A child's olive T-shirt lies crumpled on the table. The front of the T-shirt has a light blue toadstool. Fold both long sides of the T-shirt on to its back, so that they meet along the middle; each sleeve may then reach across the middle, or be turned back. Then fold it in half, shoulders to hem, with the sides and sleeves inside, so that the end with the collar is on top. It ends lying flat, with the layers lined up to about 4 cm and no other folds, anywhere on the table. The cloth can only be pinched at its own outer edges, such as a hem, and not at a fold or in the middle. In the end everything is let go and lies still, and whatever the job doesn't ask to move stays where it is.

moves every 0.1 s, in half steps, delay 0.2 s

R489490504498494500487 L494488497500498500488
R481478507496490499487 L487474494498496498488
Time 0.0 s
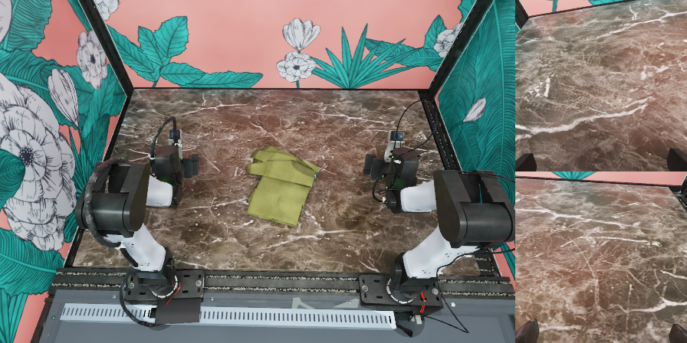C557 R597696398513544589599493489091 L436698400486545588598518507090

R469464513494484497477 L481458493498494498479
R464444522499482496483 L475442494500492498485
R455440525499476496475 L471440493501492496477
R450448520495474495484 L467444490499490496485
R442454516491470494476 L457452480497486493482
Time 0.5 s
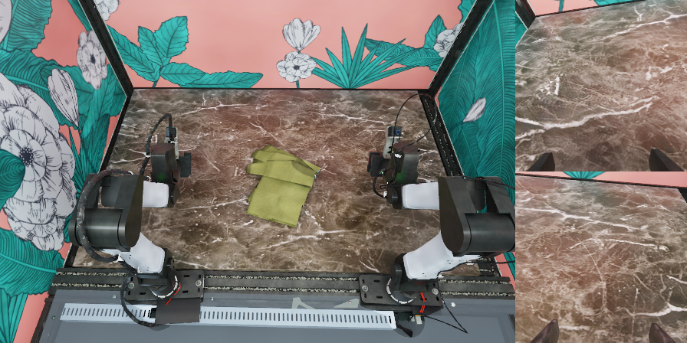C557 R594693399509546588600492495059 L433694398484546587598518508062

R434454517489466494484 L448458473495482491490
R412462517489454494486 L421470452495474485494
R391470518487446494494 L402480434493466483500
R357482516483428493500 L390490418492462478500
R335494518481416493500 L396500407490462474500
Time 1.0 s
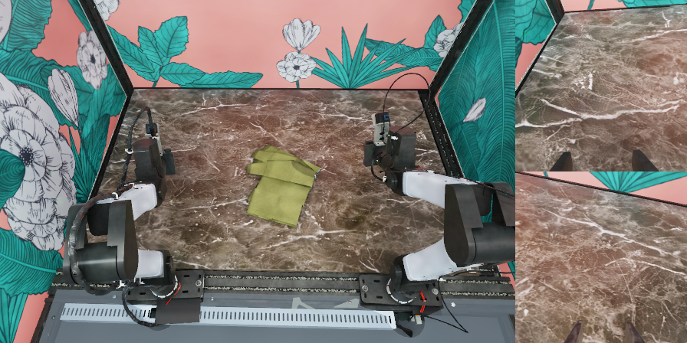C557 R583685403492551586598490515028 L422686392475548584597514520041

R320506509479406494500 L418516411490466474500
R314510498478402496500 L439526420492472476500
R316520484480404499500 L466530441493482481500
R322530475483406503500 L479528456495488485500
R348546466485418505500 L494514477500494490500
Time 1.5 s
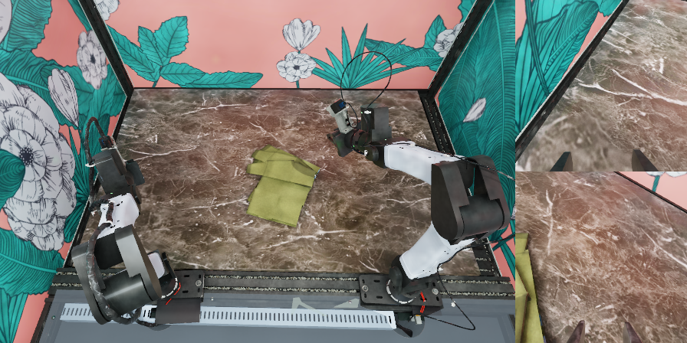C557 R552683408454559566577491563027 L401685376460555574589504545041

R372556464487428506500 L500504488501498494500
R408542468491444507500 L501500494
R431526476495458507500 L501498496
R456504482499472508500 L499496496
R472496487501482506500 L498496498
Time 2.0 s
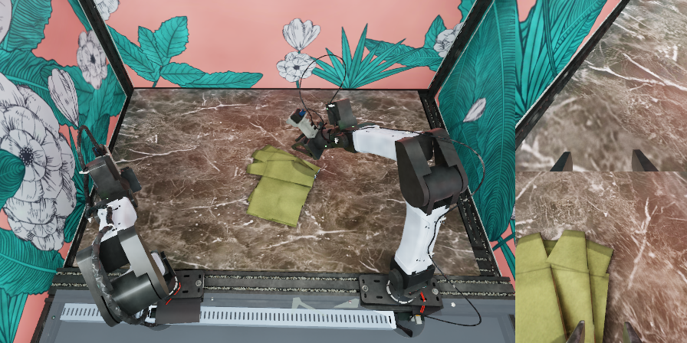C557 R527693404430563534543499590027 L400688372460558571588501548041

R481494491499488504500 L498498498
R485494493499490504500
R485496493497492504500
R487496494497492504500
R489498494498494502500
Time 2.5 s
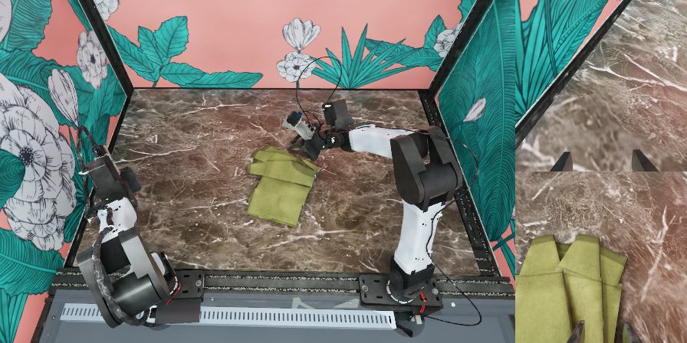C557 R525694403427561530537499593027 L400688372460558571587500549041

R493500495
R497502495
hold
hold
hold
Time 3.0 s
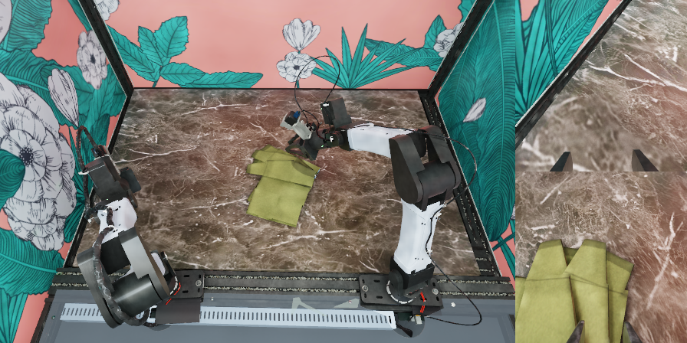C557 R523693402425561527534500594027 L400688372460558571587500549041

hold
R495516503
R489530502500496500500
R485546505
R483552507
R484540509506498503500
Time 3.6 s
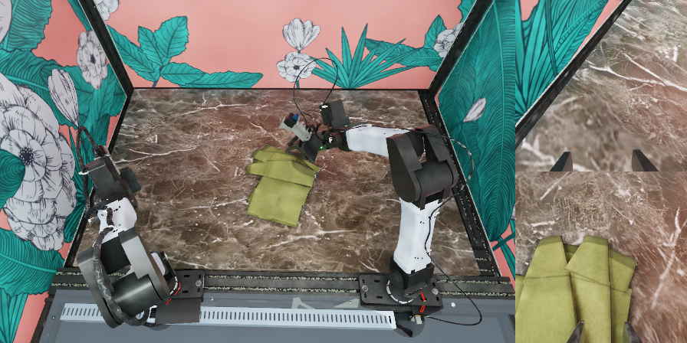C557 R523697402425562525533502594027 L400688372460558571587500549041

R486530508508498503500
R493514507508500503500
R496508501
R500506498
R501508496
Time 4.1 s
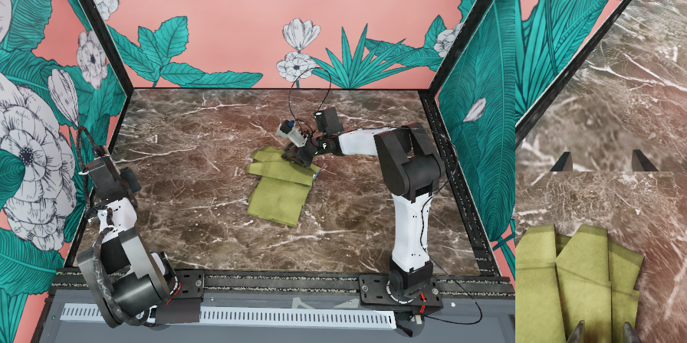C557 R520703403425561524532501595027 L400688372460558571587500549041

R501510494
R501512492
R501510492
R501506494
hold
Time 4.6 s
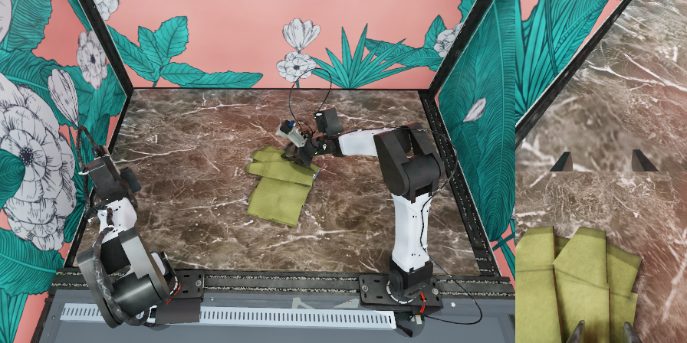C557 R520704403424560525532500595027 L400688372460558571587500549041

hold
hold
hold
hold
hold
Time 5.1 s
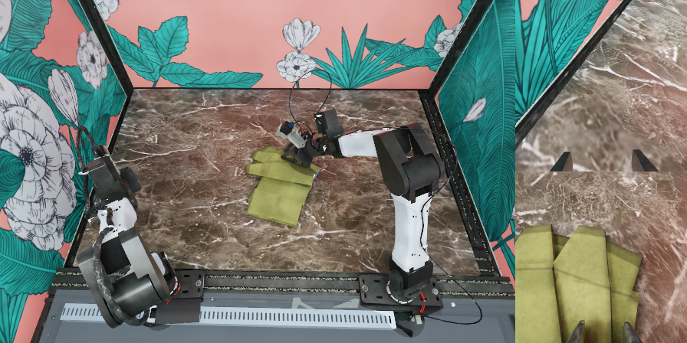C557 R520704403424560525532500595027 L400688372460558571587500549041

hold
hold
R502502500498500498482
R502502500498500498482
R502502500498500498490
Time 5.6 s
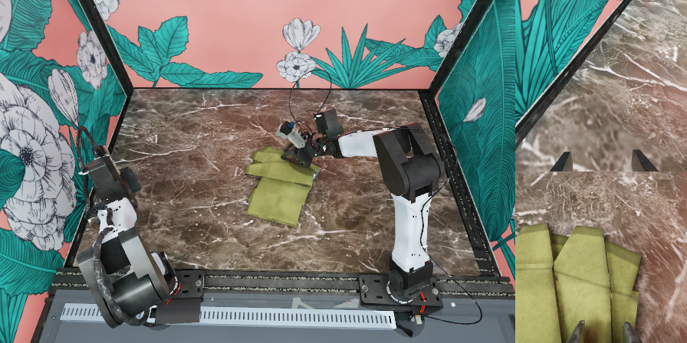C557 R520704403424560525532500595023 L400688372460558571587500549041

hold
hold
R501498504
R501496504502500500505
R501496504
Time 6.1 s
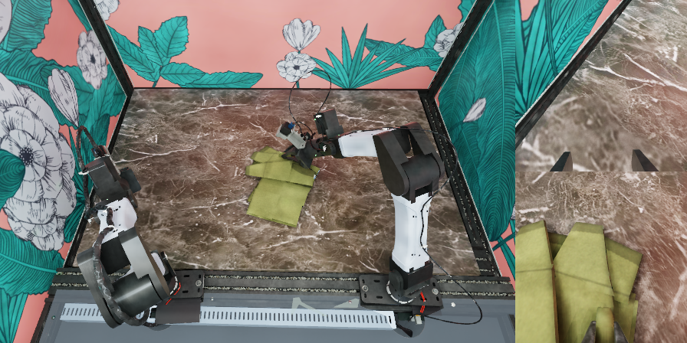C557 R520705402425561524532501595012 L400688372460558571587500549041

R501496504
R501496504
R499496504
R499496504
R499496504
R499498504
R499498504
R499498504
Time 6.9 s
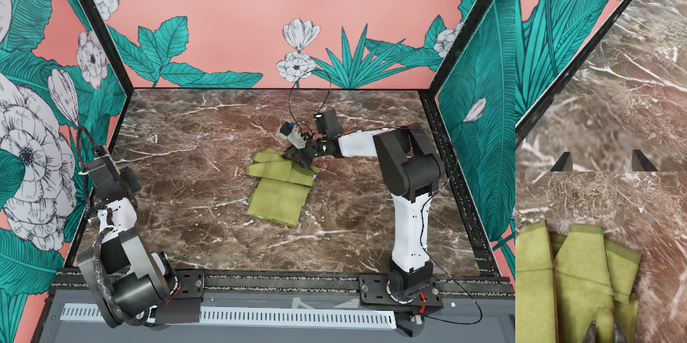C557 R520705402425561524532501595012 L400688372460558571587500549041

R503482505514502498490
R505466505525502496490
R511434504548506492490
R516400501567508489490
R521362506582512486490
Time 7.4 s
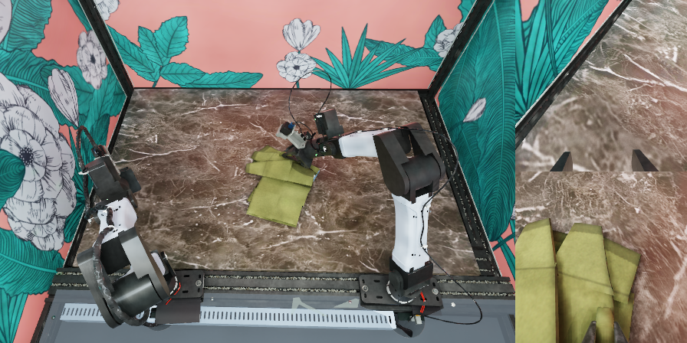C557 R521704403426561527532497595012 L400688372460558571587500549041

R528338517590518485490
R551324523594530482490
R572318520597540480490
R597312517593550480490
R611304515591556481490
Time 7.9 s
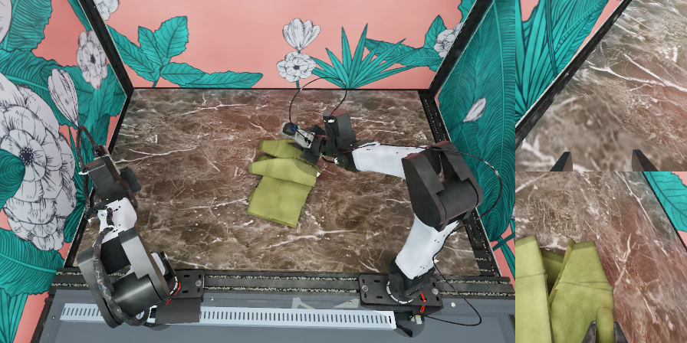C557 R526683401436551557536454581012 L400688372460558571587500549041

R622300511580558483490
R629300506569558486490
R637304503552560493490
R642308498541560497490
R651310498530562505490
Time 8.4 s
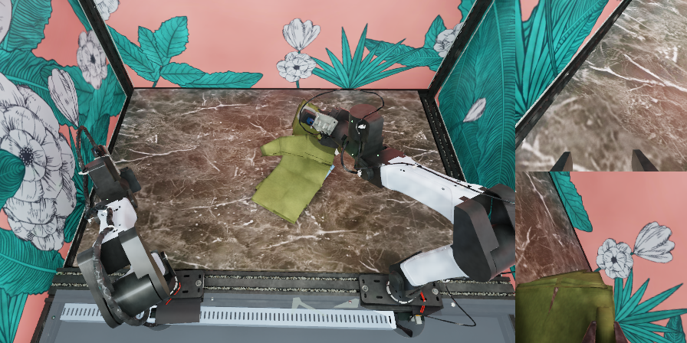C557 R544652402461523589544420540012 L400688372460558571587500549041

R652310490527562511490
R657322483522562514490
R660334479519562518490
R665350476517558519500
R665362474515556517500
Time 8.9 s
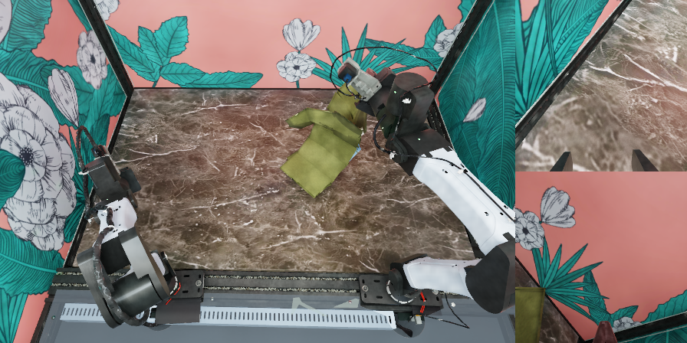C557 R570618404496506600553416508000 L400688372460558571587500549041

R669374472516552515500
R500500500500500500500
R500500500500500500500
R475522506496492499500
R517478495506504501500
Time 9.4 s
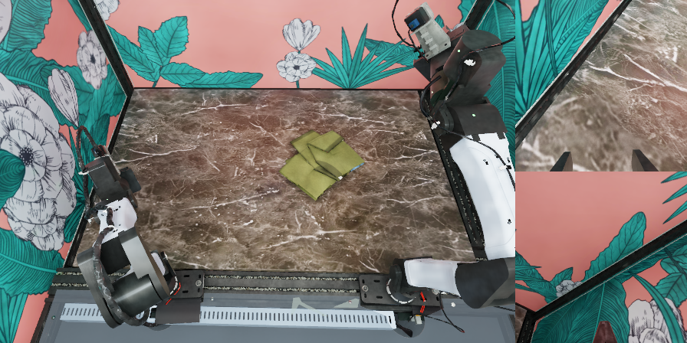C557 R594596401522499597556419486000 L400688372460558571587500549041

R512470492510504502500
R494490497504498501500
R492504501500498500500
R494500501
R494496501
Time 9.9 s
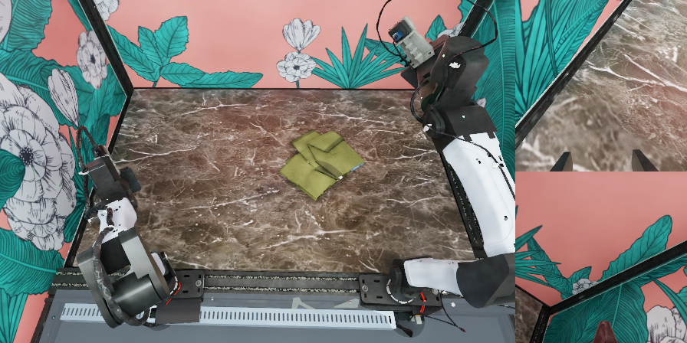C557 R593601403520505598555417493000 L400688372460558571587500549041

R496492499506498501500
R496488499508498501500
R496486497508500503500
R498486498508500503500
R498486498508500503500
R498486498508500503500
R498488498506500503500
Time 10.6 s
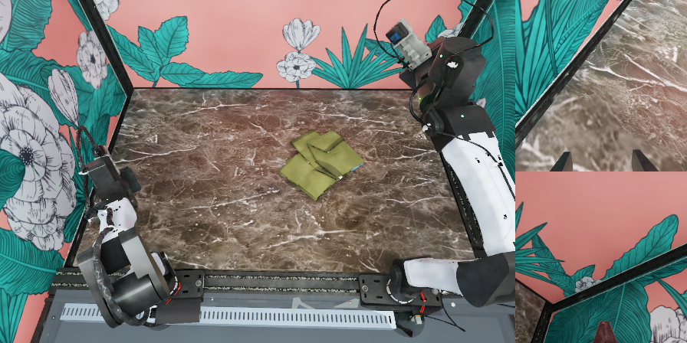C557 R592603403520507598555417495000 L400688372460558571587500549041

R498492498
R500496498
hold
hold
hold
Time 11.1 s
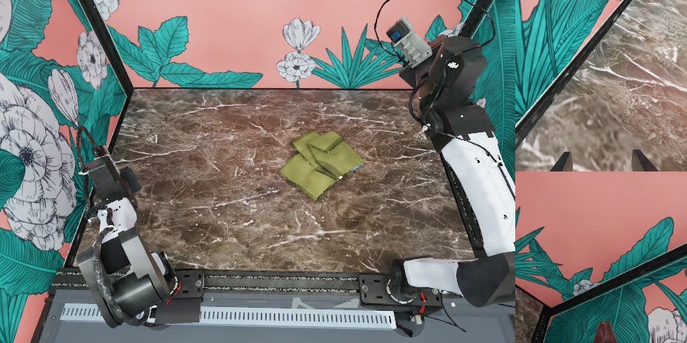C557 R592601403520505598555417493000 L400688372460558571587500549041

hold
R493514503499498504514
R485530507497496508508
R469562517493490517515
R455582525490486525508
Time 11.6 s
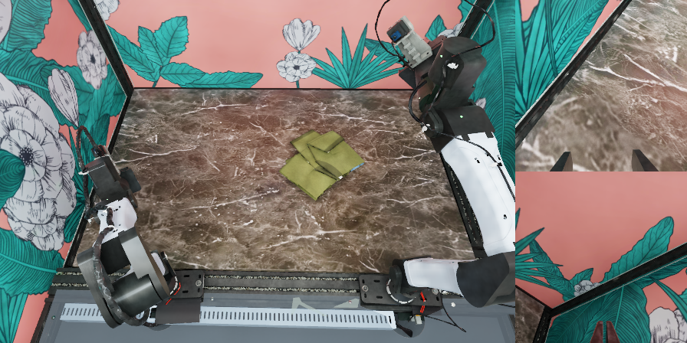C557 R591602403519505598557418493007 L400688372460558571587500549041

R436614532486484536515
R419636535482480544509
R407660535475480550505
R405674532470482554500
R405672524470484556500
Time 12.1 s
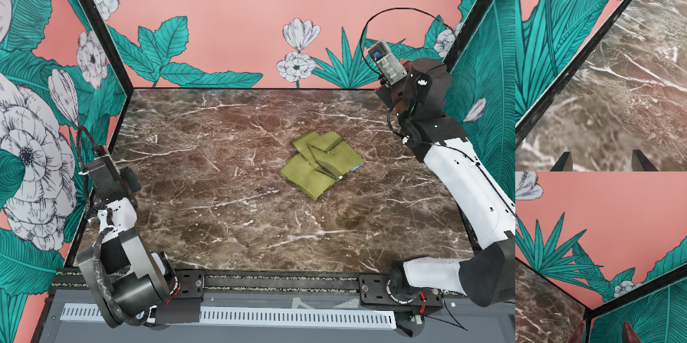C557 R581623407509517598570429506026 L400688372460558571587500549041

R403670520470488558500
R404668514468490557500
R403668510466492557500
R409662500464496555500
R414658493464498553500
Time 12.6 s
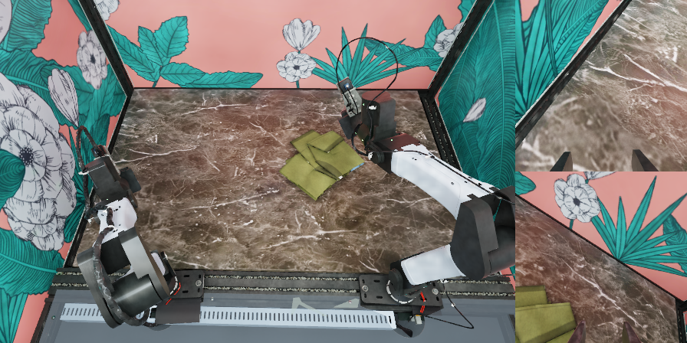C557 R562659409491540591587458527026 L400688372460558571587500549040

R425636487468502545500
R438616485471502540500
R453582488478502531500
R467558492484502524500
R480536497489502514500
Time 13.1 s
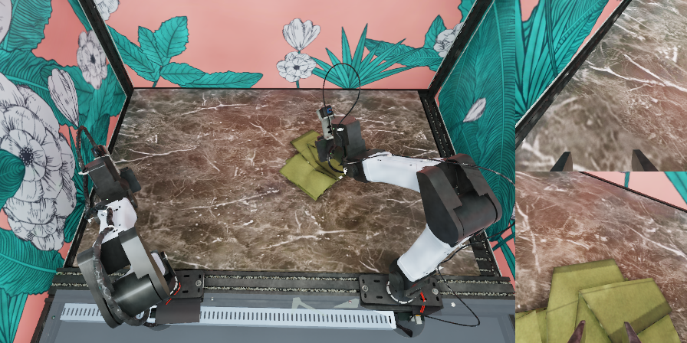C557 R548687406478556580594489533026 L400688372460558571587500549040

R488524498493500507500
R492520497493498503500
R494520497494498499500
R497520495494496499500
R496520497494496497500
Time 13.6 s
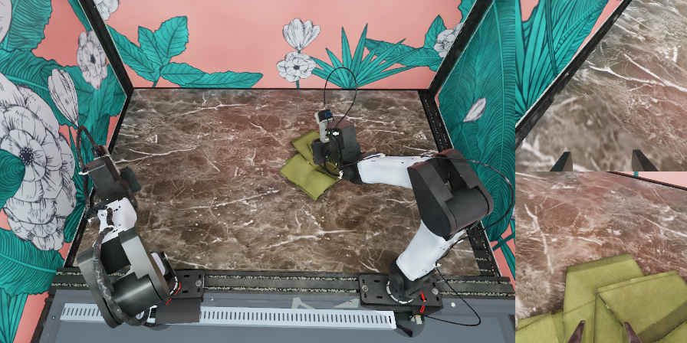C557 R545690406475556579595499531026 L400688372460558571587500549040

R496518497494498497500
R500514498
R500506498
hold
hold
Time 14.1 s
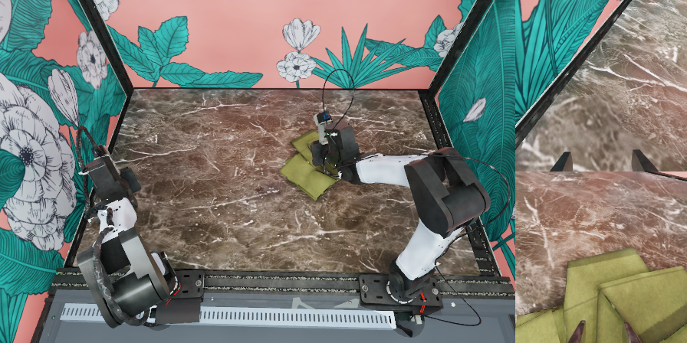C557 R544693406475558577595499531026 L400688372460558571587500549040

R498516500
R498530502
R495548503
R497554506
R497546508
R496530510506500503500
R498508512508500503500
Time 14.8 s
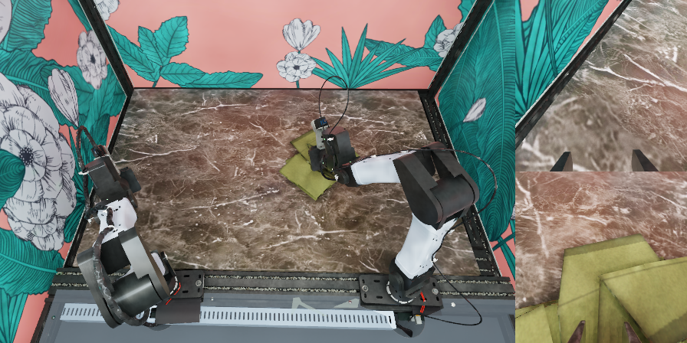C557 R544701406475561575595499532026 L400688372460558571587500549040

R499498508508500503500
R499496504506500503500
R502498502
hold
hold
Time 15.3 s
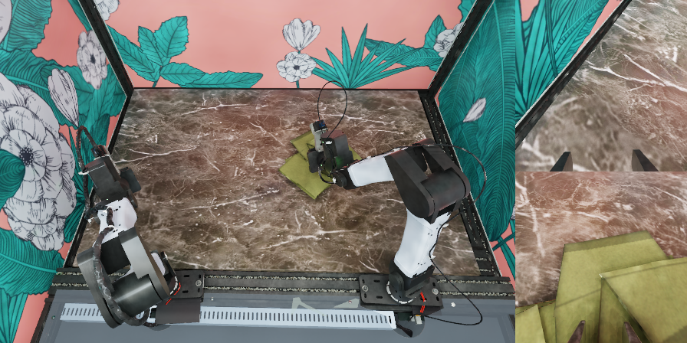C557 R543703407475559576595499532026 L400688372460558571587500549040

R504502501
hold
hold
R502500500500500500482
R502502500500500498482
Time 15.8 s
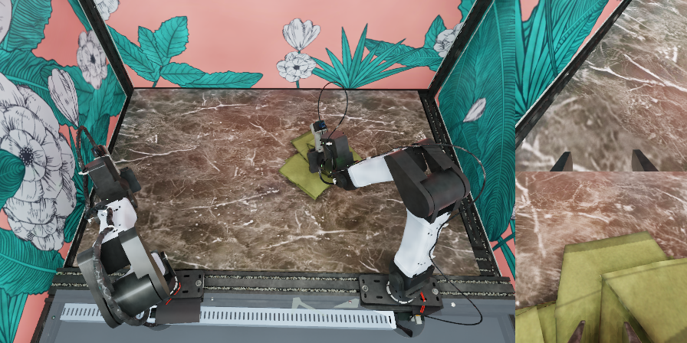C557 R543703407474559577595500532026 L400688372460558571587500549040

R502502500500500498491
hold
hold
hold
hold
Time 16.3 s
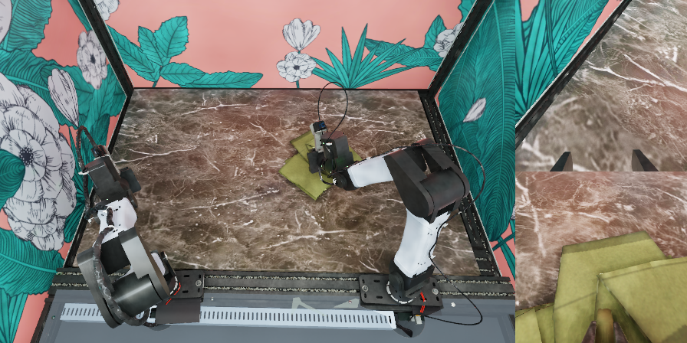C557 R543703407474559577595499533012 L400688372460558571587500549040

R502486500498500510500
R502470498496502522500
R503440496493500543495
R503406494491502563490
R505372493491502576490
R502358488490500581490
R508348479491498590490
R515340472490496596490
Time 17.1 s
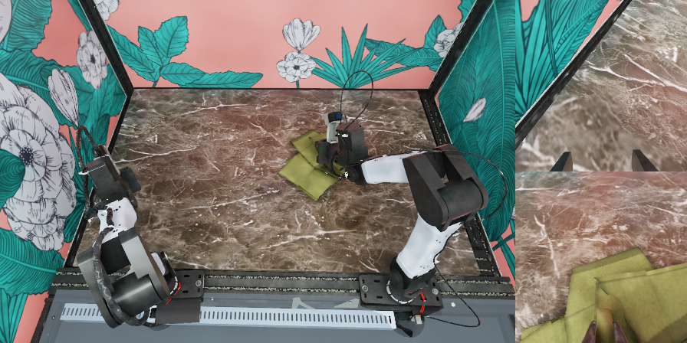C557 R547691408461552577592525529011 L400688372460558571587500549040

R528326464492494596490
R537312462496494595490
R542304458499494579490
R546304457501496563490
R550300458507500544490
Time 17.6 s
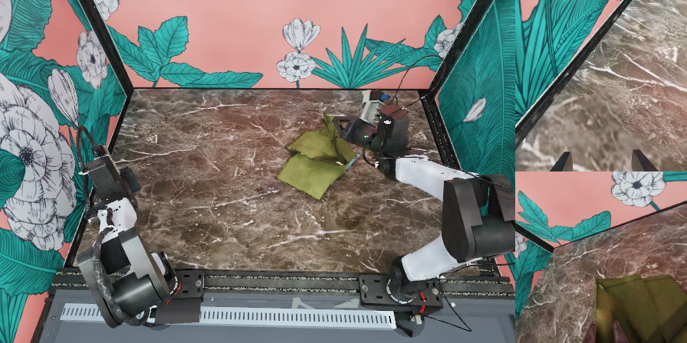C557 R557661406444526578567570525012 L400688372460558571587500549040

R557294461511504528490
R566300459513510517490
R575312456515514509490
R581324453515518505490
R585332452516518503490
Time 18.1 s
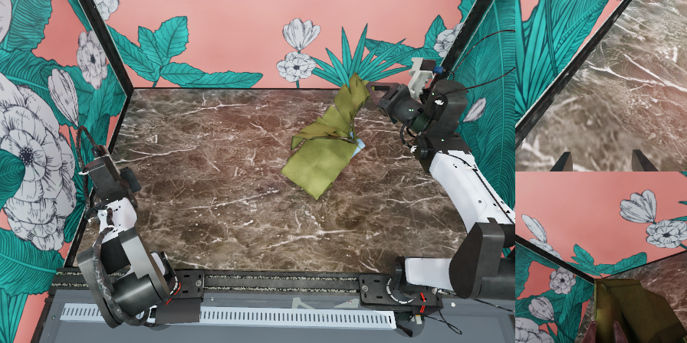C557 R571625401445506583552580528012 L400688372460558571587500549040

R592336447514518500490
R595338443514516500490
R593350441514514500490
R591370445510510502490
R577406454503506505490
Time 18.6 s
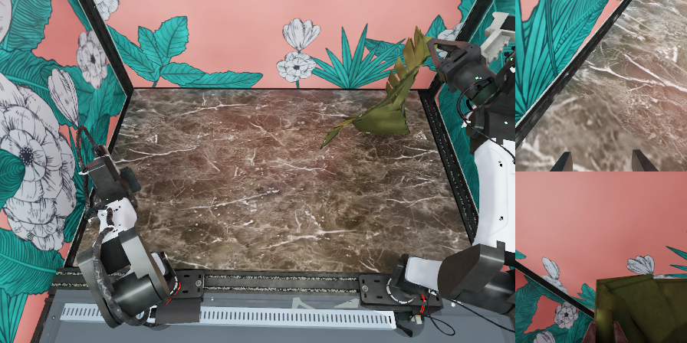C557 R593592394461495592558576529012 L400688372460558571587500549040

R564424460501504506490
R536446468
R517454471501496504490
R498468477502494502490
R489476480
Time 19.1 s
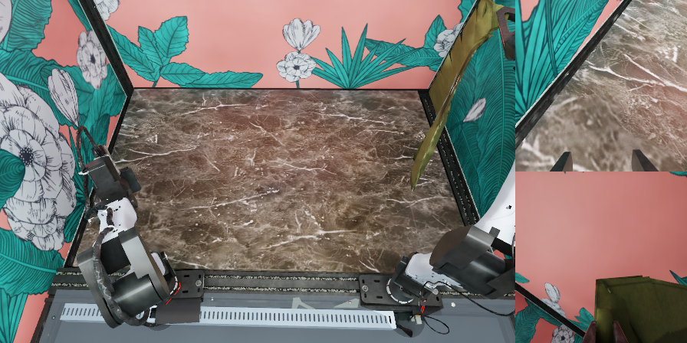C557 R612575388470490595561575527012 L400688372460558571587500549040

R489480484
R489478484
R490478486
R490478486
R492482488
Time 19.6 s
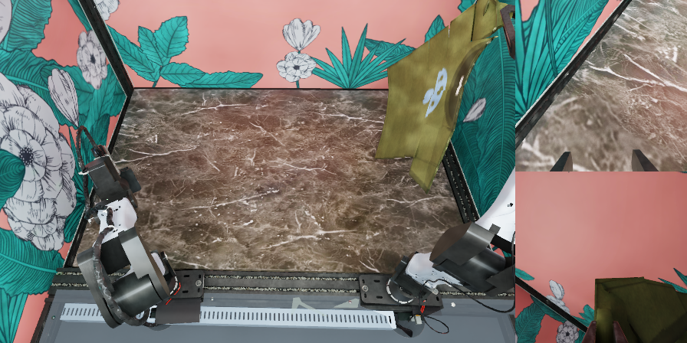C557 R612574388467490594559575529012 L400688372460558571587500549040

R495490491
R497496493
R499498496
R497496495
R497494495
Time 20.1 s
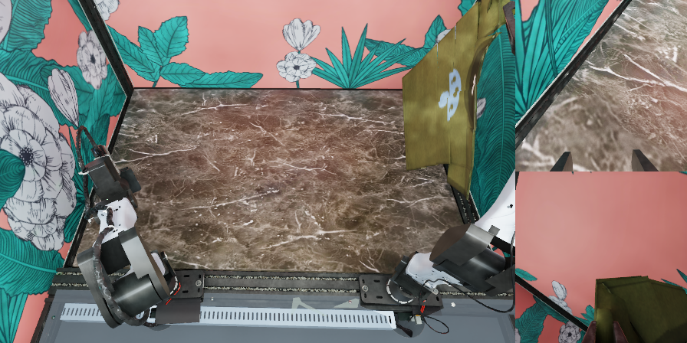C557 R611572387467489594559576529012 L400688372460558571587500549040

R497494495
R497496495
R496498497
hold
hold
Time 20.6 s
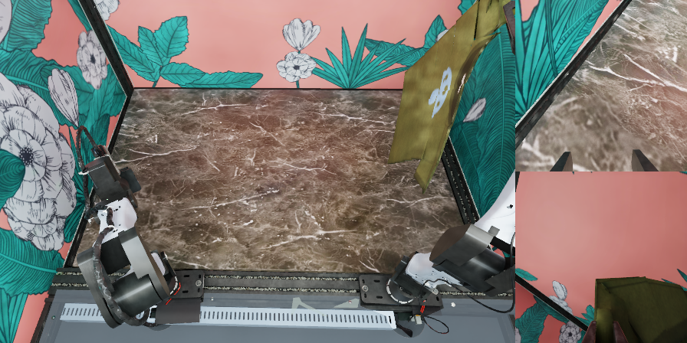C557 R611572386467489594559575529012 L400688372460558571587500549040

hold
hold
hold
R502502502
R504502503
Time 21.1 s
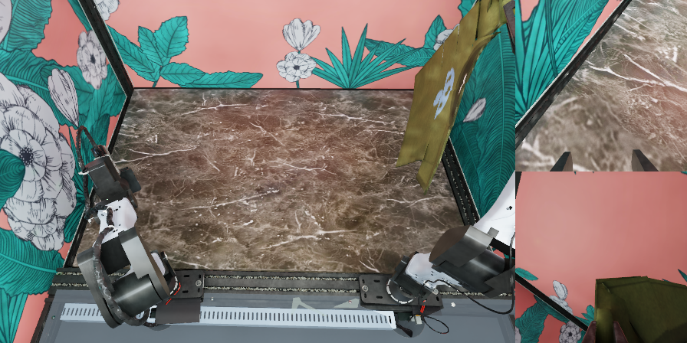C557 R611571386467489594559575530012 L400688372460558571587500549040

R504502503
hold
hold
hold
hold
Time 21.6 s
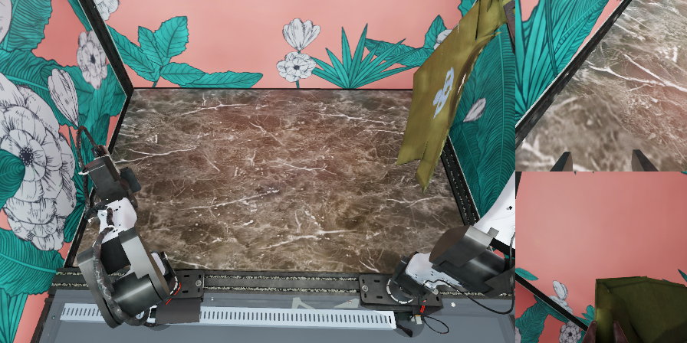C557 R611571386467489594559575530012 L400688372460558571587500549040

hold
hold
hold
hold
hold
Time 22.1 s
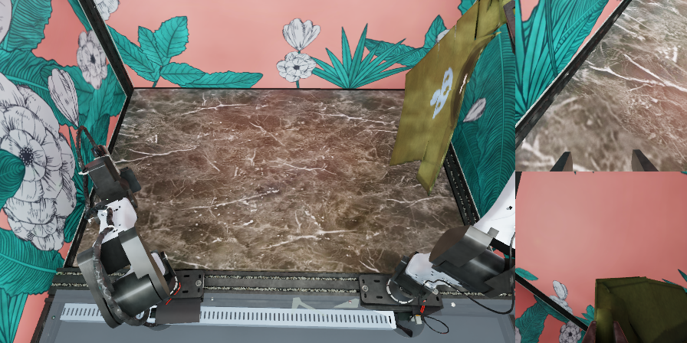C557 R611571386467489594559575530012 L400688372460558571587500549040

hold
hold
hold
hold
hold
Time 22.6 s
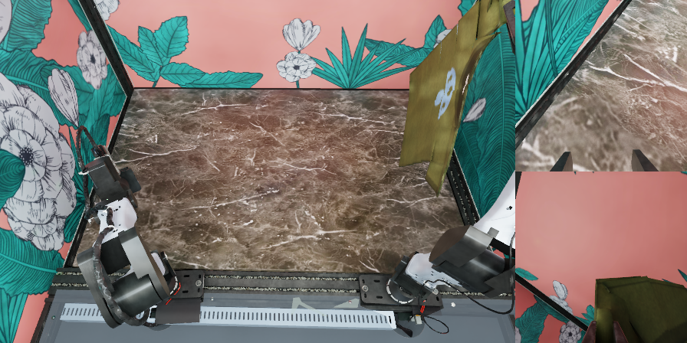C557 R611571386467489594559575530012 L400688372460558571587500549040

hold
hold
hold
hold
hold
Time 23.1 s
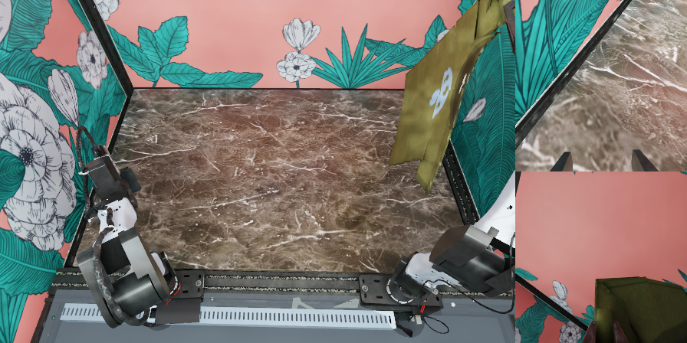C557 R611571386467489594559575530012 L400688372460558571587500549040

hold
hold
hold
hold
hold
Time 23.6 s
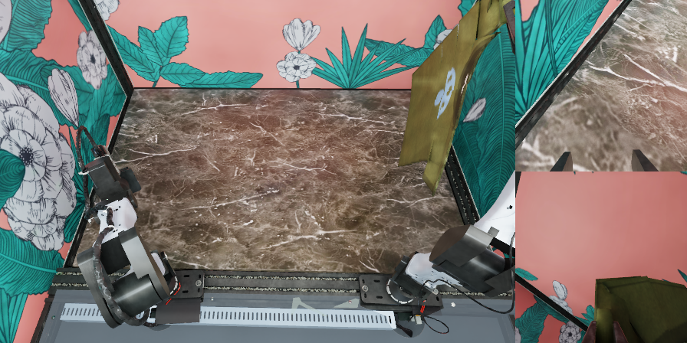C557 R611571386467489594559575530012 L400688372460558571587500549040

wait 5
R484506501
R469510505500498498490
R440520508499498496490
R410518503501496494490
R393520498501496492490
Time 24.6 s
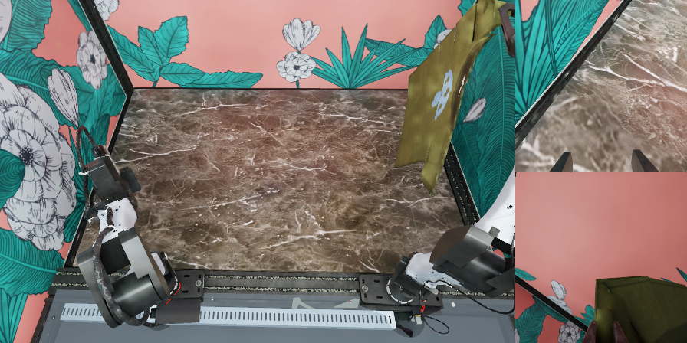C557 R609574388467490594559576529012 L400688372460558571587500549040

R393522498501498492490
R398524503501502494490
R403528508501504496490
R405528508500506498490
R410524507502508498490
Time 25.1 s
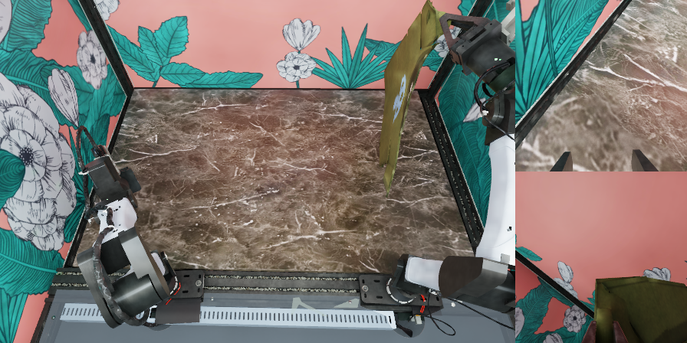C557 R585579390458491590559573534012 L400688372460558571587500549040

R412516503505508497490
R415512499509508495490
R417508498511506494490
R417512500512504492490
R416514502512502490490
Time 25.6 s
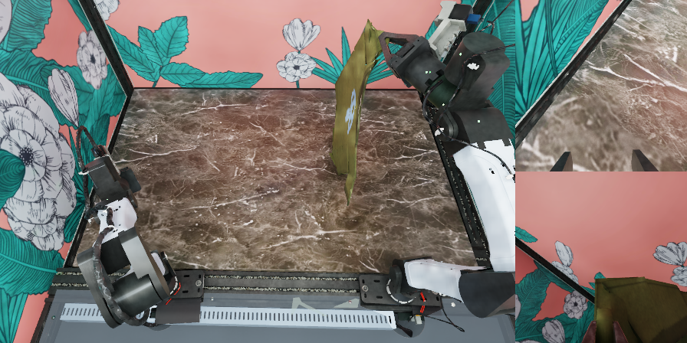C557 R562590392454497589560573533012 L400688372460558571587500549040

R414522505510502488490
R412532507508502487490
R414536505508500487490
R416538504510500488490
R418538504510500488490
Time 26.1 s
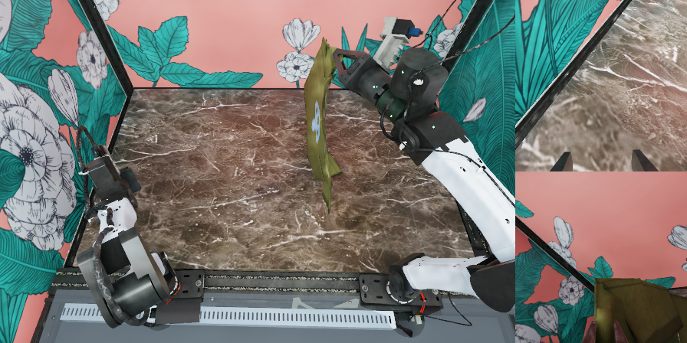C557 R541599392450501587565567536012 L400688372460558571587500549040

R416542502510500488490
R417542500510500490490
R421546499510500490490
R421548497510498488490
R423552497510498488490
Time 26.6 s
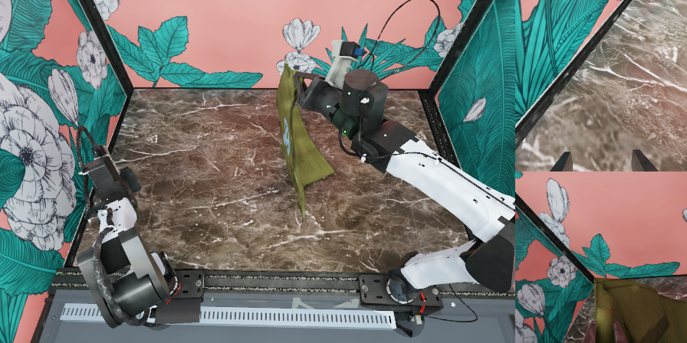C557 R522613392448508585571558539012 L400688372460558571587500549040

R423554497510498488490
R423558497508498487490
R425558497508496489490
R426562495508496489490
R426564493508496489490
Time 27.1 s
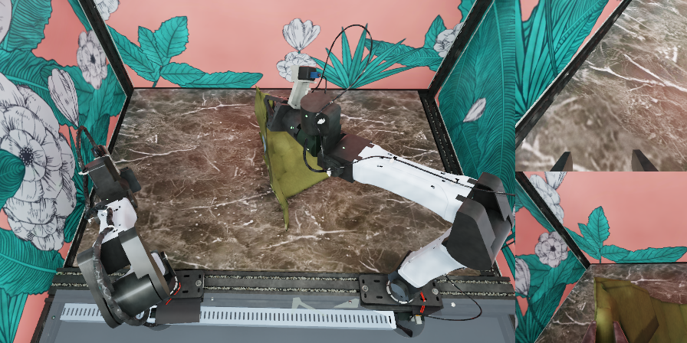C557 R505630391446513583577548542012 L400688372460558571587500549040

R424566491506496489490
R425568489506496489490
R427568487506496489490
R425564487506494489490
R423560487506494489490
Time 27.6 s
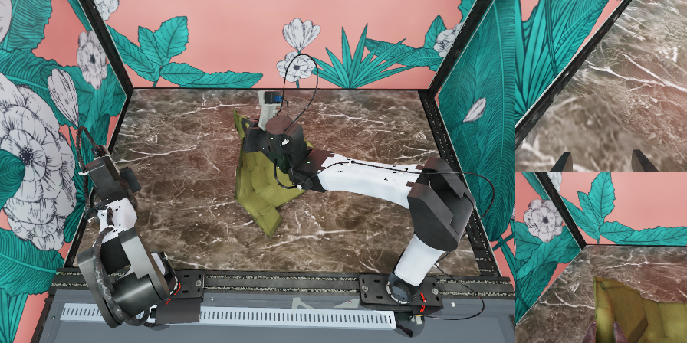C557 R490649390445520581581538545012 L400688372460558571587500549040

R419552488506494491490
R415544485506494491490
R414542483506494491490
R412544479504494489490
R413552477502496486490
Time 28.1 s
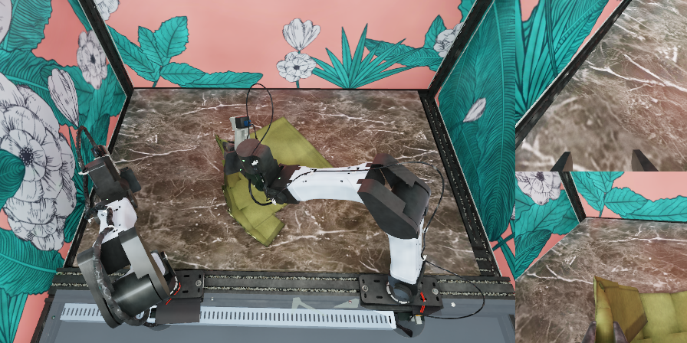C557 R476668386444528578583527549011 L400688372460558571587500549040

R415558475501496484490
R419568476499496480490
R425578475498496477490
R429584476496496477490
R432588472492496474490
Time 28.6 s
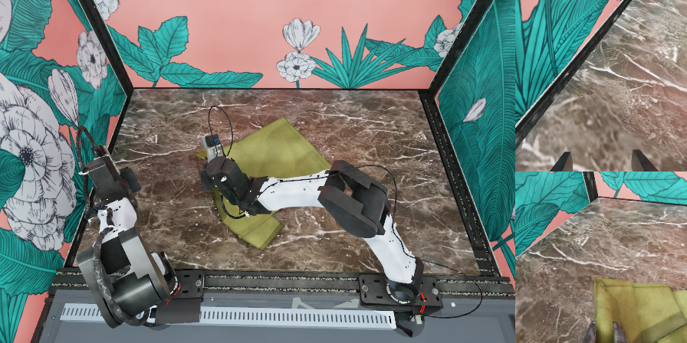C557 R459681382444532576583518553011 L400688372460558571587500549040

R430590470491496472490
R430576472485494467490
R432566472482494462490
R450546475481496460490
R468536476478496462490
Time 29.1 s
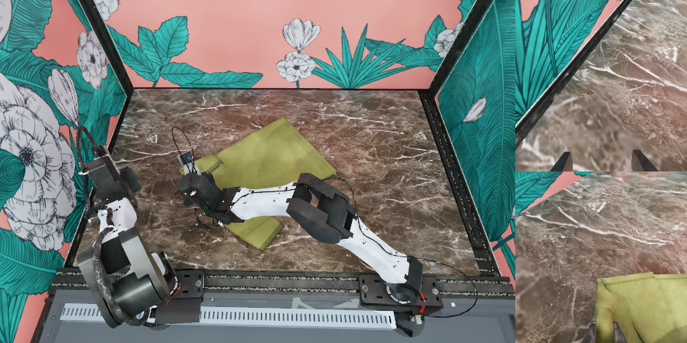C557 R443697378447543573583508556011 L400688372460558571587500549040

R494536477481498468490
R510536477484500475490
R516538478487500482490
R507530481490500490490
R501520484491500494490
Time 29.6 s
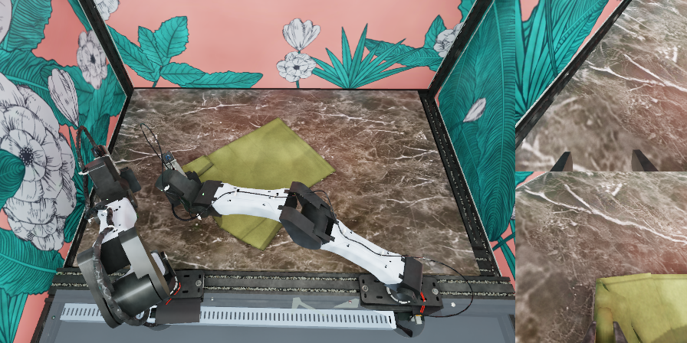C557 R437700377453555569582498557011 L400688372460558571587500549040

R497512483492500499490
R496508485494500499490
R498506489
R497502493
hold
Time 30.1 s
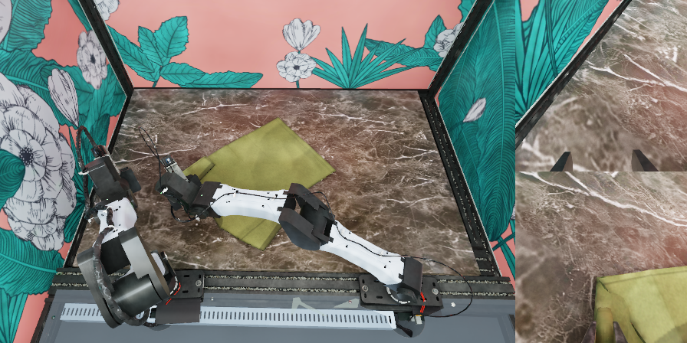C557 R438703376456560567582497557011 L400688372460558571587500549040

hold
hold
hold
R500500502500500502524
R500500502500500502524
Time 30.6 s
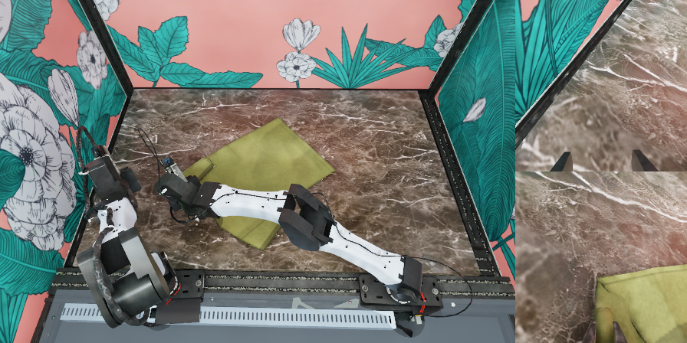C557 R438703375456560566582497557011 L400688372460558571587500549040

R500500502500500502519
hold
hold
hold
hold
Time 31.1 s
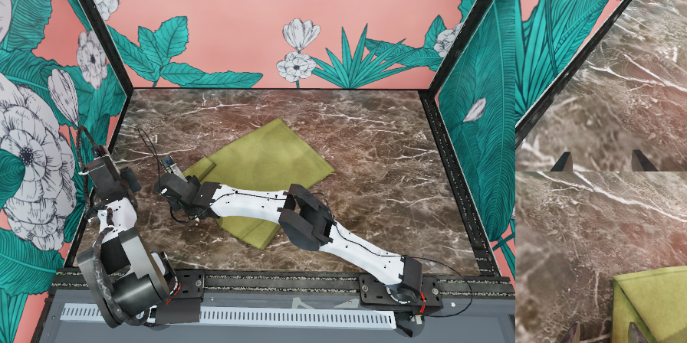C557 R437703375455560566582498557034 L400688372460558571587500549040

hold
R504482501
R506464499
R511442498
R514420498
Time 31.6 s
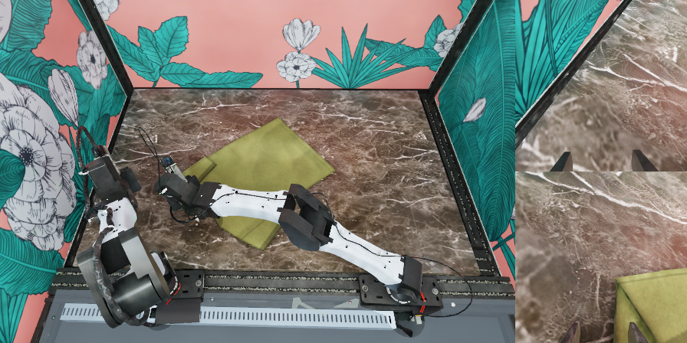C557 R437703375455560566582499557034 L400688372460558571587500549040

R531404518502502502500 L515500509500506500500
R546388538503504507500 L527500519498510500500
R584384579504510511500 L556500538496522497500
R617394624506516511500 L580500554494532497500
R640412650508522512505 L609496563492542497494
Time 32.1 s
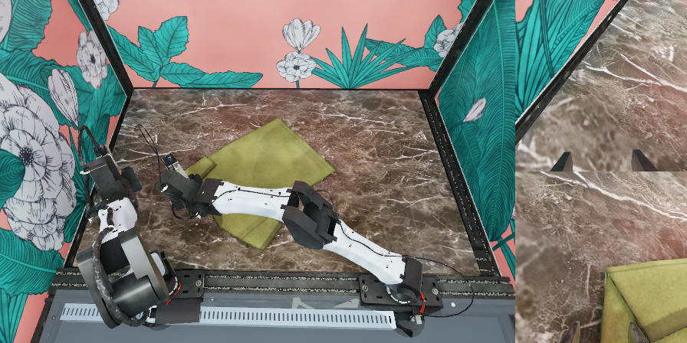C557 R442700375458563565582497557034 L402688373463558572589500546040

R645422657508522512505 L629492565490548496494
R645430637510520512500 L655494545490554498500
R644430620510518512500 L668498525488558498500
R657428592512518512500 L676502502486558500500
R665424569514518513500 L676500494486558502500
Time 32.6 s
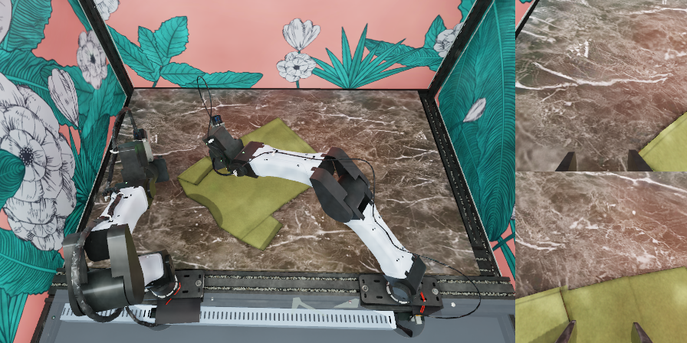C557 R474694405470563572592499539038 L428688384490562578599500513035

R677424535516518513500 L677498488487556502500
R680422517520520514500 L673500485485554504500
R682426503522520512500 L670504479485554505500
R683430499522520512500 L668502476485554507500
R684436493523518510500 L662512457486554510500
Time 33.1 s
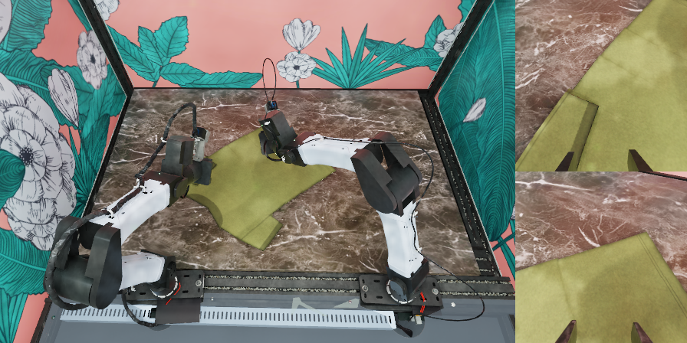C557 R513691414482562577597500523038 L466688383524567570595499468035

R689440488521520508500 L659524440488554510500
R686444481521520506500 L640540417488552510500
R683448475522520504500 L626550406490548510500
R680454466522520502500 L602544414494540509500
R681458460520520499500 L586536426499534506500
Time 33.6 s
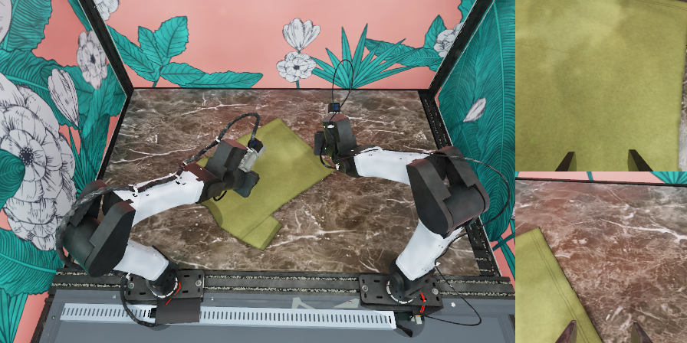C557 R555687410495556583600503503038 L499692371545574549576498435035

R677458449521522497500 L558526449501522504500
R674456443521524496500 L539520464502516502500
R659456416520528491500 L519514483504506503500
R644456393518530489500 L507512493
R620458371517528487500 L498512498
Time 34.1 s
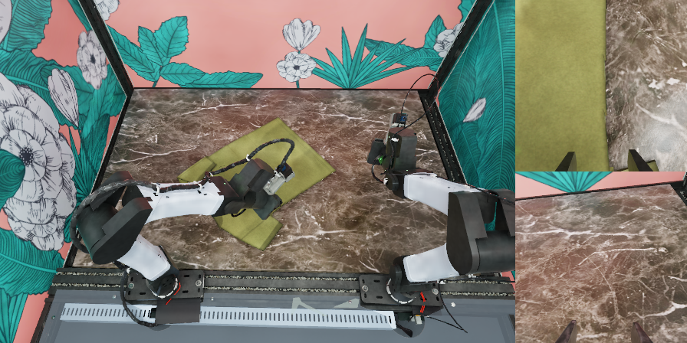C557 R596684399516549586598505480038 L514698358553577537560497420035

R606462358515528484500 L496512499
R580478366507524485500 L494514497
R561492381500520488500 L494514497
R535506415493512493500 L494510497
R519518436490504496500 L496504499
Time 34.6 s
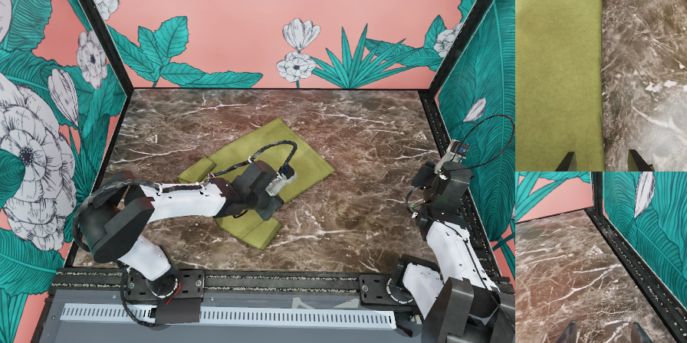C557 R622674373542533584589503455038 L515698358552576538560499420035

R502522466488498498500
R495526485488494500500
R490520496490494500500
R492512497494494499500
R494510497494496499500
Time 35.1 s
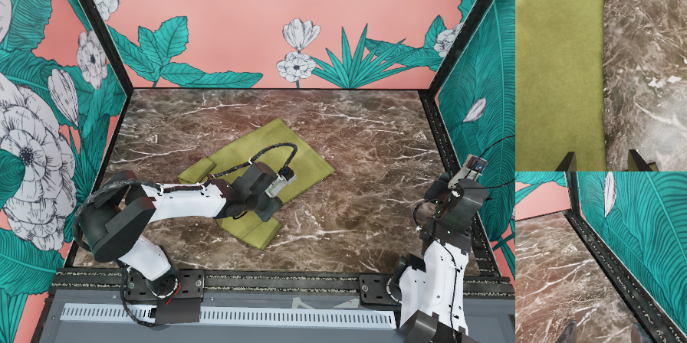C557 R627673363548532581586501449038 L514699358551577538560500420035

R494508497496496497500
R496504499
hold
hold
hold
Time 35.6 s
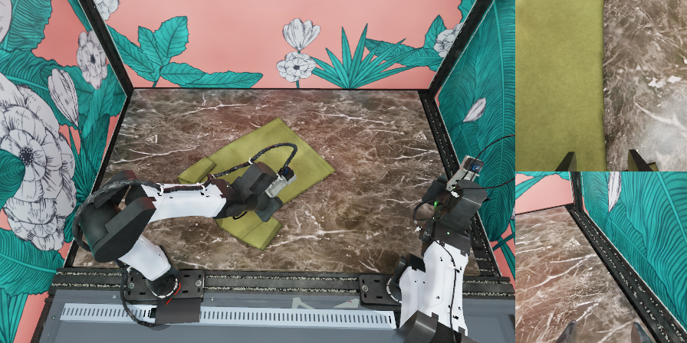C557 R626675363546534582587499451038 L514699358551577538560500420035

hold
L502514500
L504530503
L505546505
L507556507
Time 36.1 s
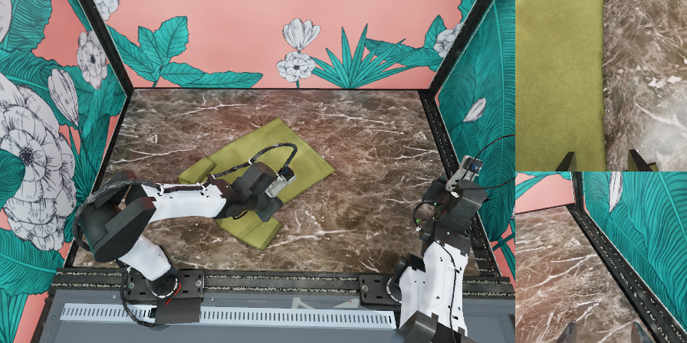C557 R626675363546534582587499451038 L514700358551577538560500420035

L510544510
L514532513
L514510513503500492500
L510502510503500494500
L505502505
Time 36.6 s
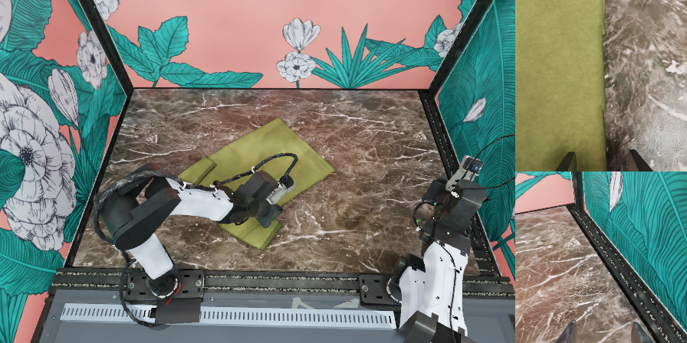C557 R626675363546534582587499451038 L514710358550578537560500420035

L501502504
L500504502
L500504502
hold
L500502502498500500473
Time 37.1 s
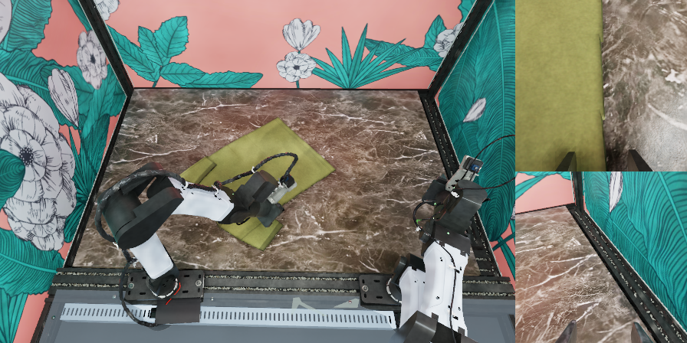C557 R626675363546534582587499451038 L515710358551577538560500420035

L500500500498502500473
L500502498498502500487
hold
hold
L500500500
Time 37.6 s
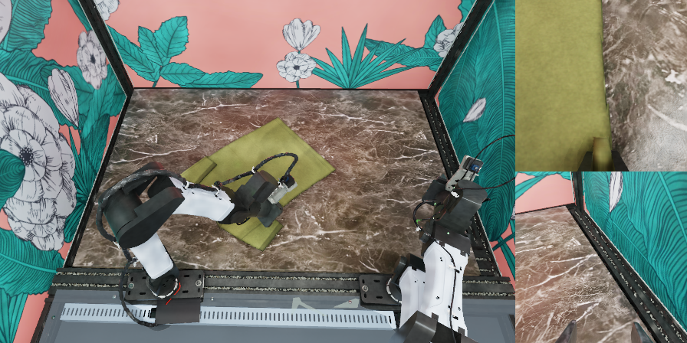C557 R626675363546534582587499451038 L515710358551577538560499420012

L500484500500500500495
L500468500
L498440500500500500489
L500412502
L501388508499500496490
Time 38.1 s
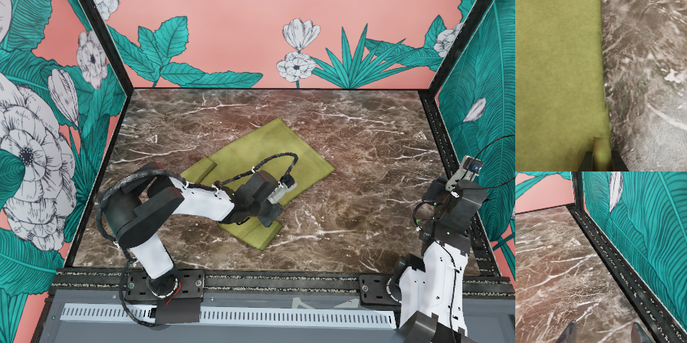C557 R626675363546534582587499451038 L515710358551578537560499420011

L498382512495500493490
L488390512486500489490
L480398509480502488490
L473408514469502480490
L471412517464504473490
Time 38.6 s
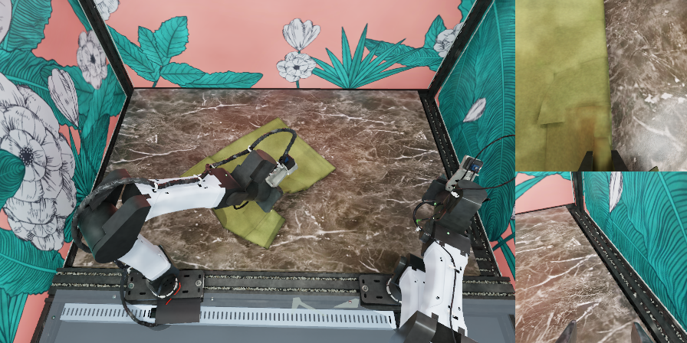C557 R626675363546534582587499451038 L515691362554576535561494421011

L465426524455506466490
L465434528452510461490
L467456529441512453490
L471478527434514448490
L472496522431516443490
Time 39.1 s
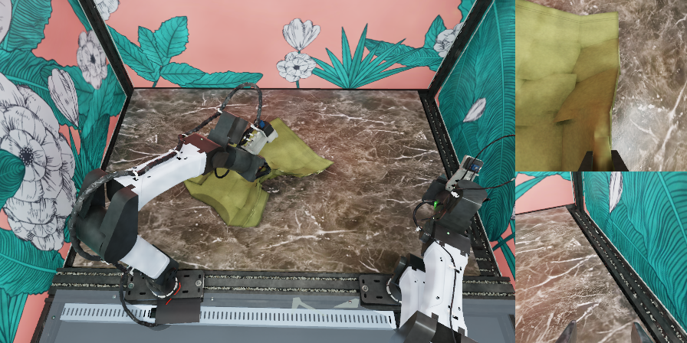C557 R626675363546534582587499451038 L507678372566572521561465429011

L476498520435514440490
L483506515452514449490
L488514512467512458490
L492526509479512468490
L492536511486510475490
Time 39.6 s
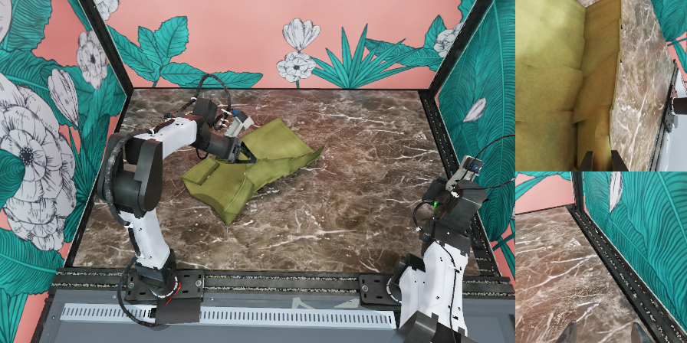C557 R626675363546534582587499451038 L498685383584554497546426451011

L492540513493508483490
L492544511496506485490
L494532509500504488490
L499524508502504490490
L501504504502504490490
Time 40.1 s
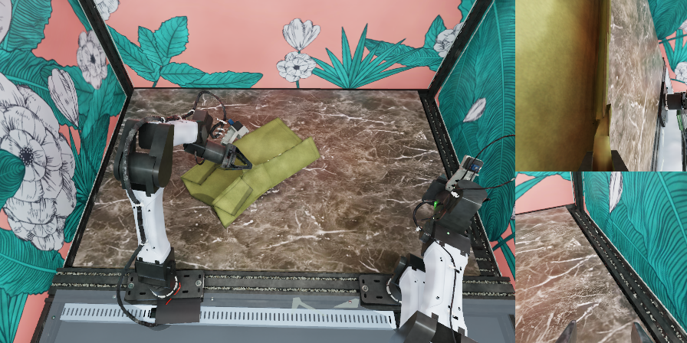C557 R626675363546534582587499451038 L495698386588547490538418457011

L504492501502504490490
L506484499499502492490
L506482501499502492490
L506482499497502491490
L505482497497502491490
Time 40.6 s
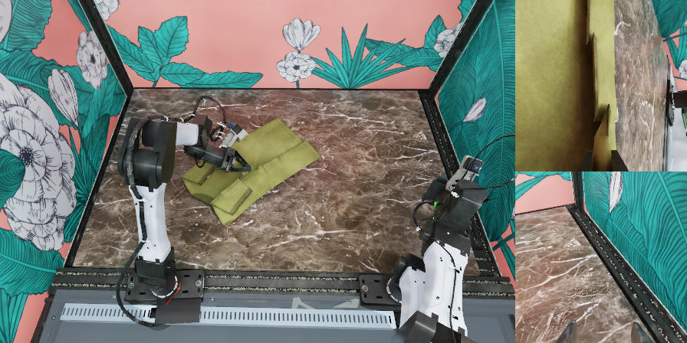C557 R626675363546534582587499451038 L494702387588546490537419455011

L505484497495500493490
L503490494495500495490
L501494496
hold
hold
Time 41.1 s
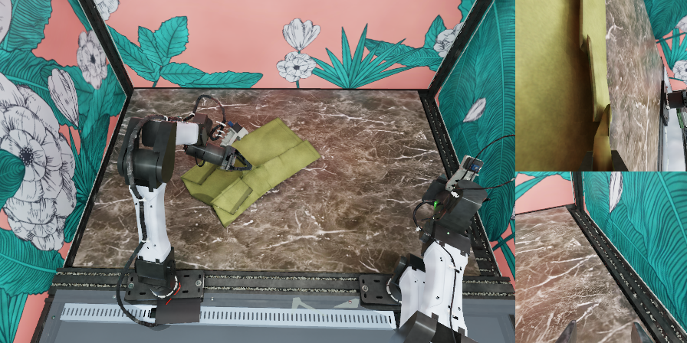C557 R626675363546534582587499451038 L495700386590543489534417455011

hold
hold
hold
hold
L500502502500500502524
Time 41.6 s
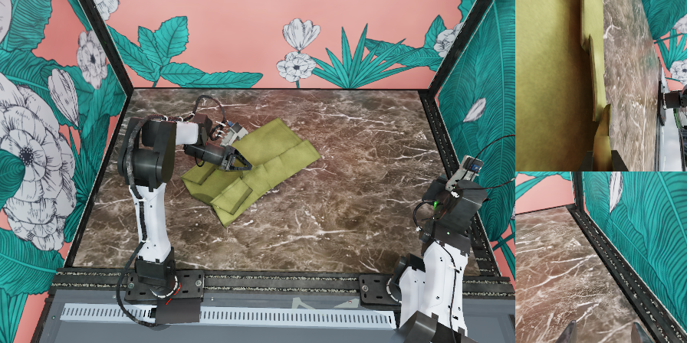C557 R626675363546534582587499451038 L495699386590542489533417456011

L500502502500500502524
L500502500500500502519
hold
L498504498
L498504498
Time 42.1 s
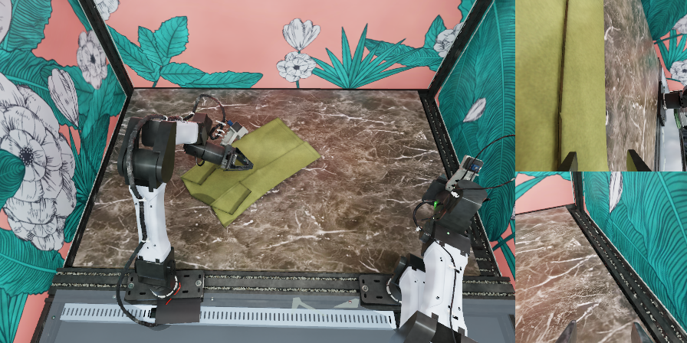C557 R626675363546534582587499451038 L495699387590542489533417455034

L498504498
L500504498
L497486508
L493466515
L484444520
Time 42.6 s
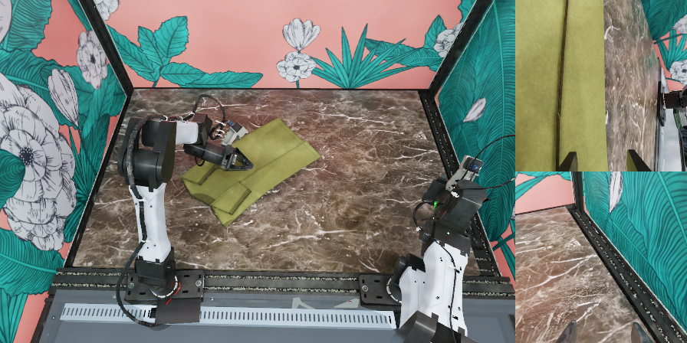C557 R626675363546534582587499451038 L495699386590542489533417456034

L476432520
L459438503514502527500
L445444488523502553500
L428462481534500575500
L413468489544500587500
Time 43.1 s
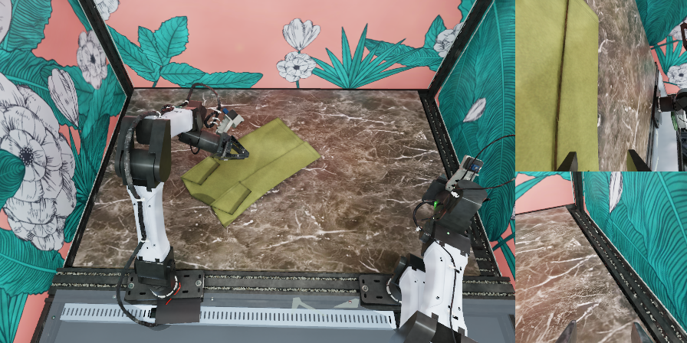C557 R626675363546534582587499451038 L491690391588546490538419455034

L399490497547494593500
L389510497544490599500
L389548497541486592500
L395570506540484586500
L414572516535486567500
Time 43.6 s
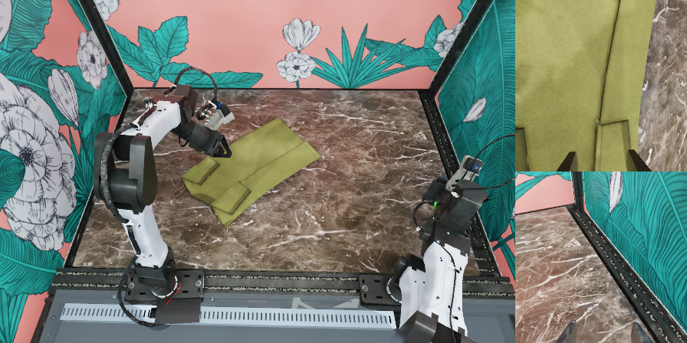C557 R626675363546534582587499451038 L475686389556582507570458442034

L432556529534486552500
L457518539533490534500
L475494536529492521500
L488478532524494512500
L492478523519496507500
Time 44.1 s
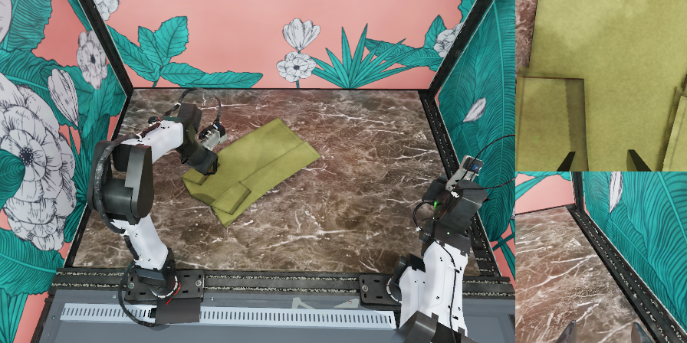C557 R626675363546534582587499451038 L463700386525595517581489442034

L495480515515496507500
L496482513513498506500
L498484512511498504500
L499490508508498503500
hold
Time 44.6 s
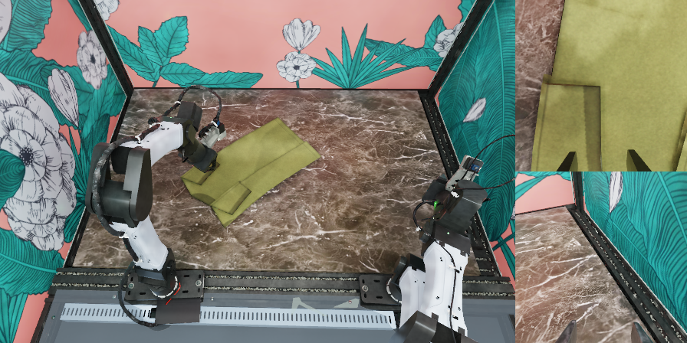C557 R626675363546534582587499451038 L462698389522594525582496442034

hold
hold
hold
hold
L502518500498502498500
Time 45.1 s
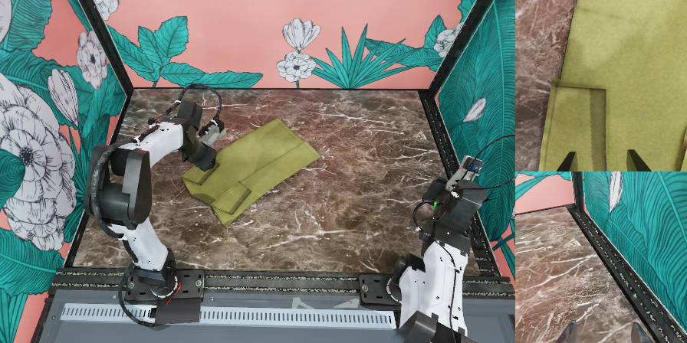C557 R626675363546534582587499451038 L462697390520594527582499443034

L502534500
L502552502498504500500
L503564505
L505564509
L505558509
L505538509
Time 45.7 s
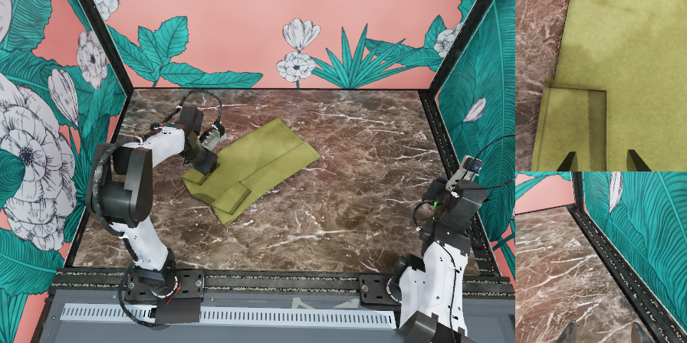C557 R626675363546534582587499451038 L461703390520594527582499443034

L505524507
L505518505
L504518501
L503518496496504499500
L503520496494504499500
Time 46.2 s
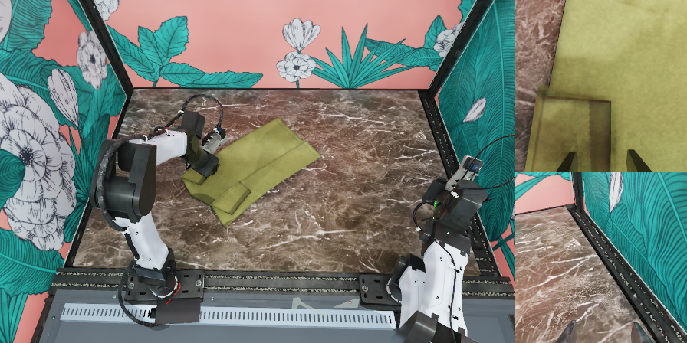C557 R626675363546534582587499451038 L462707391520594529582500443034

L503518494494504499500
L503512496
hold
hold
hold
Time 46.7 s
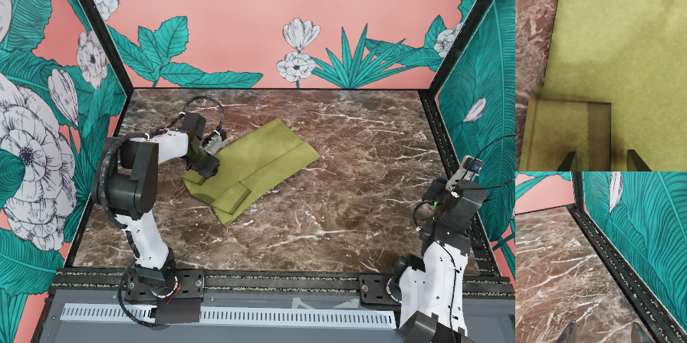C557 R626675363546534582587499451038 L462709391520594527582499442034

hold
L502502498498500498474
L502500498498500498474
L505502495498502498487
hold
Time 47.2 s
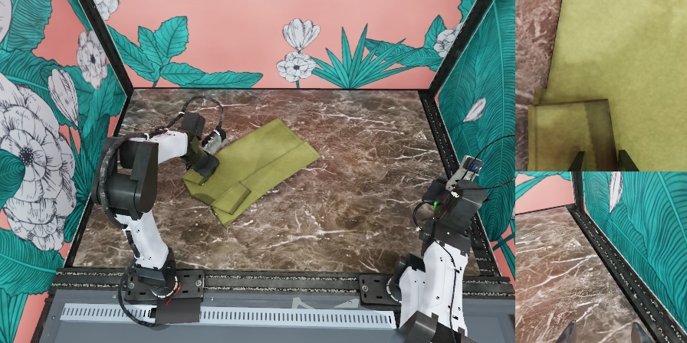C557 R626675363546534582587499451038 L462709391521594527581499442016

hold
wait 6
L498486498490502508500
L498472498481506515500
L498444498472512522489
L494420497471516525489
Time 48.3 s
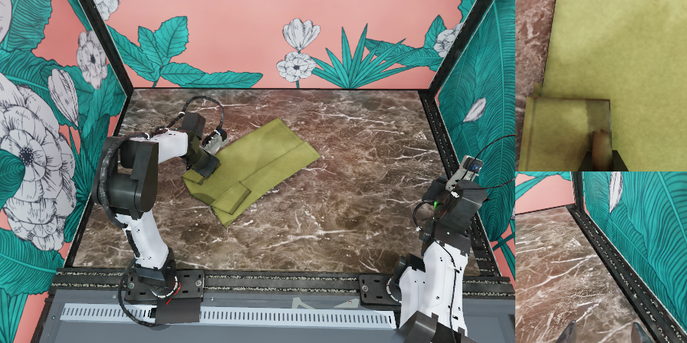C557 R626675363546534582587499451038 L462709391521594525581498441011

L490402490476518524490
L486398477478520521490
L486404465479520517490
L488406461479518515490
L500412453480514509490
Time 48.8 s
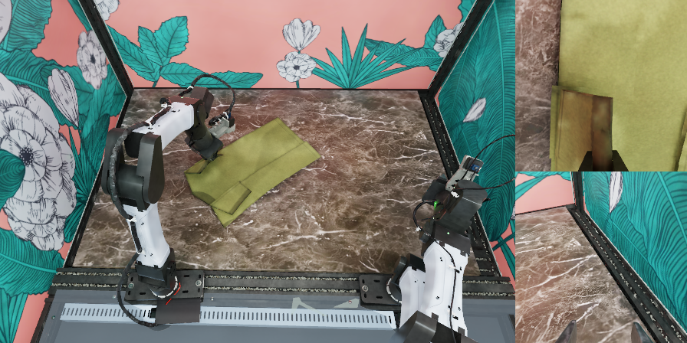C557 R626675363546534582587499451038 L464694394514598513574498432011

L509416447479512504490
L522438433484506501490
L533454425488502500490
L542478420498490502490
L544484420510480504490
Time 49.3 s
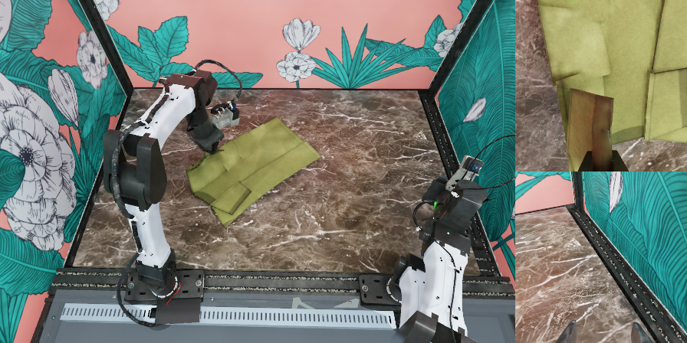C557 R626675363546534582587499451038 L467681388511599503567494426011

L543494430518474499490
L539504452523468496490
L531518471526466492490
L529530483526468490490
L528534489526470488490
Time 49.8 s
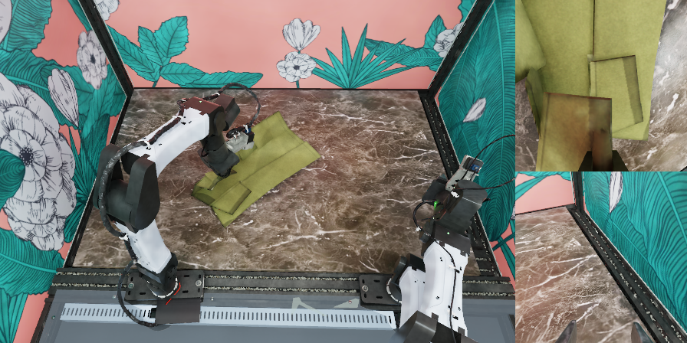C557 R626675363546534582587499451038 L477686370511599501569494428011

L531534495527474486490
L530530503529476487490
L531530507531478485490
L526520515529480487490
L521510520527482486490
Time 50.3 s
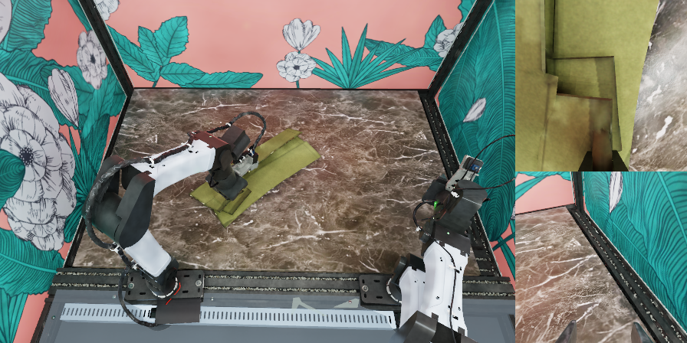C557 R626675363546534582587499451038 L482699361513599508576495435011

L517490531524484488490
L511478532522488490490
L505474527517490493490
L502474523513492496490
L501474520513492498490
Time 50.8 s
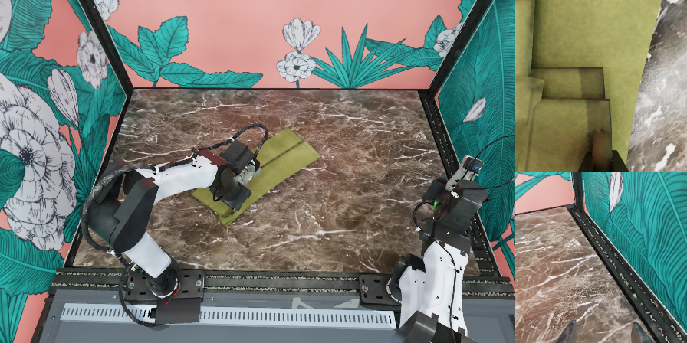C557 R626675363546534582587499451038 L485705360517597516579496438011

L501474518511492498490
L501474516511494498490
L502480514509496497490
L502486511504498499490
L505492509
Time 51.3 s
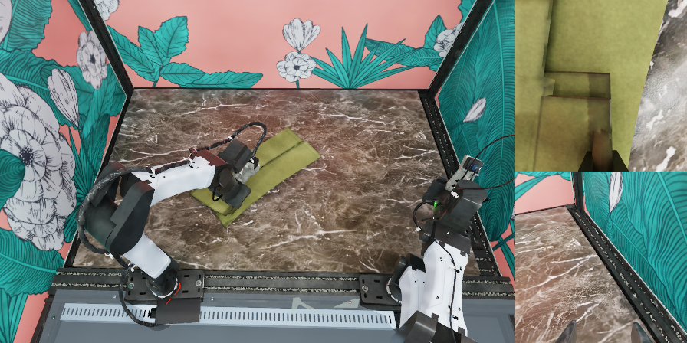C557 R626675363546534582587499451038 L485703361517596520580498440011

L503496507
hold
L498504498
L498504498
L498504498
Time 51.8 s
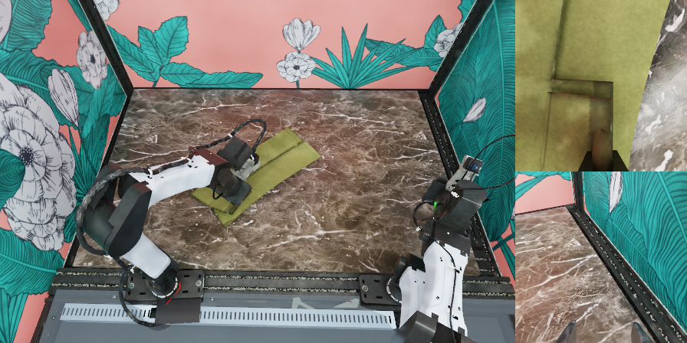C557 R626675363546534582587499451038 L486702363518596523581499441011

L498504498
L498504498
L498504498
L498504498
L500504498
L500504498
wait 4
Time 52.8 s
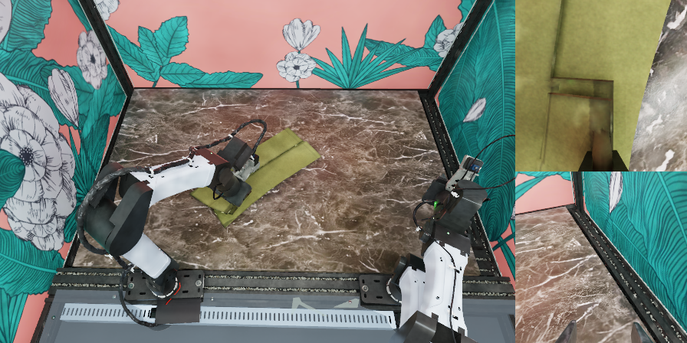C557 R626675363546534582587499451038 L486702363518596522581499441011

R488504512497496504500 L500500498500500498524
R477508526495492507500 L500500498500500498524
R452514555492484513494 L500500498500500500519
R438510575491480515494
R413504594491474517491 L500482498
R397502602491474519494 L500464500
R369498589489472516500 L500442500
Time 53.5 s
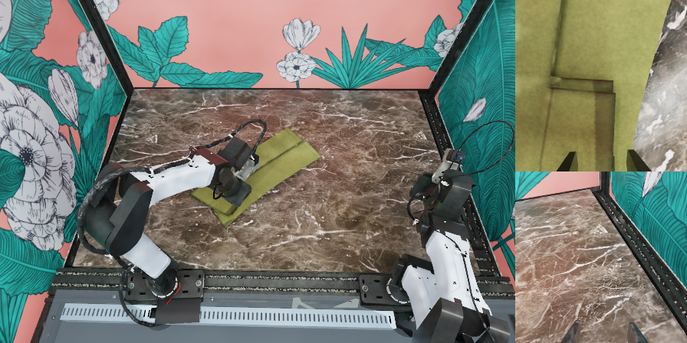C557 R616680371532544584593502463032 L485702363518596522581499441033

R354498570487474514500 L500424502
R342494548486476510500 L470422519509488495500
R340504535480480509500 L439426538514474492500
R338514523475482504500 L390444560520456489507
R341520515473484501500 L361456575527444484507
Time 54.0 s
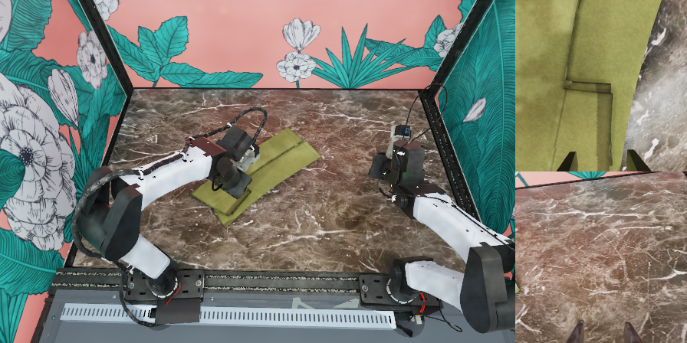C557 R584681387502554584599510491028 L485692365518595525582499443033

R340520509476486498500 L340472566535438486500
R343520505476486496500 L333488550541438487500
R340522499479486492500 L331492540546440494500
R342522497480486488500 L328486541551440497500
R342526487482484485500 L327482537553440501500
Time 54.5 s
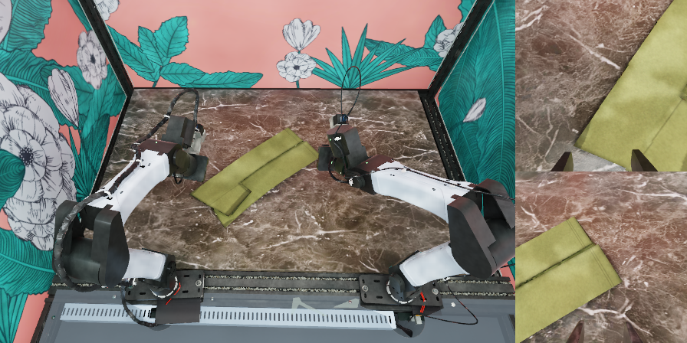C557 R545682391484565575599513510028 L454687376509589546598499483040

R343530479485484483500 L324478531554440505500
R352538450487482480500 L338480509553446511500
R360546427488482478500 L351480493550450515500
R375550399490484476500 L379478483546460518500
R385550389492486476500 L395474484541466519500
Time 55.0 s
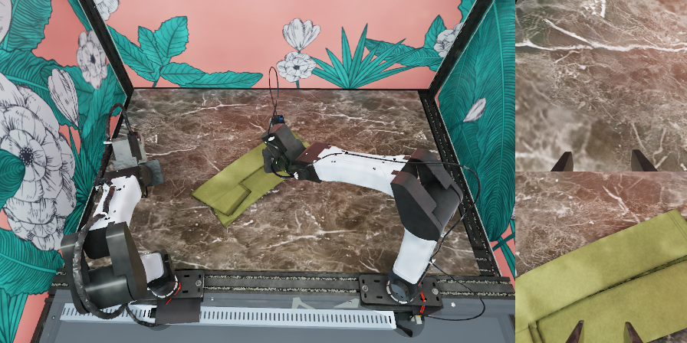C557 R506684388473570566596511527028 L418690376482576563596499529040

R401552379494488477500 L426470491535478518500
R410550377496488477500 L444470496529484517500
R432548391499492480500 L468470507522494514500
R448544404501496480500 L482472511518500511500
R475536433501500480500 L490476510514502511500
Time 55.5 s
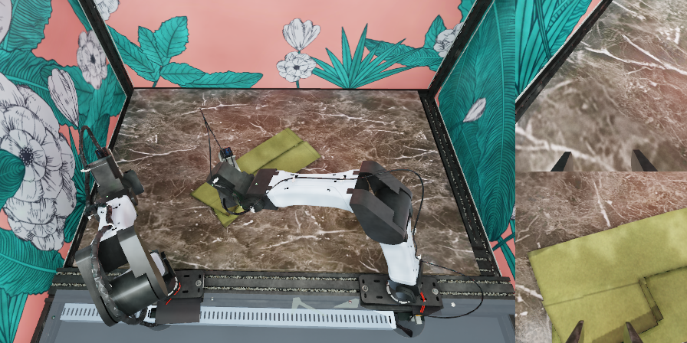C557 R477691363467575557590507544028 L402691370463564567587499549040

R489530458503504482500 L494480509511502508500
R509522483503506484500 L495482507509502508500
R521520497505506485500 L495482507509502508500
R524518502505506485500 L497484508509502508500
R522518502505506485500 L497490504507502505500
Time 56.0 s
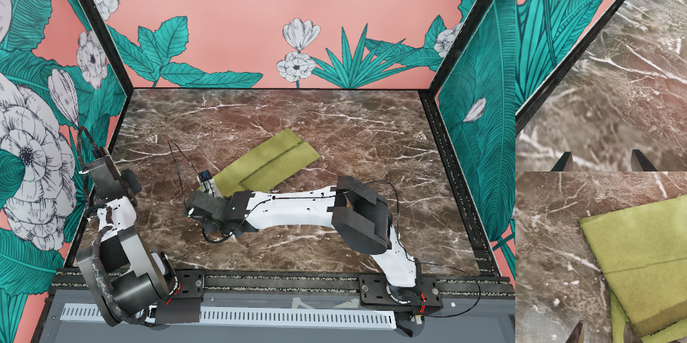C557 R468695350466577555588505548028 L400689371461561569587499549040

R522518502505504485500 L498494502
R520516501504504487500
R518514501504502489500
R512510500501502492500
R506506499
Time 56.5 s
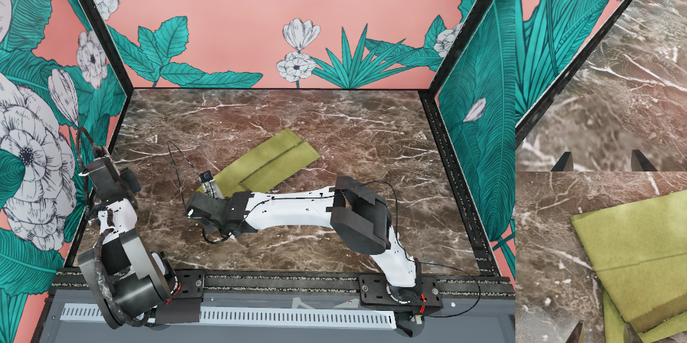C557 R470696351470577556589501546028 L400688371460557572587500549040

R502504500
hold
hold
R498496500
hold
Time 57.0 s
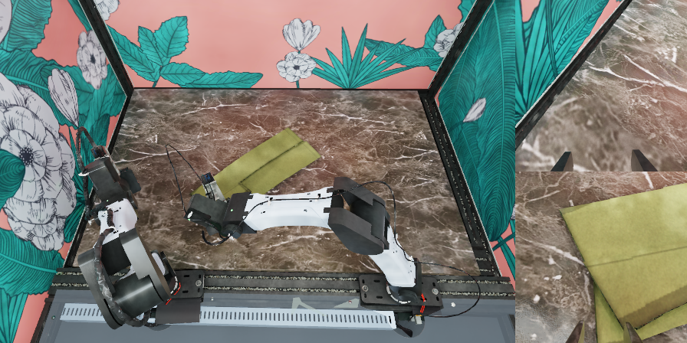C557 R471697351473578557589498545028 L400688372460557572587500548040

hold
R497510493500488500494
R494522489500476500494
R493542491500476500500
R493554493498480500500
R486542498499486506500
R486542502497490506500
R494540501498492502500
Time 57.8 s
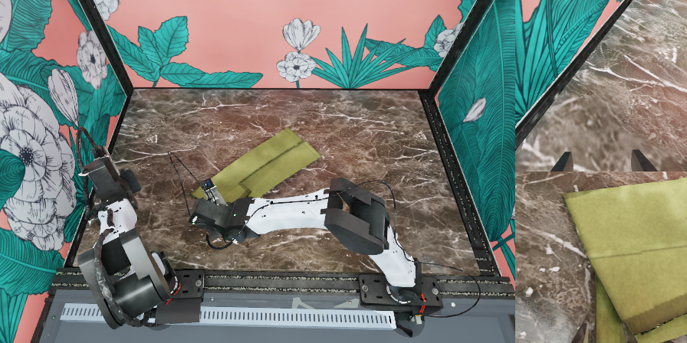C557 R471702350470577556586497551022 L400688372460557572587500549040

R498530500496494499500
R502520498496494499500
R504516499496494499500
R505516497496494499500
R505518497496494499500
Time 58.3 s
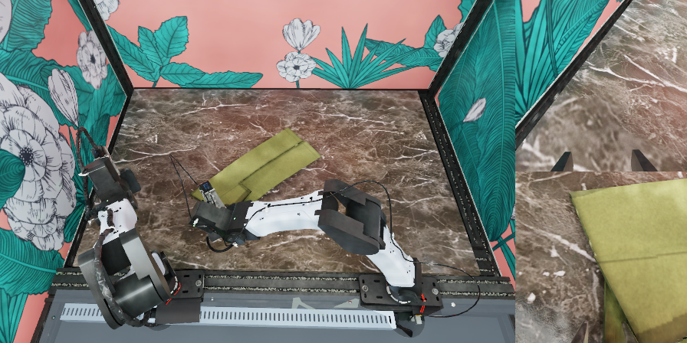C557 R469705350467576556585498553022 L400688372460557572587500549040

R503514496496496499500
R500506498
hold
hold
R502500502500500500486
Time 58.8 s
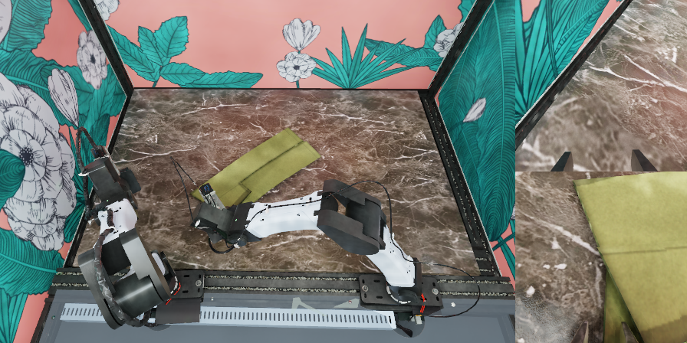C557 R469707349466577554584498555022 L400688372460557572587500549040

R502500502500500498486
R502500500500500498493
hold
hold
hold
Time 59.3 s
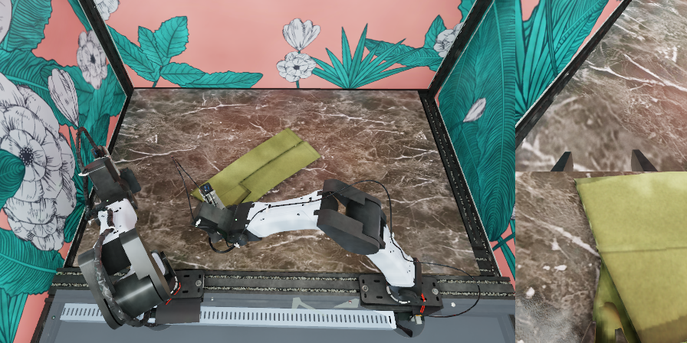C557 R469707349466577554583499555012 L400688371460558572587500549040

R502482500495498495490
R504466501491496492490
R508428503487494492490
R509396508487494492490
R518356513490492496490
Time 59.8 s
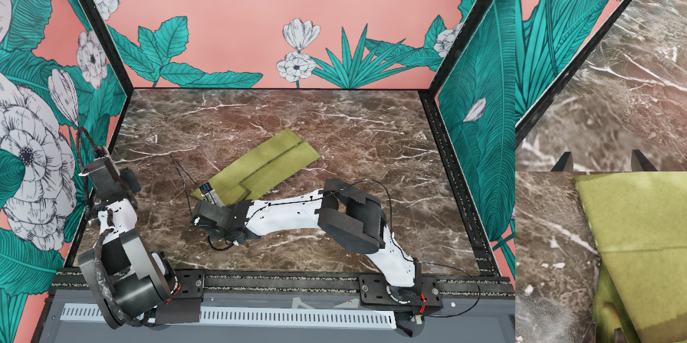C557 R470707349468579551583498556012 L400688371460558572587500549040

R529322519494492499490
R544308526493492503490
R553308532493494507490
R569326536485494516490
R581342538477494525490
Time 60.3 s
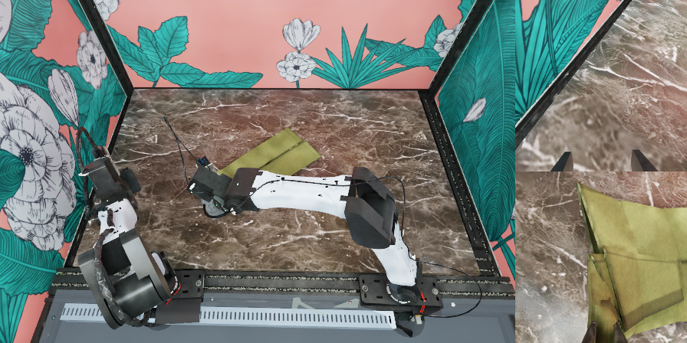C557 R473683355469583546581499558012 L400688371460558572587500549040

R591358546470494535490
R592364553466492545490
R594376557465490551490
R592388556464488555490
R588416556463486561490
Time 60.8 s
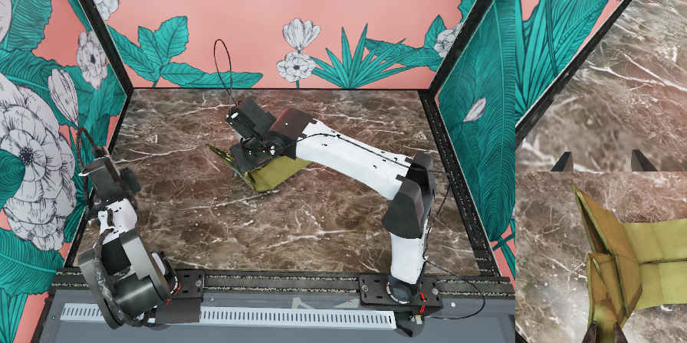C557 R492659370457584534582521553012 L400688371460558572587500549040

R586438553462484565490
R583462549462484568490
R578482544463482571490
R564500541471480564490
R555514546478478559490
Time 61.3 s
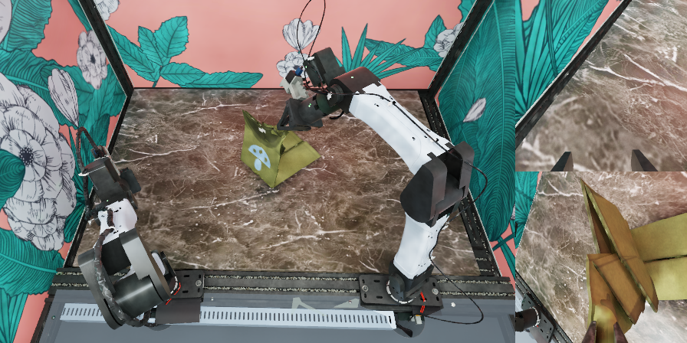C557 R517652389434573517573558537012 L400688371460558572587500549040

R547544545484478548490
R546558540487478542490
R539560533494480534490
R538558529499482528490
R532554526506484523490
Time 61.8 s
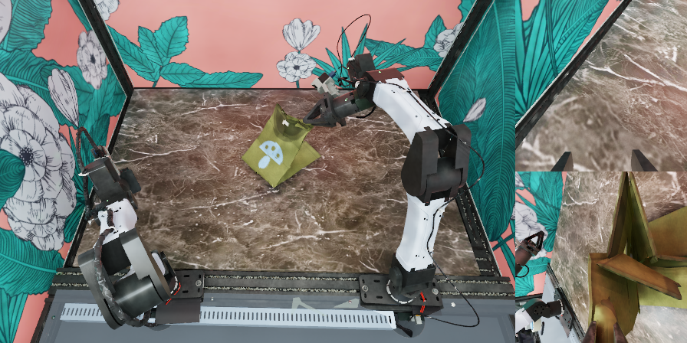C557 R534664403417555504554580527012 L400688371460558572587500549040

R530552527509486520490
R525554523509488516490
R521558522509488516490
R516558515507490515490
R513558517508492514490
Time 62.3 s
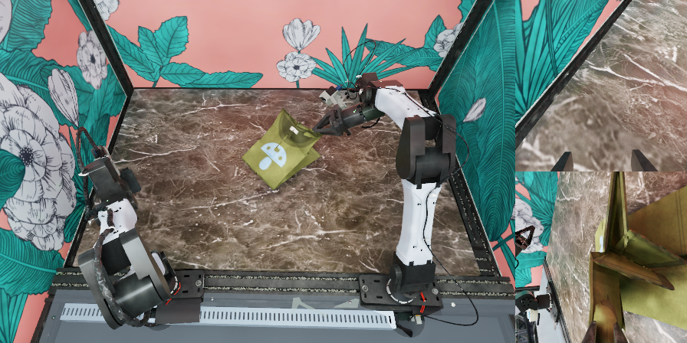C557 R543681409413550499548583529012 L400688371460558572587500549040

R506546511508494514490
R503534509506494513490
R497514504504496513490
R494500499502496513490
R492490499500498512490
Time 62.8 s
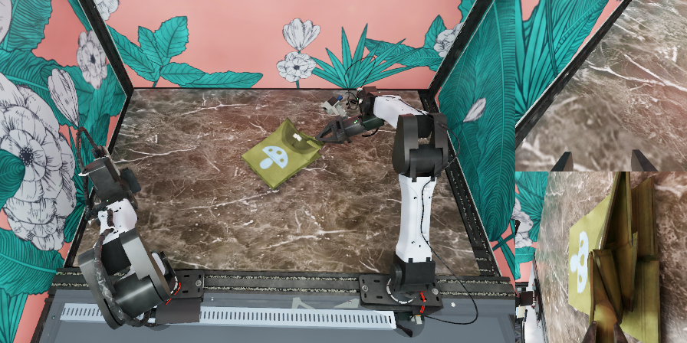C557 R547694412413549498545583533012 L400688371460558572587500549040

R490488496500498512490
R490488496498498512490
R491488494498498512490
R493490495496498510490
R495494495497498508490
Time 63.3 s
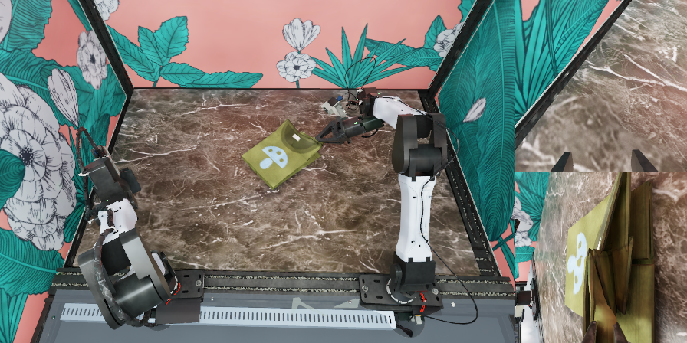C557 R547695413412547499544583535012 L400688371460558572587500549040

R496498497
hold
R500496500
R500494502
hold
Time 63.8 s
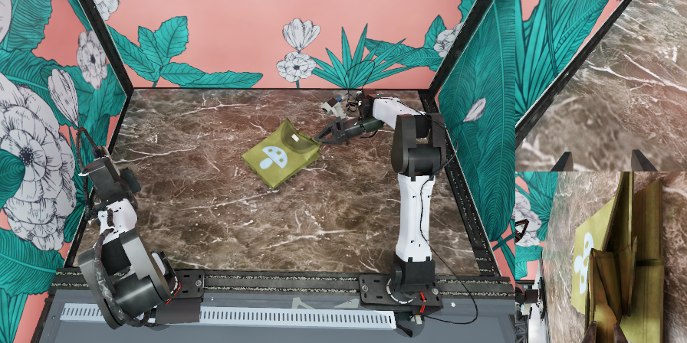C557 R546694412410543497540585534012 L400688371460558572587500549040

hold
hold
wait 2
R502500500500500498524
R502500500500500498524
R502500500500500498519
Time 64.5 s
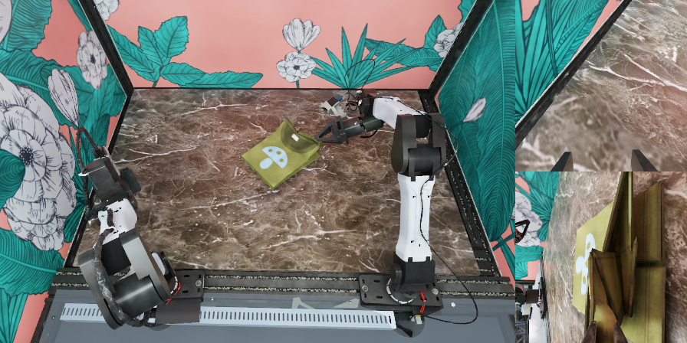C557 R546694412410543497540585535013 L400688371460558572587500549040

hold
hold
hold
hold
hold
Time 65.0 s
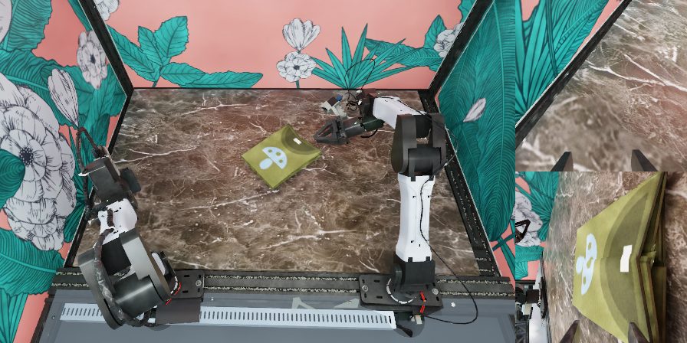C557 R546693412410543497540585534034 L400688371460558572587500549040

R507486505
R516472513
R522448516
R524440512
R516432499492500499500
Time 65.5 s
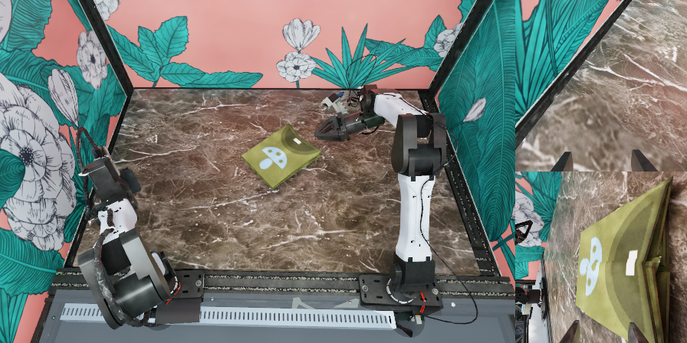C557 R547689414410543498540584537034 L400688371460558572587500549040

R508426489488500498500
R503440484486500498506
R503454484486500498506
R501482484486500498500
R500502488488500498500
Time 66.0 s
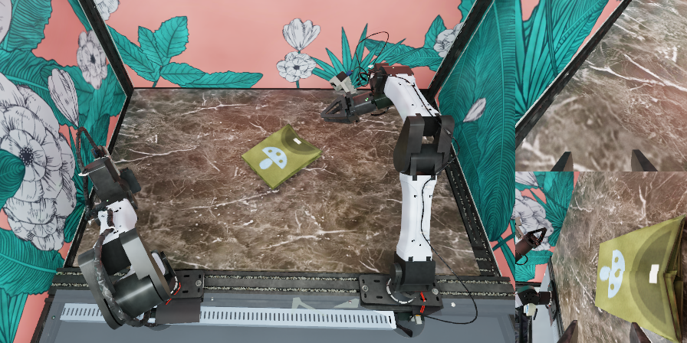C557 R549672417410543500540583539038 L400688371460558572587500549040

R502516490488500498500
R503518494492500499500
R503518496494500499500
R500516498
R500516498
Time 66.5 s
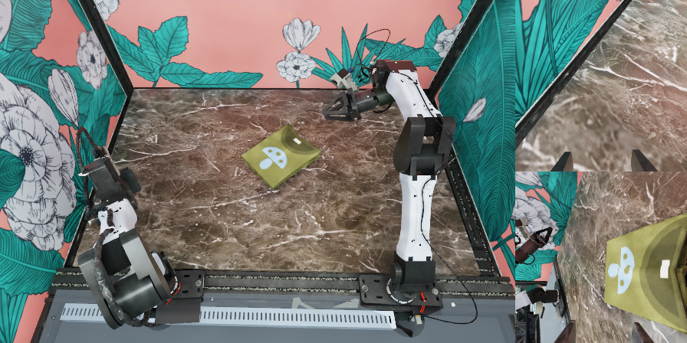C557 R549669415410543499540584537039 L400688371460558572587500549040

R500514498
R500510498
R500508498
R500504498
hold
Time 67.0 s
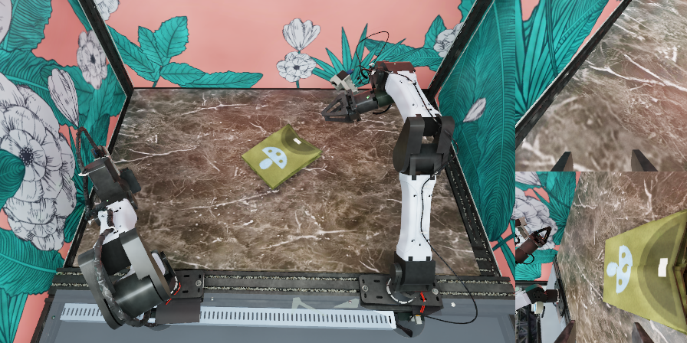C557 R549671415410543498540585535039 L400688371460558572587500549040

hold
hold
hold
hold
hold
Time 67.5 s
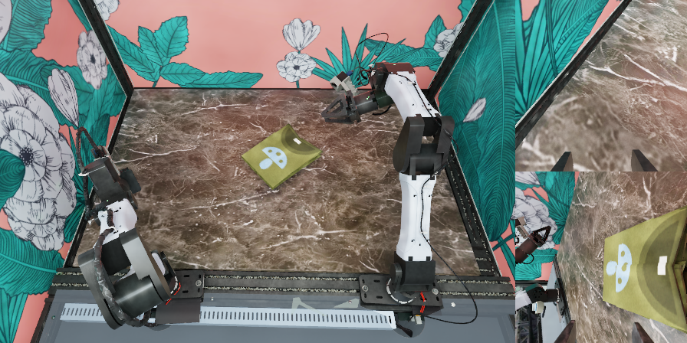C557 R550671415410543498540585535039 L400688371460558572587500549040

hold
hold
hold
hold
hold
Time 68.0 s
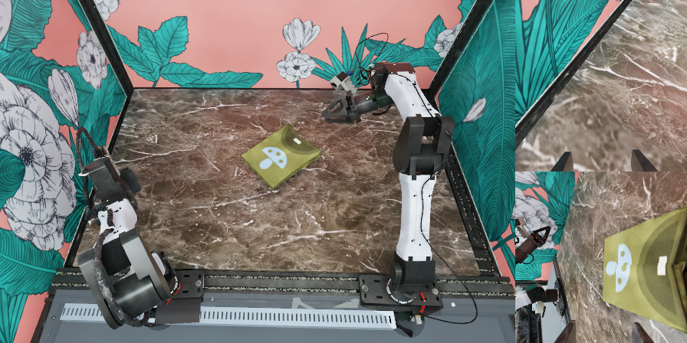C557 R550671415410543498540585535039 L400688371460558572587500549040

hold
hold
hold
hold
hold
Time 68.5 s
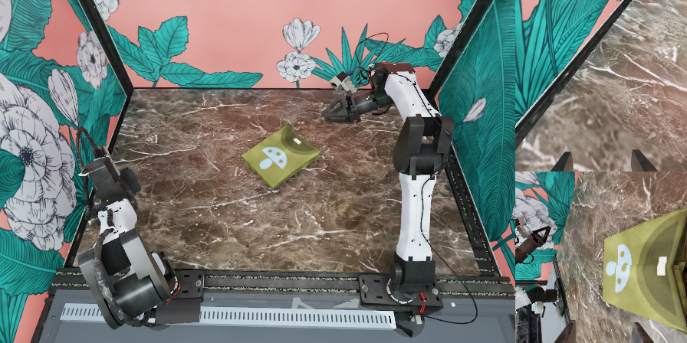C557 R550671415410543498540585535039 L400688371460558572587500549040

done
